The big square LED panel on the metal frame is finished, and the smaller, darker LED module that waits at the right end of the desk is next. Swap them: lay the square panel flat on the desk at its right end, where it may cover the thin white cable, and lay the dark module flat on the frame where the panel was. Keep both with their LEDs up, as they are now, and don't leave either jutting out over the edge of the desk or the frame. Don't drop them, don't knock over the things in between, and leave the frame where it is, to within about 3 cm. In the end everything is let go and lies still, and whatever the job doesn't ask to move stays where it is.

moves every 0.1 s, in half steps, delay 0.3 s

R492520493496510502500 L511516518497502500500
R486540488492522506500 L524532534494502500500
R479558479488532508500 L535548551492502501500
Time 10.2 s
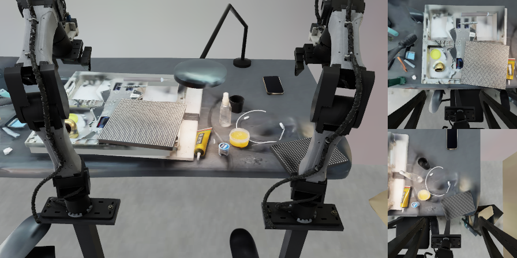C537 R588619475498589545600502500093 L412617480499588547600503497093

R480558475491542508500 L537556561490502499500
R487540481496538505500 L527544552494498500500
R489540482496542505500 L524540552496498502500
R490544484496544505500 L528542553496498502500
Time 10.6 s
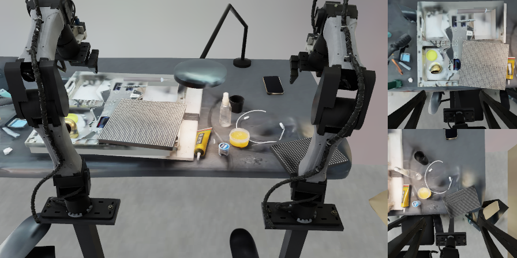C537 R584629473499593538599506490093 L417624486501590543600502492093

R490542484495540503500 L525536548
R490546481493542505495 L528546550494498500495
R489548482495544506495 L531548553494498500495
R490542481496540505500 L528540548494498500500
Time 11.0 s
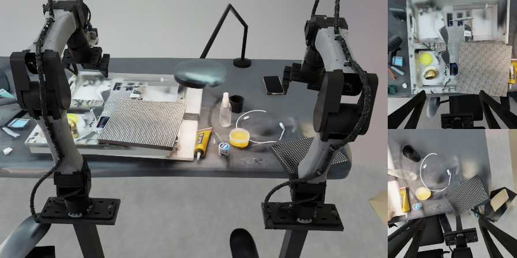C537 R581637469502595532596507473093 L422630494502592540600502491093

R489544480495542503500 L531544550492500501500
R487546481495544503500 L530542554494500500500
R489542482495538503500 L528528550
R490548481493542505500 L531530553499500502500
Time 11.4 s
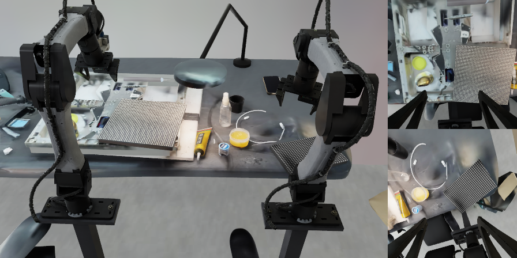C537 R578645467504597526589508456089 L427639500502594534599502490089

R489550480493544505500 L534530558497500500500
R490546481492538503500 L531524553
R489548480492540503495 L532534554496500502495
R487554481492544503495 L534538553494500500495
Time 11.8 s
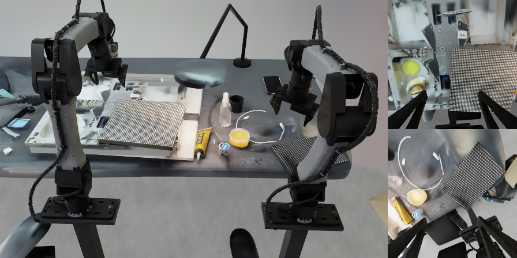C537 R575654464504598520580508440089 L432646508502595531599501488089

R487552481490538502500 L529528549
R487556478487540502500 L532536549494500500500
R486558480488542505500 L534538550493500502500
R487552478489536504500 L532530546493502502500
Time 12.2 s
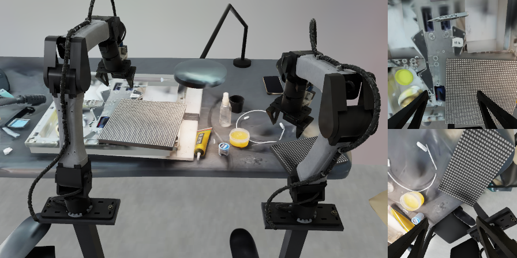C537 R572663460504599513568507427084 L437653517503596528599501486085

R484552479488536505500 L530538539490502502500
R482546482490534505500 L525536529489502501500
R483546480489532506500 L523532528490500502500
R486538480490528505500 L521528521490500502500
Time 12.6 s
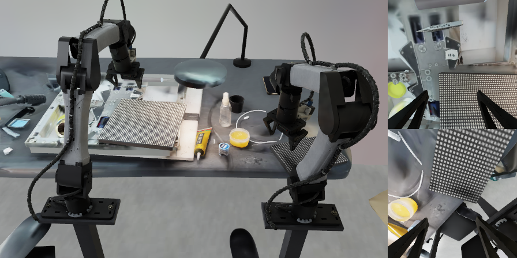C537 R570671458504600508555504416084 L442659525503597525599501485085

R489530482490524505500 L519524511490500502500
R490526484492520503500 L515520507490500502500
R492524482490516502500 L512518505490500502500
R493522481490514502500 L510518503492500501500
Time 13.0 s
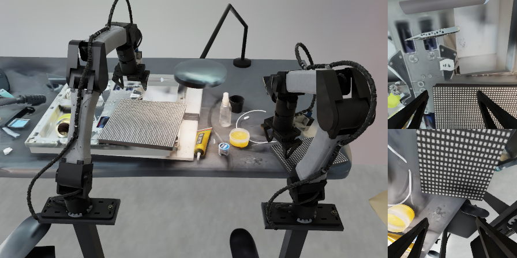C537 R567677457502600504543503410084 L446664531503597523599500484085

R493520481492512501500 L510518501492500501500
R494518479492510501500 L511518499492500501500
R494518479492510501500 L514516502492500501500
R496516480490508499500 L513516500492500501500
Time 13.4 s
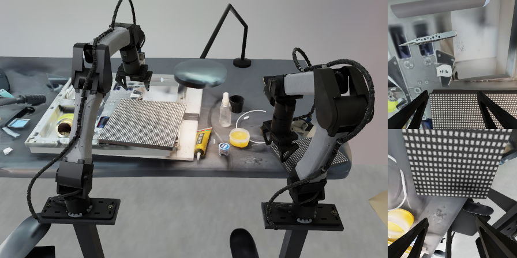C537 R566680456500600503536503407084 L447666533503598522599500484085

R497512482490506499500 L510514495492500501500
R499508483490504499500 L505512488492500501500
R502506483493502499500 L505508488493500502500
R503504481493502499500 L503506490
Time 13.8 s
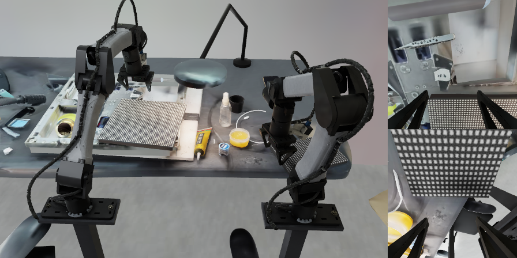C537 R565682456499600502533502406084 L448667535503598521599500483085

R503504481493502499500 L503506490
R502502483493502499500 L503506490
R502502486494500498500 L502506494
R502500489 L503504497
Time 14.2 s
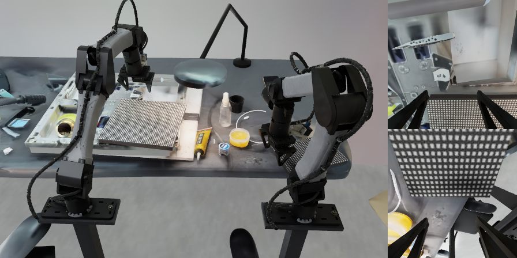C537 R565682456499600501532501405084 L448667534503598520599500483085

R502500491 L500504497
R502500494
hold
hold
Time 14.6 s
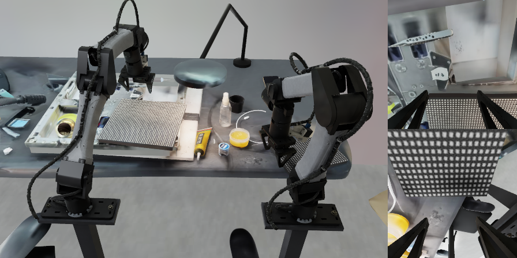C537 R565682454499600499532499405084 L449668534503598518599500483085

hold
hold
hold
hold
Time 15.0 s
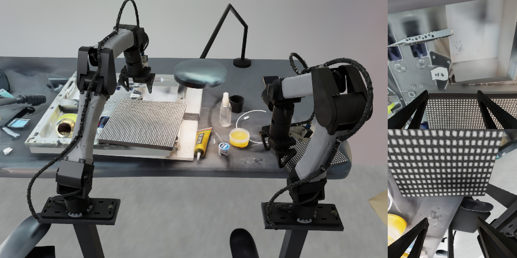C537 R565682453500600498532498405084 L449668534503598518599501483085

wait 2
L500496503
L500496503
L500494503
R504508501 L499504504
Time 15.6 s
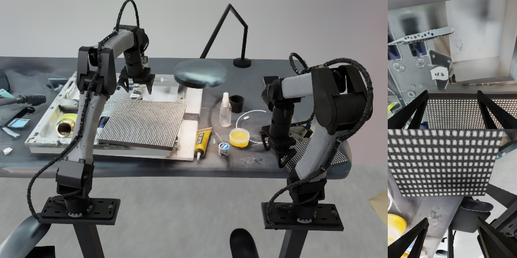C537 R565682453500600498532498405084 L449669533502598517599501483085

R507518498 L497514503
R510528498 L497522500
R511532502 L494524498501502498500
R515528513 L494508495507502498500
R519524521 L494492492510502498500
R526518531 L493482484510502498500
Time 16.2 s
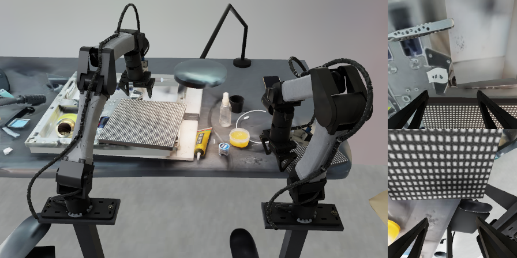C537 R566685451500600497532497405084 L448674532502599515599501483085

R532516530 L490482478507500498500
R541512535502498501500 L486484459498496499500
R547506543502500501500 L481486442489492501500
R552502550 L476488429482488500500
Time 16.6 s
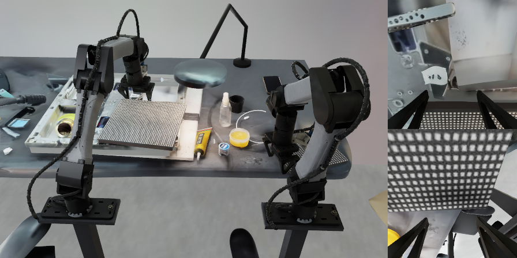C537 R570689453500600498530498405084 L448676531502598519599501484085

R555500555506500500500 L474492423477484502500
R558500555506500500500 L472496413475482502500
R560500556 L472498407470480501500
R561500558504500498500 L472502407469480502500
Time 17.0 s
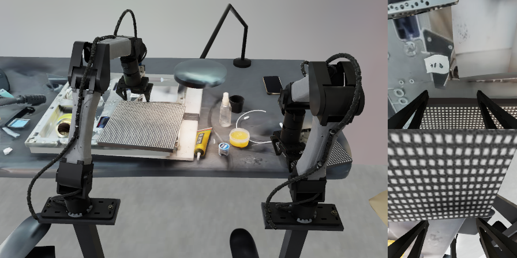C537 R577690457499600496527497404084 L446675525502598518599500487085

R562500556505500497500 L472502410470482501500
R564502555505500497500 L477502422475486502500
R565502553505500497500 L481502431477492502500
R563502552504500498500 L487474447484494491500
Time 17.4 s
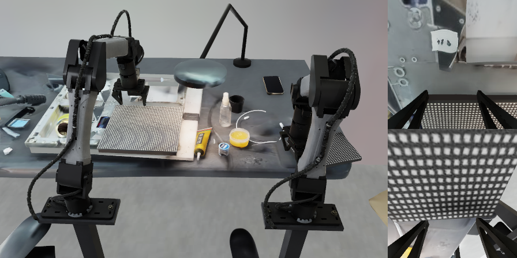C537 R585690464498600496524497403084 L444674518500599512600500496085

R559502551504500498500 L492448457489492482500
R547502540 L494422455494490471500
R535502530 L498398456500486460500
R521504521 L504414464503490466500
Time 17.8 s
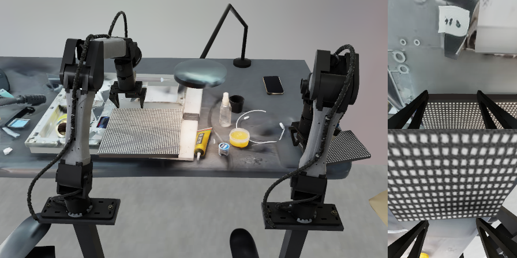C537 R594690470498600497521498402084 L442673513501600508600499500085

R518478516511498499493 L510424461509490462500
R517452514520498501493 L514438454508490457500
R533430510536500504494 L512438447510486451500
R544418507547500506500 L511426454516484448500
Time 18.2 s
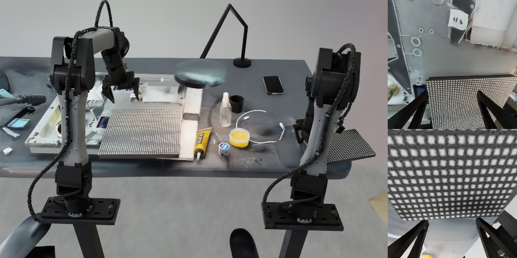C537 R596690472498600497521498402081 L441661509515598511599484505085

R558434497552498510500 L517420459521484444500
R564454497555494513500 L521420460521486444500
R542478507541490511500 L519442474517490456500
R544476514545488509500 L520442477517492456500
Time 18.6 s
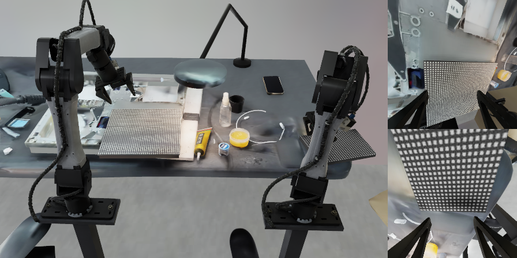C537 R604678470499599516516516403076 L440653499534593517592464513085

R550466519553486509500 L519440474516490453500
R542468518547488506500 L514450478514492462500
R554466514553490503500 L514436475517492459500
R554466520558486503500 L516430472521492454500
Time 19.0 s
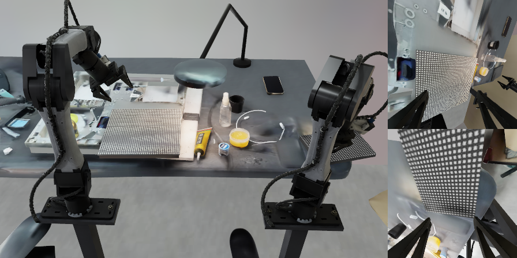C537 R613676467493594532512533406076 L441647494549583526583446516085

R570476513567488505500 L513426461520488449500
R584486509570490505500 L514420456521488444500
R577504511570486505500 L517412459524488444500
R575510511571484503500 L517414459524490444500
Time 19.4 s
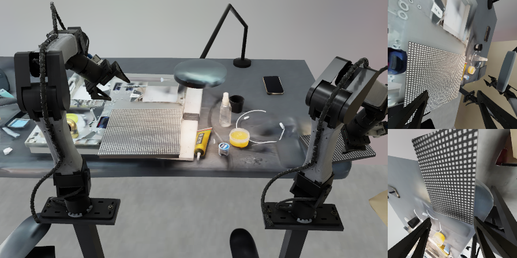C537 R623673464492585552507552415076 L441640488560572535570431519085

R552498519559484498500 L515434473519494456500
R557494517561488494500 L513432472519496456500
R569488515565490492500 L512428471521494454500
R562486514555492492500 L508440475517496462500
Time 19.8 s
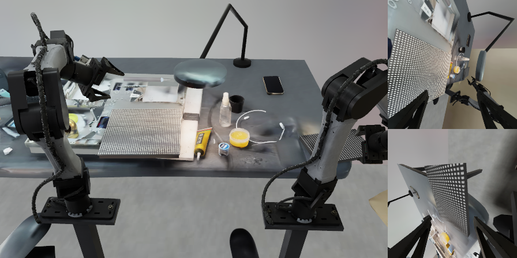C537 R635679461487569571500571430076 L442631481570553547551416518085

R564486508553494490500 L510430469521496460500
R556480509552494489500 L510426469522496459500
R548478512545494491500 L508442472517496465500
R532480509533496492500 L507436474517498467500
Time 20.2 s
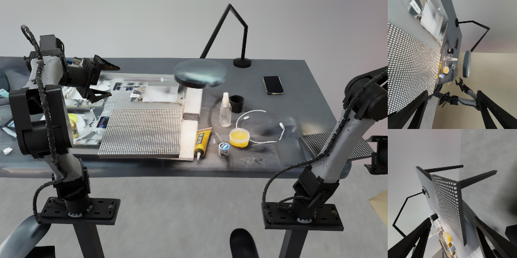C537 R642682460486555583498583445076 L442624477575537555535408515085

R518474510526496491500 L505438478518500470500
R515476510522496490500 L503448479516500472500
R515478507519496490500 L504450477517500475500
R515480507518496492500 L503454484514502483500
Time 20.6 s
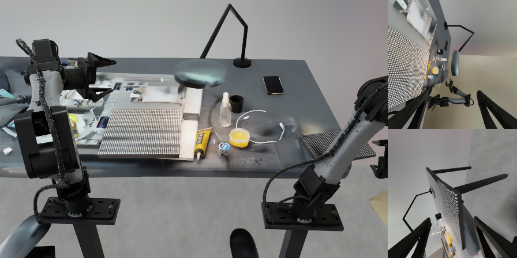C537 R646682461485545588499589454076 L442618473576522561519402512085

R512484508515498495500 L503458487515504486500
R506490505510498498500 L503460487513504488500
R502496501 L502468486512502489500
L502466483512500489500
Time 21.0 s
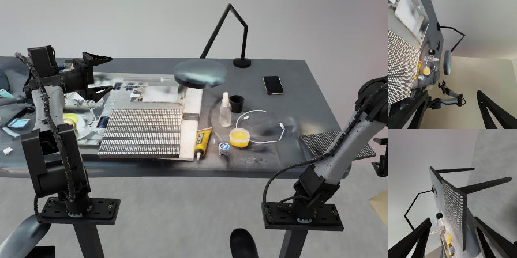C537 R648680462485540590503591460076 L443613470576511564508401507085

L503464481513500490500
L502472486511502494500
L502476489511504496500
L500482494510504501500
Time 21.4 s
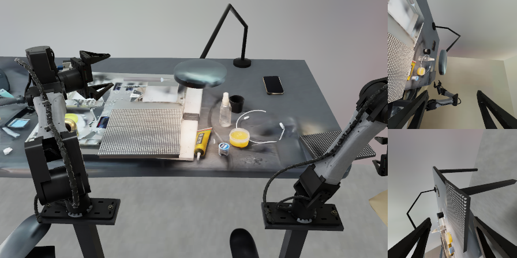C537 R648679462485538591504593462076 L443612469575505566501400507085

L501488496509504502500
L502488494507504504500
L502490494507504504500
L501492496506502502500
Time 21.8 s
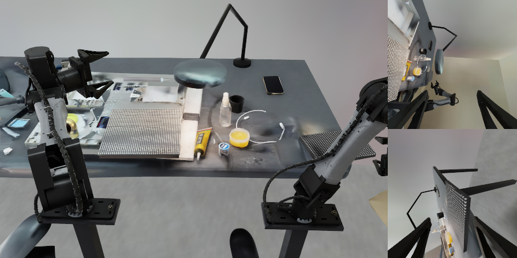C537 R648679462485538591504593462076 L443609468575502566499400505085

L500492497506502502500
L501494498
hold
hold
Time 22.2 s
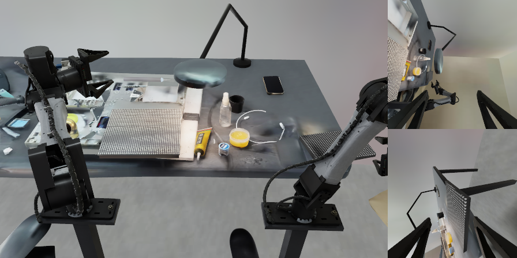C537 R648679462485538591504593462076 L443609467576501565500400502085

hold
hold
R498516499510504501500
R498530499521506503500
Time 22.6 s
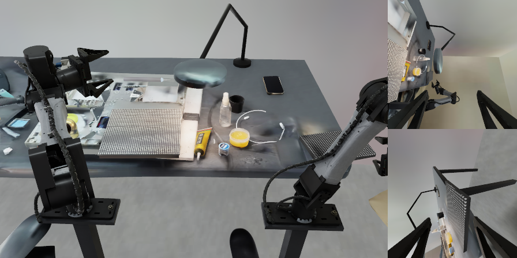C537 R648679462485538591504593462076 L443608467576501565500400501085

R496548499533510505500
R493552502543512505500
R494532519543506500500
R501506535539500494500
R510480553535494487500
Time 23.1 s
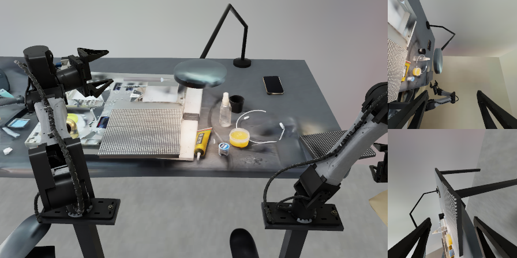C537 R646689461488529595496596471076 L443608467576501565500400501085

R503470564529488485500
R495468561525486487490
R491470553518488489490
R493468536513494490490
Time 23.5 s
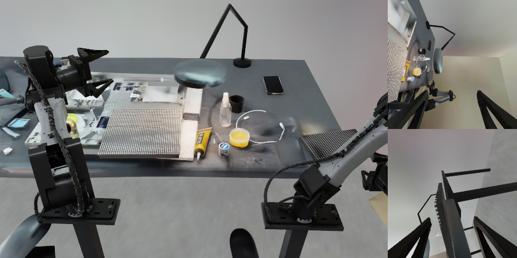C537 R646694466490515598493599484076 L443608467576501565500400501085

R493470526511498491495
R494478516507498492460
R495486509504500495460
R495490506502500494460
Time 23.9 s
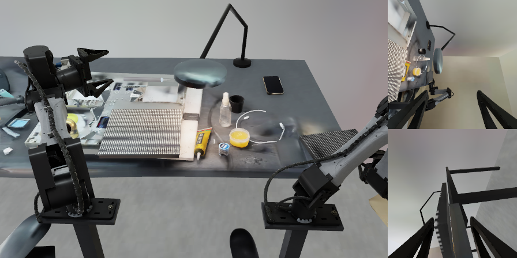C537 R645692473486509599496599490061 L443608467576501565500400501085

R495492503502500494477
R492500503498502499486
R493502502499502502487
R493502502497502503487
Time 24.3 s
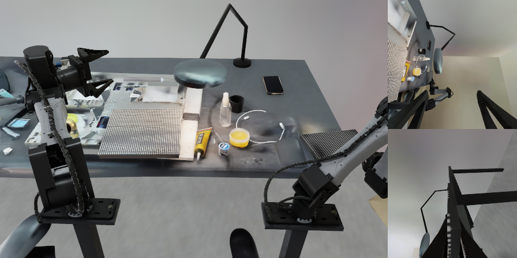C537 R645690474485507599499600493015 L443608467576501565500400501085

R495502503
R495502503
R492480503500500506490
R490458502
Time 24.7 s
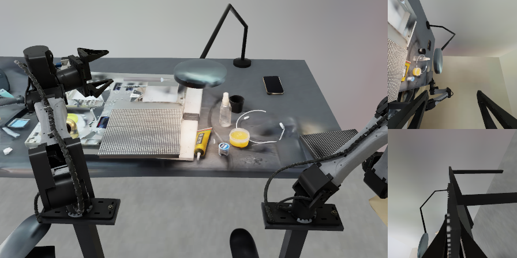C537 R645690474485507599501600493015 L443608467576501565500400501085

R482420503505500504490
R476384506508498499490
R474362506511496494490
R465352507513490490490
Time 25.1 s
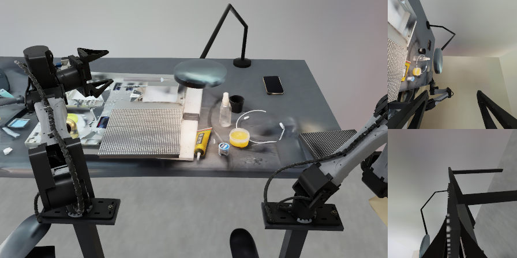C537 R643688474487508599495599491014 L443608467576501565500400501085

R476392506511490491490
R492434501509494492490
R503466497505496494490
R503474497505496494490
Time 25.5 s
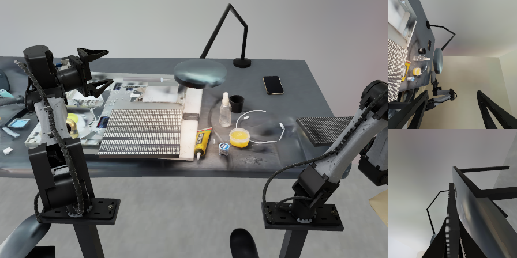C537 R638670476487506599496600494014 L443608467576501565500400501085

R504472498506496490490
R504470498506496487490
R504470498507496485490
R504472498507496485490
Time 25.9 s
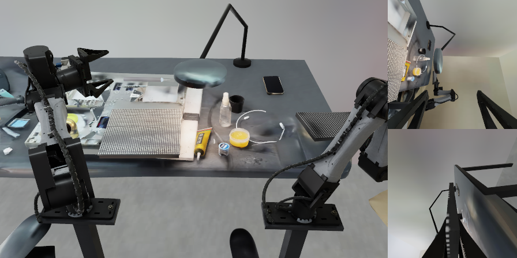C537 R638670475487506599492599493014 L443608467576501565500400501085

R504476498506496487490
R503484500505498491490
R503490500
R504498498
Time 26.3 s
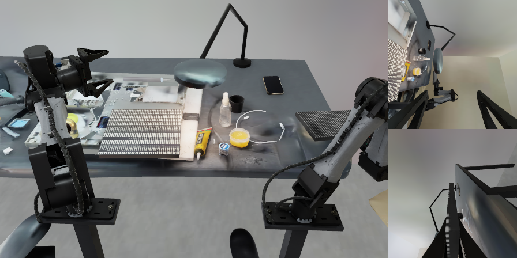C537 R637667476485504599496600495014 L443608467576501565500400501085

R504502498
R506504500
R504506501
R503506500
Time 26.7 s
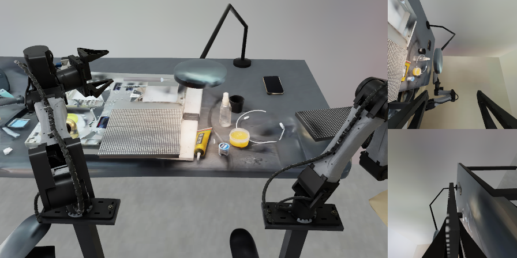C537 R637666476484503599499600497014 L443608467576501565500400501085

R502506501
R502506501
R502506501
R502506501
R502506501
R484488507499500502490
R465468513499498502490
R446448517500496503490
R432430524502492501490
R429430524500492503490
R432436524498494506490
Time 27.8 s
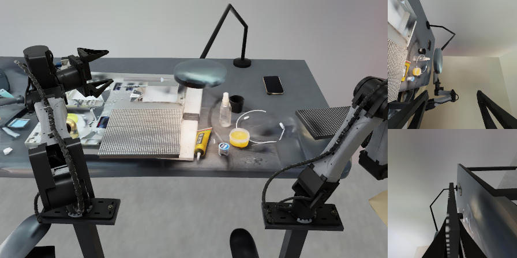C537 R635662477485503599499600497014 L443608467576501565500400501085

R436440522498498509490
R438446520497498510490
R438448520497500510490
R438448520497500510490
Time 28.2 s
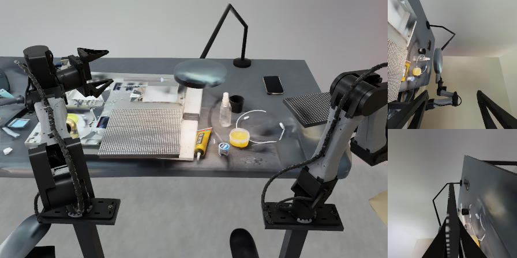C537 R623649481478501598503600500014 L443608467576501565500400501085

R435446518495500509490
R433448516494500510490
R431450512494500510490
R430448511494500510490
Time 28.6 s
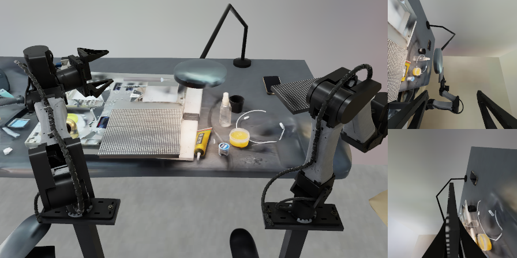C537 R612638484474500597503600501014 L443608467576501565500400501085

R428446507493500508490
R425440504495500506490
R421434500497500503490
R415432498497500503490
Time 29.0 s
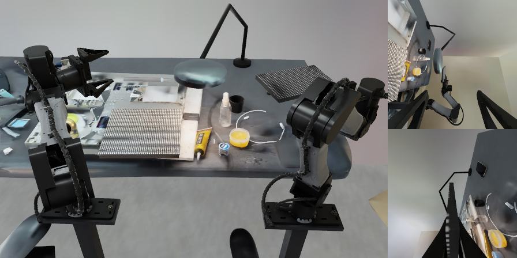C537 R598630486470500595500600499014 L443608467576501565500400501085

R420440498497500503490
R428446498496502502490
R460462500496506502490
R460466500497506500490
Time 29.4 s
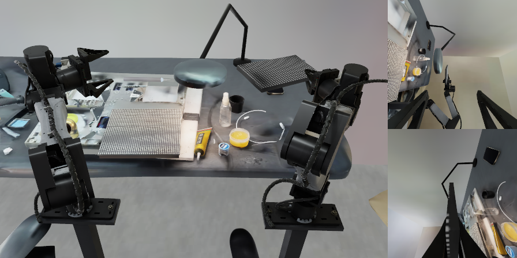C537 R582620485463501593499600499014 L443608467576501565500400501085

R453462499501504498490
R436452498505500497490
R427442496511496496490
R433440498511496496490
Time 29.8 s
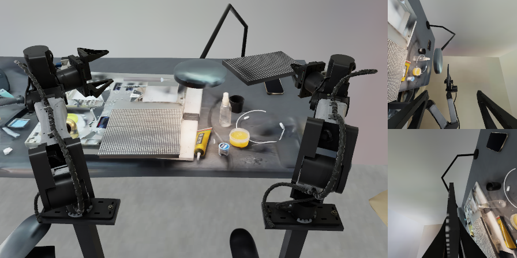C537 R572618485462505592497600493014 L443608467576501565500400501085

R436446501513498498490
R433448501513496498490
R432450502514496499490
R429450505513494500490
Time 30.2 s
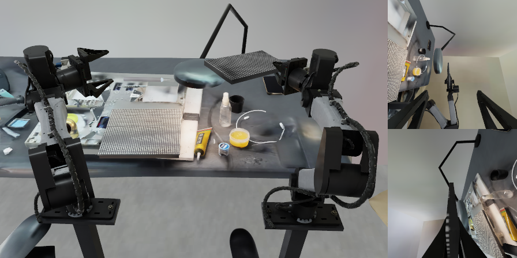C537 R558615485454507588499600492014 L443608467576501565500400501085

R428446507516494500490
R455442506517500502490
R452438506519500503490
R447434507522500505490
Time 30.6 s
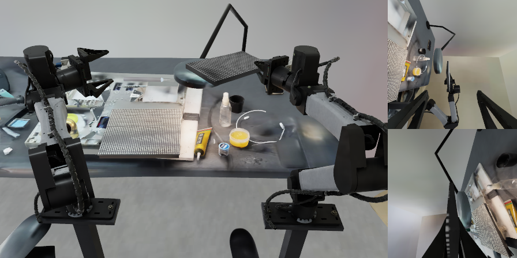C537 R543616485446510584502599489014 L443608467576501565500400501085

R451432508522500505490
R441430507523498507490
R440422512525500508490
R441416513526500512490
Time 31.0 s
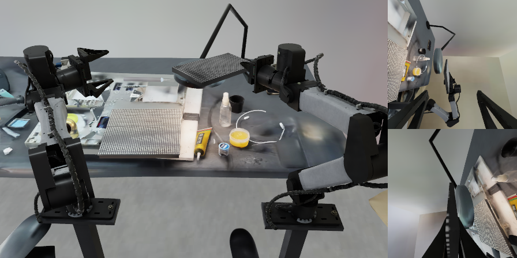C537 R533617485442514581505599487014 L443608467576501565500400501085

R436416513526500512490
R435416518528504513490
R432414518527504515490
R428414520527504515490
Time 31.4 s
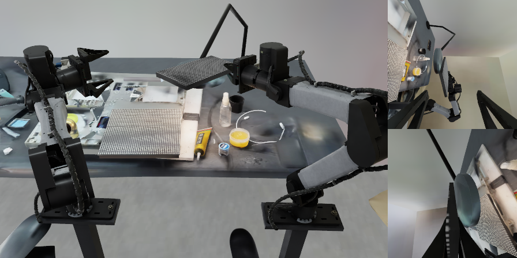C537 R523618486440516578508599486014 L443608467576501565500400501085

R429414524525506517490
R435412523527508518490
R435412523526508519490
R442414521524508521490
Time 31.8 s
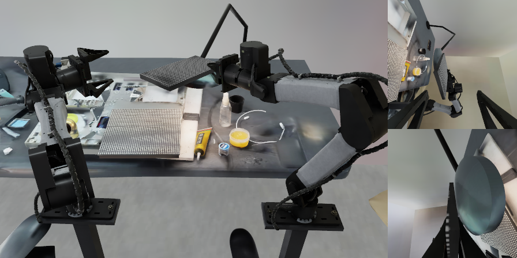C537 R509619488439517577510599487014 L443608467576501565500400501085

R449412519523508520490
R457414516523508520490
R475414510521508521490
R479416509521506521490
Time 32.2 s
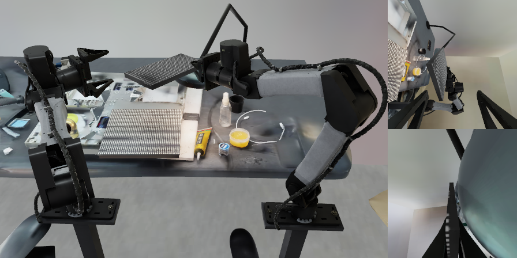C537 R497619491439516578511599488014 L443608467576501565500400501085

R481420510520506520490
R478420510520504520490
R478422507520504520490
R480422504520502520490
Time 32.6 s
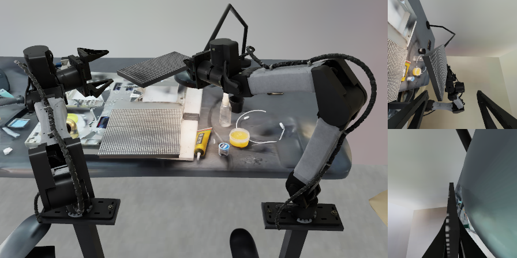C537 R494618492440515579511599489014 L443608467576501565500400501085

R480422504520502520490
R480420504520502520490
R482420506520504520490
R487422502520502520490
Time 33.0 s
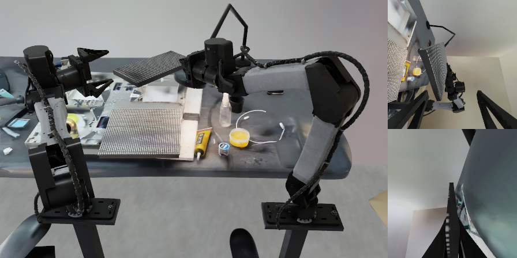C537 R490618493441515579511599489014 L443608467576501565500400501085

R493422502519502521490
R497422500519502521490
R499422502520502520490
R499424502518502518490
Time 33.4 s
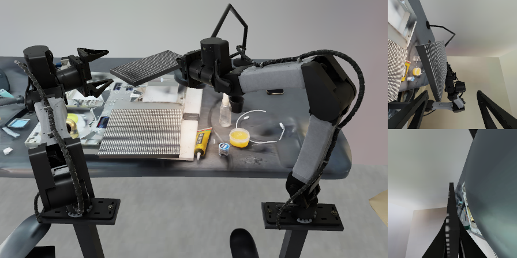C537 R488618494441515579511599490014 L443608467576501565500400501085

R499424502518502518490
R499430502518502518490
R498442499515502516490
R500462497509500511490
R500478497506500505490
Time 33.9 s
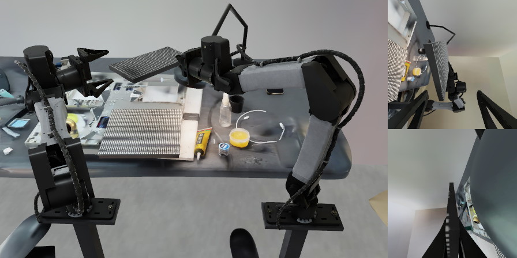C537 R488613494441509580507600493014 L443608467576501565500400501085

R501490498
R501496498
hold
hold
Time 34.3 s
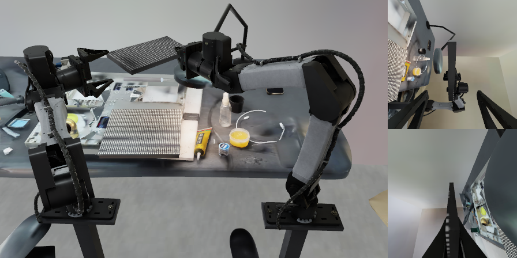C537 R487608494441503581502600498014 L443608467576501565500400501085

hold
L509500511
L521498521
L532498536
L532494543
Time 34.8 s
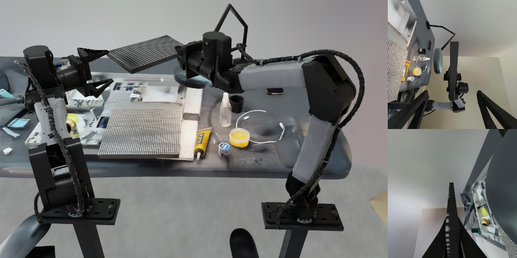C537 R487608494441502581501600498014 L443608467576501564500400501085

L517490538504492501500
L513488535506490502500
L511486530509490502500
L516486527509494502500
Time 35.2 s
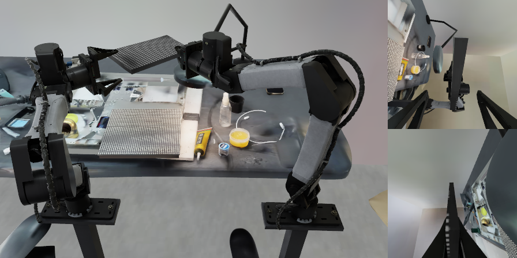C537 R487608494441502581502600498014 L450610472579502561499400505085

L510488522509494502500
L507488519507494501500
L508486515509496502500
L510488513509496502500
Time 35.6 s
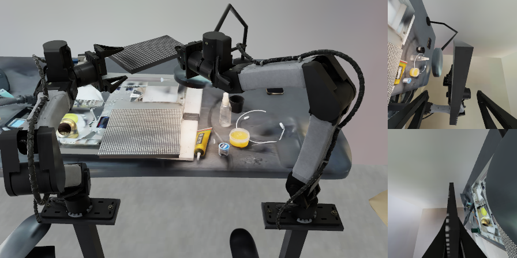C537 R487608494441502581502600498014 L452610476578503563500400505085

L506486511509496502500
L506488511509496502500
L509488511509498502500
L508488509509498502500
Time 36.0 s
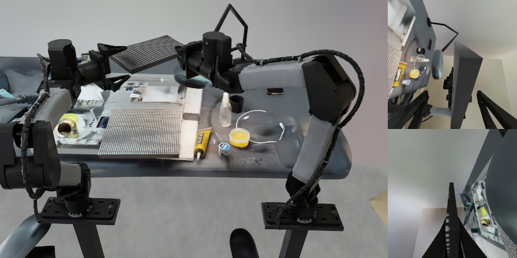C537 R487608494441503581502600498014 L454610478577504563500400506085

L505488507509498502460
L500486503510498501460
L502486501510498501460
L502486501509500502460
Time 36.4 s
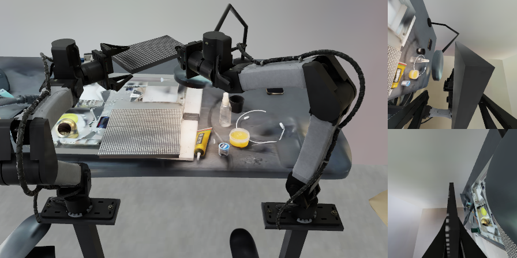C537 R488608494441503581502600498014 L455611479577504564500400507065

L502490501507500501465
L500496500504500501486
L500498500500500500486
L500500500498500499486
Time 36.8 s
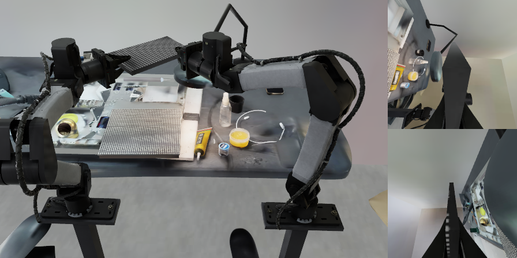C537 R488609494441504581502600497014 L455609480577502564501400503015

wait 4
R500500500500500500540 L500498500
R500504500500500500540 L500494500
R501508498498500499540 L500488500
R498528499494500492520 L500474497507500501490
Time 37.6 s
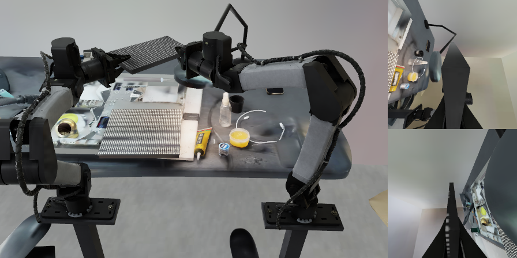C537 R488608494441503581502600498019 L455609480577502564500400502015

R508532488492500491514 L500472497507500501490
R514538478491500489505 L500470497510500501490
R527546460489500488500 L500472497511500502490
R536550452489500485500 L498476499511498502490
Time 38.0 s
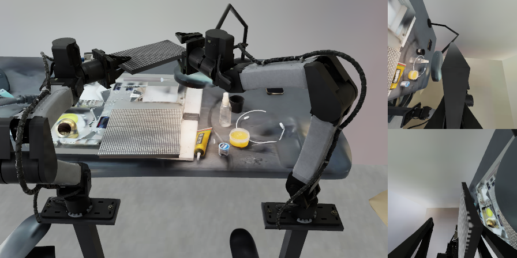C537 R488603494441496581496600502072 L455610480577504564499400507015

R540558445487502484500 L497478500511498502490
R538564443486504483500 L497478500513498503490
R525580437483508480500 L496478502513496503490
R514604435478512476500 L498478499511498502490
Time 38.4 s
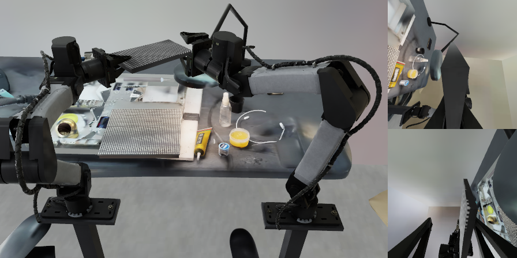C537 R493601485440493580494600504073 L456609479578504563499400508015

R503622450477514472500 L500478497511500502490
R500636457474518469500 L492482501509494502490
R500636457475520468500 L485488505507488501490
R500622469478518470500 L485492505506488500490
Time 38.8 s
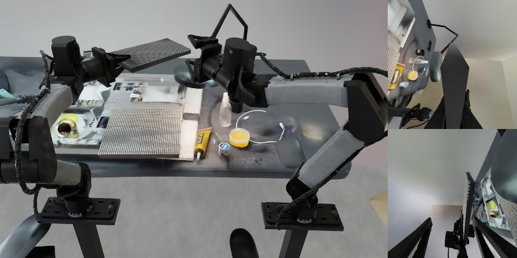C537 R496600471440490579490599505073 L455608480576504565500400506015

R495624472478520470500 L478496510504482501490
R489628472481522470500 L470500514503476500490
R484628473482518469500 L470504514503474500490
R471644478482516466500 L466508515500472500490
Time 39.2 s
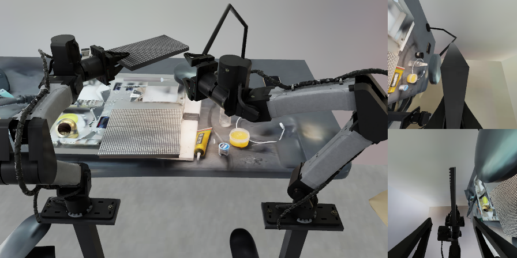C537 R495607463443496582492600500073 L454607481573503568500400504015

R468646485483518467500 L463514518498470499490
R466642484485516469500 L465520520496470499490
R463644484488516468500 L460526521496468499490
R464640487489516470500 L456530523493464499490
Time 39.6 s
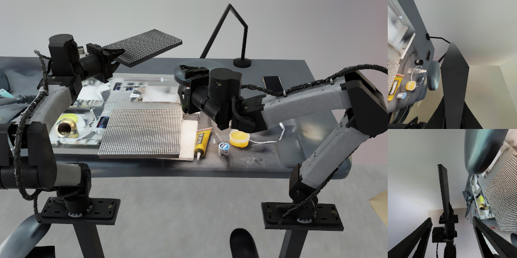C537 R490615456447500585493600496073 L449605483564501577501400500015

R472624492491514471500 L463530518493470499490
R471622491491514471500 L462530520494468498490
R468616488492514472500 L462530520496468499490
R472604489492512472500 L470530516496474499490
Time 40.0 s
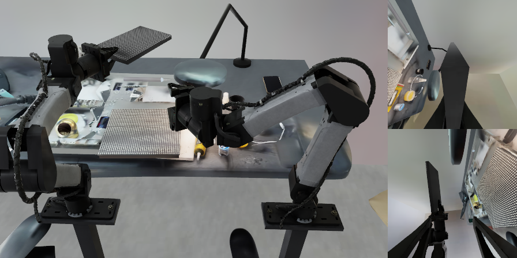C537 R482628452450505586496600492073 L443605486550501586500400501015

R469612487494512471500 L466526518497470500490
R468614488494514471500 L463522518498468499490
R472606489494512471500 L469522515498474499490
R474614488495510469500 L464522517498472499490
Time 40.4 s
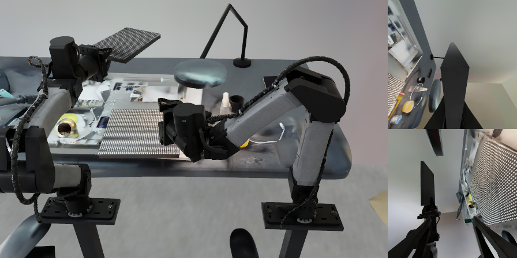C537 R476636450452507588495599490073 L439607489538502592501400502015

R479610490495512469500 L464520517498472499490
R477612490496512468500 L469520518501474498490
R488602492496510468500 L478518513501480498490
R498598496497508466500 L484516510501484498490
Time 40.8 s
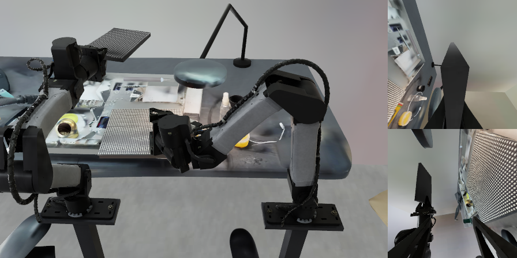C537 R469642447455508589494599488073 L434608491525503597501400503015

R501594498497508466500 L486510507503488500490
R497596497499508465500 L489508506504490498490
R498596496499508462500 L489508506504492498490
R503594497499508462500 L492508506504494498490
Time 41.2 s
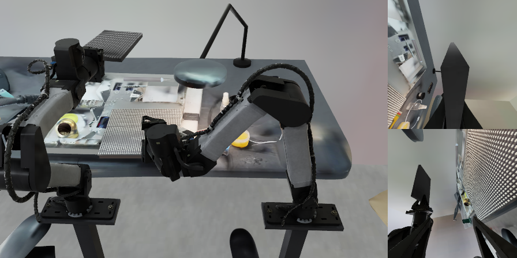C537 R465647445456509590492599486073 L431609493516505599501400504015

R506592500499506462500 L495508506504496498490
R507594498500506460500 L496508505504496498490
R507596498500506460500 L496508505504494498490
R507594498501506459500 L497508503
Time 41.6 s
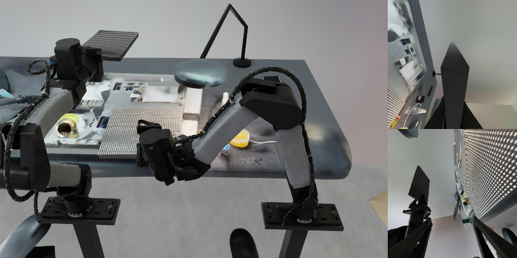C537 R462649444457510590491598485073 L430610493512504599501400504015

R513588500501506459500 L499508504
R516584503501506459500 L500510503
R519582503501506459500 L500510503
R517582504501506459500 L502508501
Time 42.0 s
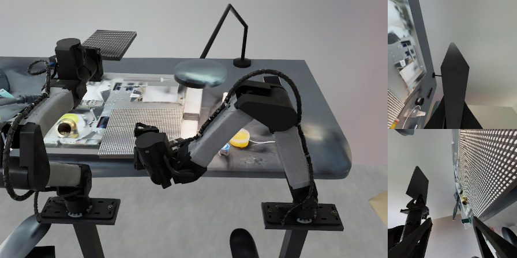C537 R461651443458510590491598485073 L429609494510504599501400504015

R519582503501504459500 L502508501
R519582503501504459500 L502506501
R519574503501504462500
R519558503502502467500 L503496500
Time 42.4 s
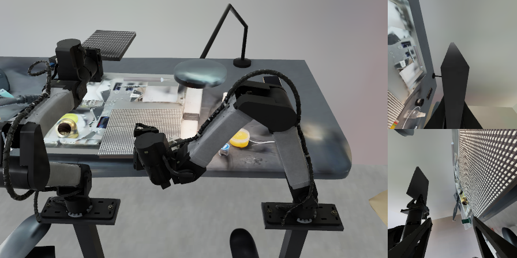C537 R461652443458510590492598485073 L429611494510504599501400504015

R516540503501502474500 L503496500
R514528502500502479500
R510522501500500484500
R507514501499500489500 L500504500
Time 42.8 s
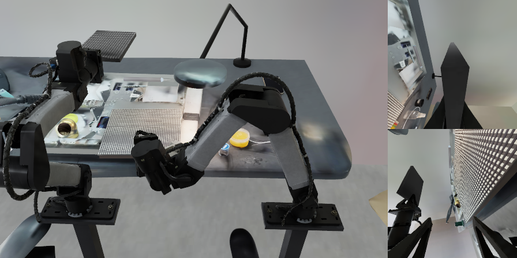C537 R462659443461514591501599485073 L429610494510502599501400502015

R504508501 L500504500
L500504500
L500504500
L500504500
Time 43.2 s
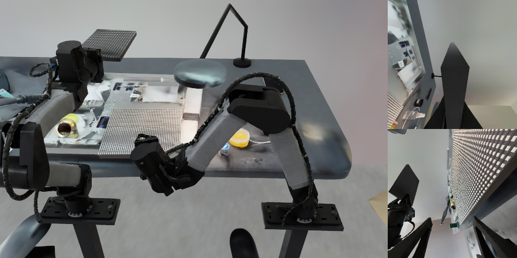C537 R463662444462517591508599485073 L429610494510502600501400502015

R499496502
R499496502
R499496502
R499496502
hold
R498496499
hold
R497518500505504504500
R499542502509510505500
R499570507513516503500
R502584510517522502500
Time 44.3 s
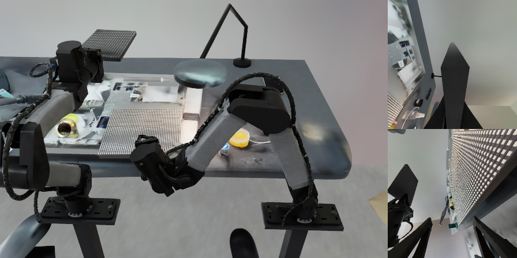C537 R463662444462517591508599485073 L429610494510502600500400502015

R497556521516528503500
R491520535515532510500
R488488548512536513494
R491484556511538509494
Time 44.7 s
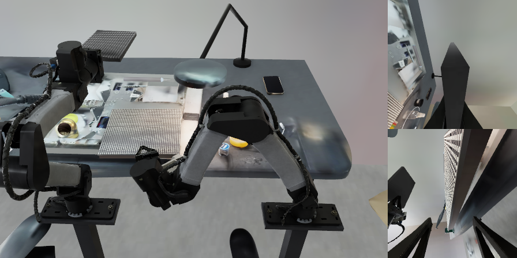C537 R463677445470512594510599490073 L429611494510503599500400503015

R500496555507534501493
R503506545505526494500
R506512529503516490495
R504512520503510490500
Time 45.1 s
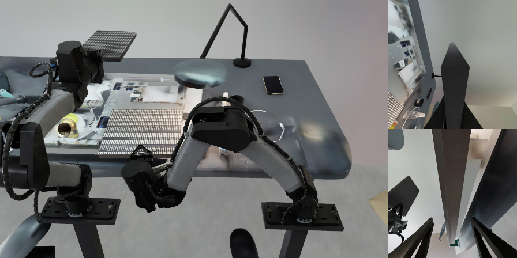C537 R460675453484505599498600494066 L429611494510503599500400503015

R502512513502506491460
R499508507501504493460
R499504504501502496460
R500506503501502493478
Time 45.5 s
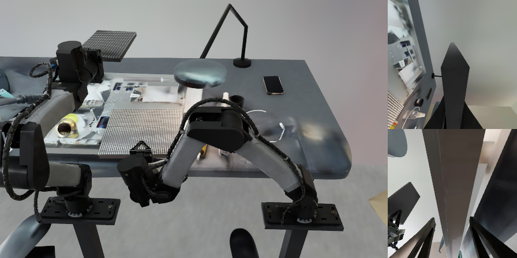C537 R461675456490505599500600495042 L429611494510503599500400503015

R500510503501502493481
R500510503500502494481
R500508503500500494481
R500508503
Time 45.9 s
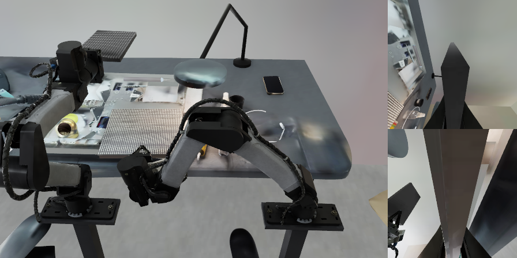C537 R461675457491504599500600496020 L429611494510503599500400503015

R500508503
R500490503502500494490
R500472503504498495490
R509442502507494495490
R518414500507490495490
R533398499506484500490
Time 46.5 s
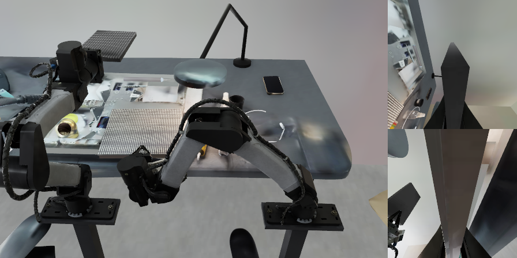C537 R460675457491504600500600496020 L429611494510503599500400503015

R542384497504482501490
R545382497503480508490
R542388497504478517490
R542394497503476524490
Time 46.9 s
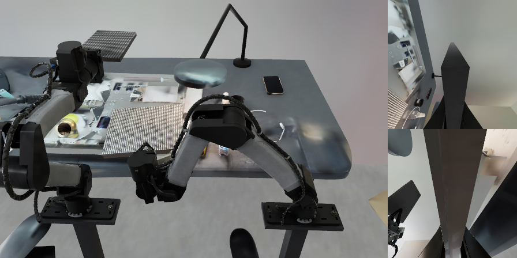C537 R466670457485504599509600498020 L429611494510503599500400503015

R542398497504474530490
R545400497503472534490
R545400497503470537490
R545400497503470537490
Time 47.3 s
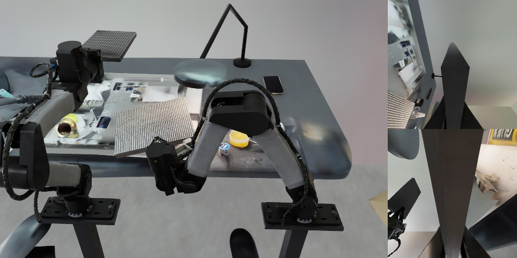C537 R475666458476507597518598498020 L429611494510503599500400503015

R545402497503468539490
R545402497503468539490
R545400494504466541490
R543398492504466541490
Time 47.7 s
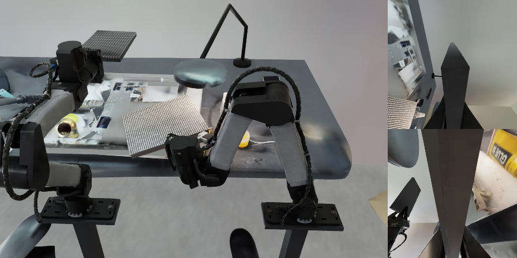C537 R486664458464511593520598496020 L429611494510503599500400503015

R542398491507464541490
R535392490507468541490
R525386490510470540490
R518380489510472540490
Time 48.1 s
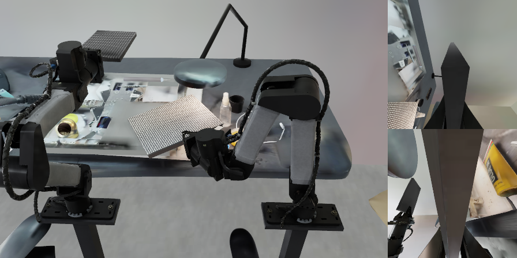C537 R497662459453515587520598494020 L429611494510503599500400503015

R515376489512474542490
R509364489513480543490
R503352490516486543490
R494356489519490545490
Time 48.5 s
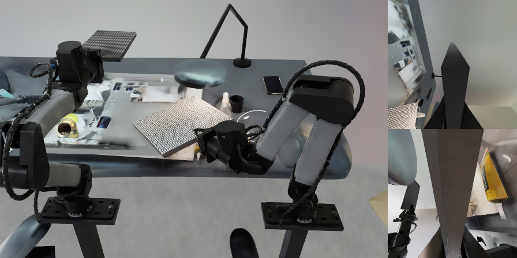C537 R504660459444520581521597491020 L429611494510503599500400503015

R487364494521492547490
R483368498521496549490
R483366501521496549490
R482366500521496549490
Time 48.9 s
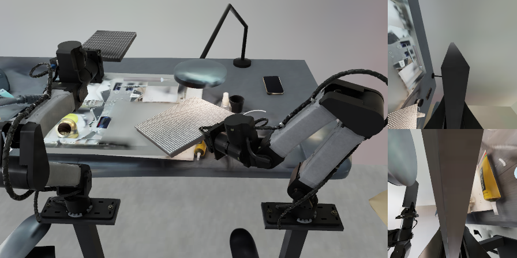C537 R507658458441523578524597489020 L429611494510503599500400503015

R482368500521496549490
R483370501521496549490
R486376504521500549490
R489392504519500545490
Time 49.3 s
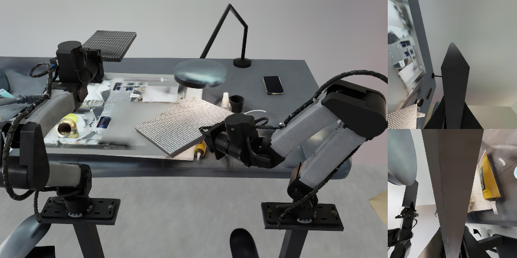C537 R506658458440523577524597489020 L429611494510503599500400503015

R492414503516500537490
R497432503514502530490
R499444502512502526490
R499450502509502523490
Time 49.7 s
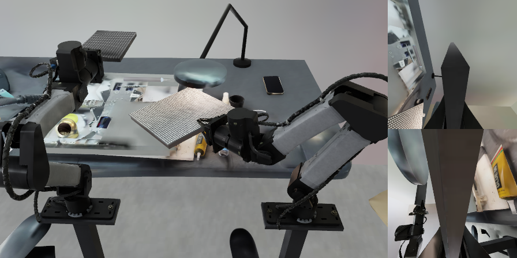C537 R505649458438514577514599494020 L429611494510503599500400503015

R500456503509502521490
R502464501507502516490
R502472501505500512490
R500482500503500508490
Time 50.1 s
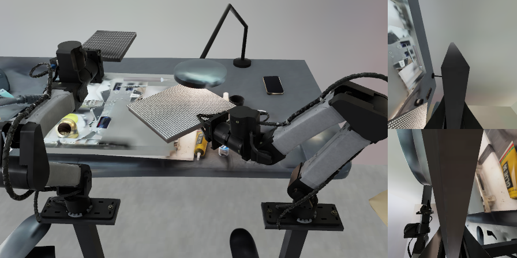C537 R504646458437508578508600496020 L429611494510503599500400503015

R500490500
hold
hold
hold
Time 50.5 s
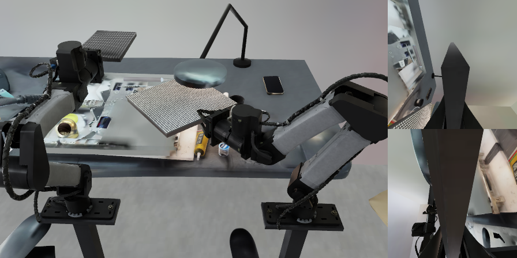C537 R504642459438503578503600498020 L429611494510503599500400503015

hold
R516502521500504500490
R532502543500510500490
R549504560500514500490
R556504567500516500490
R537504543500508500490
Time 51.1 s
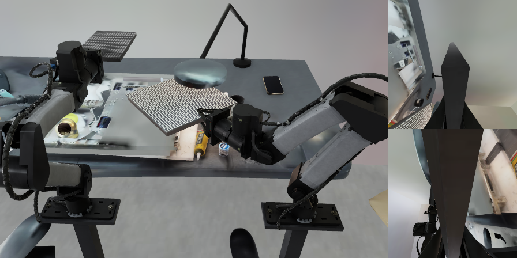C537 R506642461439503579502600498020 L429611494510503599500400503015

R535504536498504499490
R537504537498502499490
R529506528
R539512534497504497490
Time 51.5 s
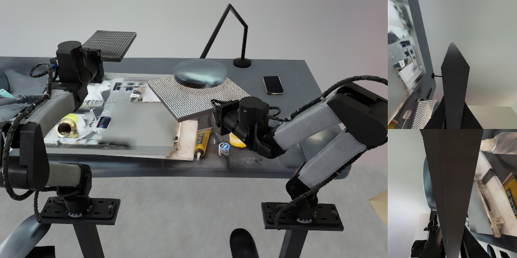C537 R516641473451502587502600498020 L429611494510503599500400503015

R544514538497506497490
R533514529
R541514530497502497490
R546514532497504497490
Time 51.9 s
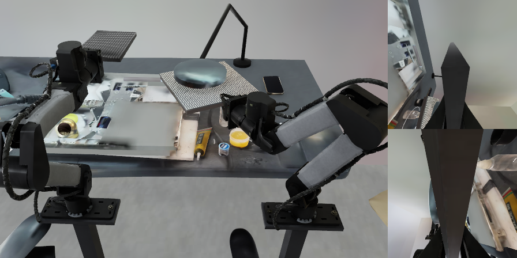C537 R524640480456501590501600499020 L429611494510503599500400503015

R536514523497502497490
R543514524497504497490
R552514526496506499490
R540514518
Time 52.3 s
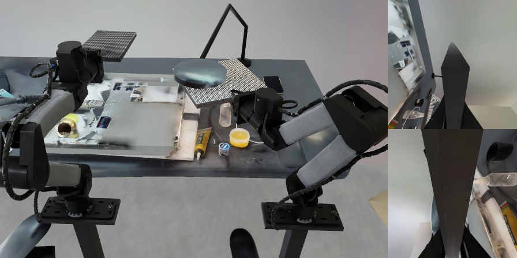C537 R534640486463501593500600499020 L429611494510503599500400503015

R550516519496504499490 L503506497497500500490
R555516519496506499490 L504512495
R541514514 L504512495
R548514512496502499490 L506526490492500501490
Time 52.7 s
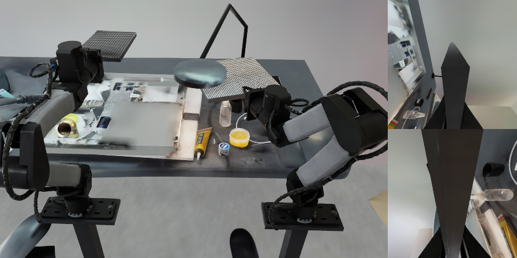C537 R544640491470501595500600499020 L429611494510503599500400503015

R556516514496504499490 L509536484489498501490
R542516510496500499490 L509534484489498501490
R549514508496504499490 L511548481485498503490
R557514507496506499490 L511560481480496501490
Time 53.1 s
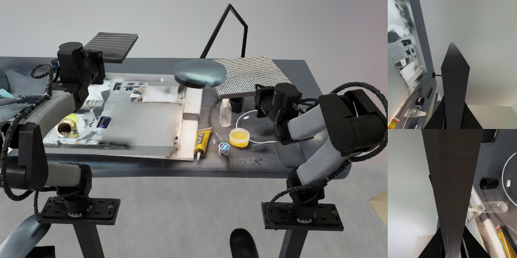C537 R554640494476501597500600499020 L431613493511504599500400504015

R541516504 L508558481483496501490
R550514501496504499490 L510564479480494501490
R558514500496506499490 L510568477480494501490
R544514498 L507556480482494500490
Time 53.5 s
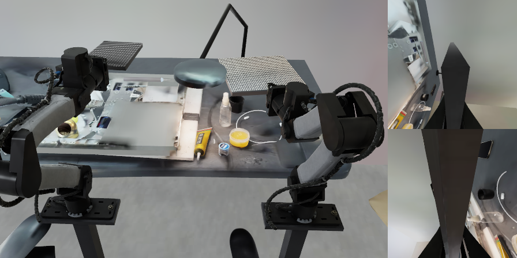C537 R566640496484501599500600499020 L434619490513511599502401511015

R551518496494502500490 L508562478482494500490
R558522494494504500490 L510568479480492501490
R541522493494500500490 L508562481483492501490
R545534491492502501490 L513570482483492501490
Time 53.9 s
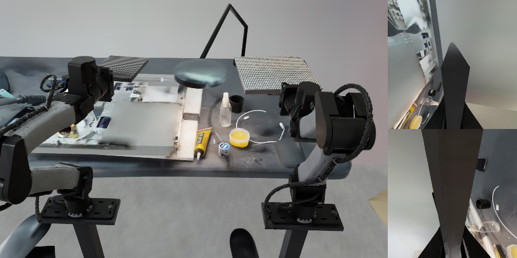C537 R577640496492501600500600499020 L437626487513518597503402518015

R549548489489502501490 L516572485484490500490
R535548490489498501490 L512560486487490500490
R528570489483496501490 L515556492490490499490
R522586487480494499490 L518552497496488499490
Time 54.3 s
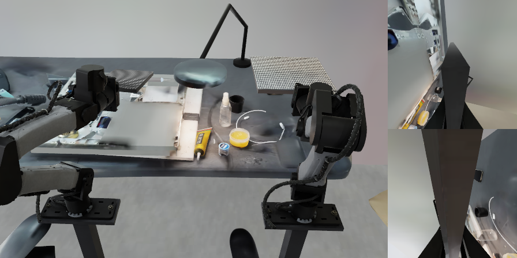C537 R587641495498502600499600498020 L442636484514526596505403526015

R515590486480492499490 L518548500498488499490
R509602484477490499490 L521550500500488497490
R508602481479490500490 L516544503504486495490
R500578484484490500490 L509526505507486495490
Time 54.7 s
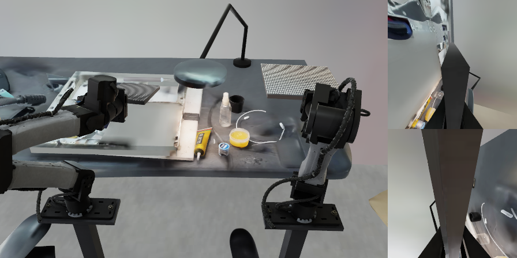C537 R595649495501509600498600491020 L449646482514532594507405531015

R496574486487490500490 L506526505507488495490
R492566488490490497490 L500522506507486495490
R489556488491488498490 L499520504505488497490
R487556484493490499490 L496524502503490497490
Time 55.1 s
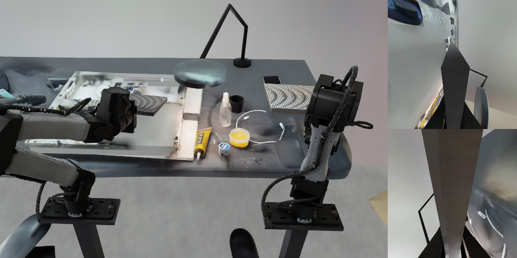C537 R599662493502520598497598480020 L453653482513532594507405532015

R487550484493490499490 L493520502503490497490
R486550485494490500490 L494522500503490497490
R485546484493490502490 L494522500501492498490
R482542484493490502490 L492522501500492500490
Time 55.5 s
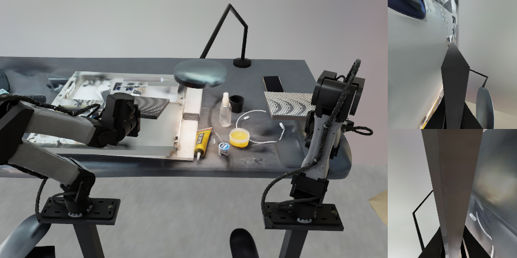C537 R600667493502522598498598478020 L455656482513531594506405530015

R479540482495490503490 L489518501500492500490
R477540483495490503490 L487520500502492501490
R476544482495490503490 L489524498500492500490
R476544482495492503490 L487526497499492502490
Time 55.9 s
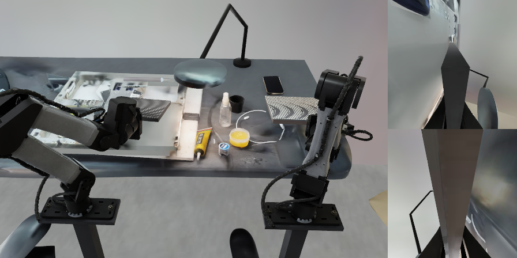C537 R602671493502523597499597477020 L456659482513530595505405530015

R477536480495492503490 L489518498499492502490
R477528480495492503490 L487510500500492500490
R479520482496492502490 L486510498499492502490
R477518483496492502490 L486512498499492502490
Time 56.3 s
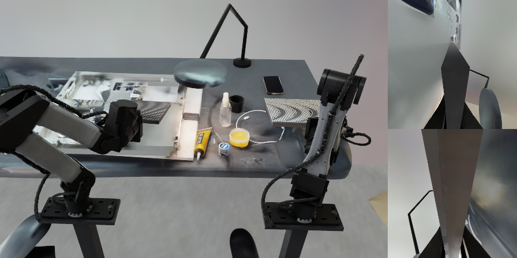C537 R601675493501523597499597477020 L456662482512530595504405529015

R477522483495492503490 L487514497497492503490
R479524485493492505490 L485514495497494503490
R485518490495494503490 L487514497497494503490
R491508495 L491510498
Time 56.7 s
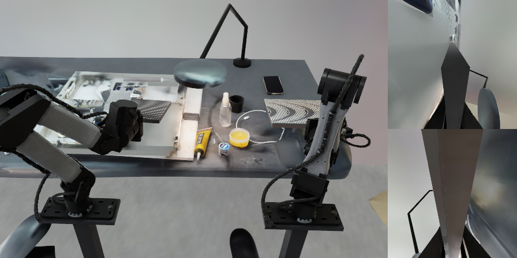C537 R601675492501523597500597477020 L456661483512529595503404528015

R494506498 L493506499
R497506497 L496506499
R500506497 L498504499
R500508497 L498504499
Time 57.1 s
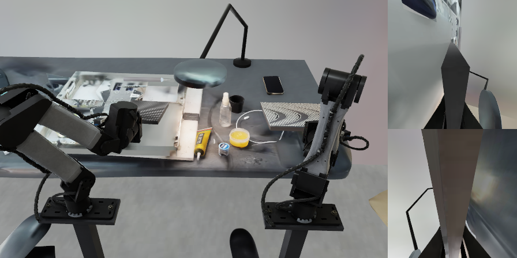C537 R599676491498524597499597476020 L455662482510529595503404529015

R500506497 L498504499
R500506497 L498504499
R500506497 L498504499
R500506497 L498504499
R500506497 L498504499
R500506497 L498504499
R498506499 L501504498
R500510500490500502516 L500508500492502503516
R500512500485500503516 L500510500486500504516
R502518501477500502523 L502514501480502504525
R502532501466502503510 L506510505477502502512
R504546501459504504515 L509512505476502500517
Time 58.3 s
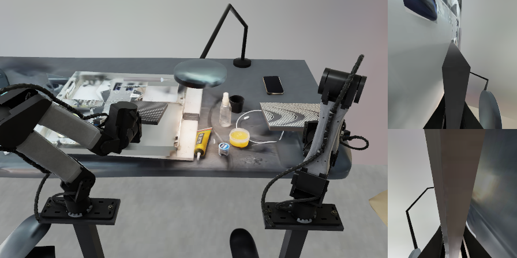C537 R599675491497524597500597476034 L454663482509531595504405531029

R501554498454504505510 L507516504473504501511
R501562496451504505514 L507520501470504501517
R501566493449504507509 L507520501469504502512
R500564484449506507512 L508518494472504502513
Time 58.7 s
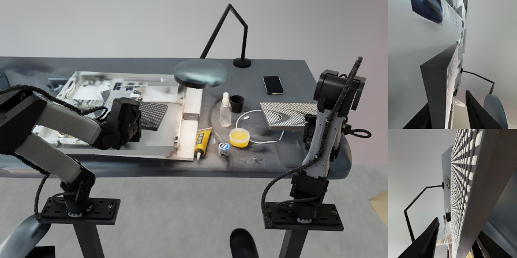C537 R599673493497530595503595470054 L454664482507539592505408539051

R498560477454506505507 L507520485473504501507
R500550460462506504500 L505522467477504502500
R502548446468506504500 L502516454483504501500
R504544434472506505500 L502506446490504499500
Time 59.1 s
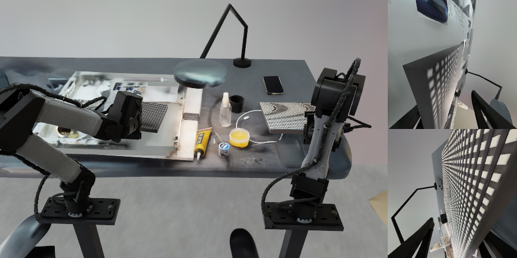C537 R599676493496543590502590457070 L454665482507549587505413549069

R501544425475506505500 L496506444493502502500
R498516435476504506500 L489488451492498503500
R492484448478502507500 L484468460491496508500
R490442465479500509500 L484424476491496508500
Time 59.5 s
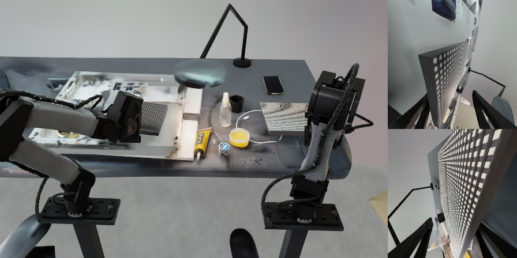C537 R600676488499546589503589454070 L455663476511551585504414551069

R492418475478500510500 L488390487492496509500
R488440471467502517500 L486396488490498512500
R483478462456502523500 L483420486486500517500
R481536457452502528500 L483474483482502518500
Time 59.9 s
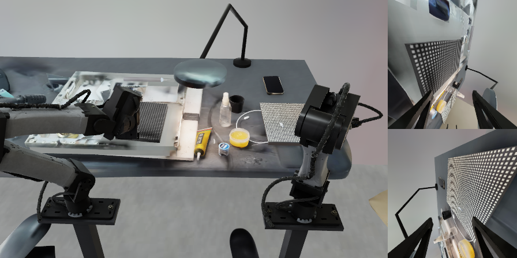C537 R601657486501538592509592462070 L455649473512548587500413549069

R481568457454504526500 L486508483482502518500
R484584460458504524500 L487532484483502517500
R486576464463504521500 L492530488484502515500
R489564470467504517500 L495522490488502511500
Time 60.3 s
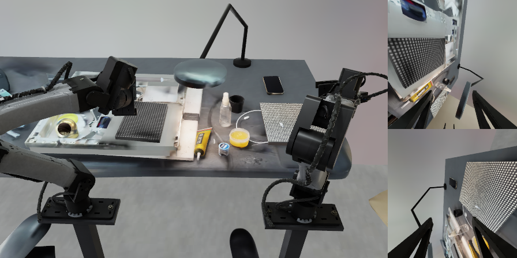C537 R601645486500541591508591460070 L454635473511548587500412548069

R491562471470504516500 L498520493489502509500
R491556474471504515500 L500512494492502506500
R493548478475504513500 L500506497
R493540481478504510500
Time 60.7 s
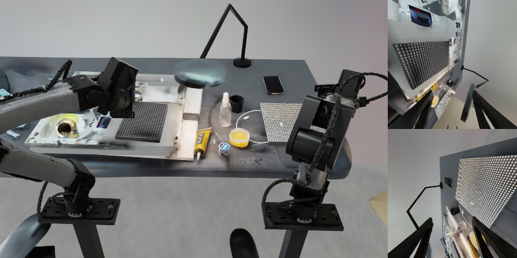C537 R600648485498546589505589455070 L453638472508552585504415552069

R495530485484502507500
R496520489489502506500
R498510493495502503500
R498504499
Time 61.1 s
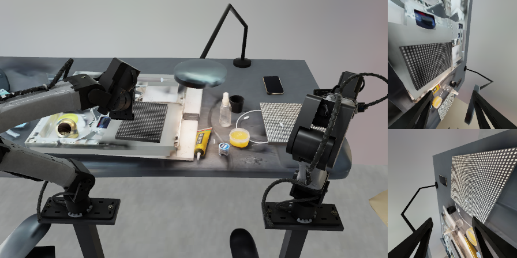C537 R599653482497552585501585448070 L453639471508555583506416554069

hold
hold
hold
hold
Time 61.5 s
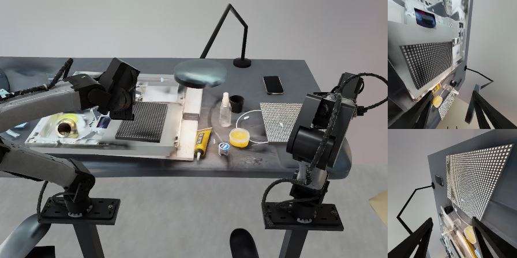C537 R599655481497555584500584445070 L453639471508555583506416555069

hold
hold
hold
hold
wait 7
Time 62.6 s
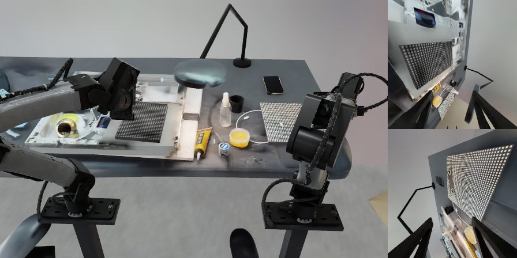C537 R599654482498554584500584446070 L453639471509555583506416554069

hold
hold
hold
hold
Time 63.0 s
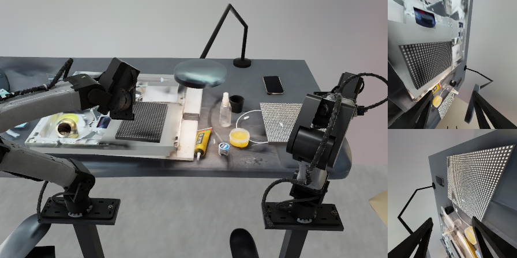C537 R599654482498554584500584446070 L453639471509555583506416554069

done
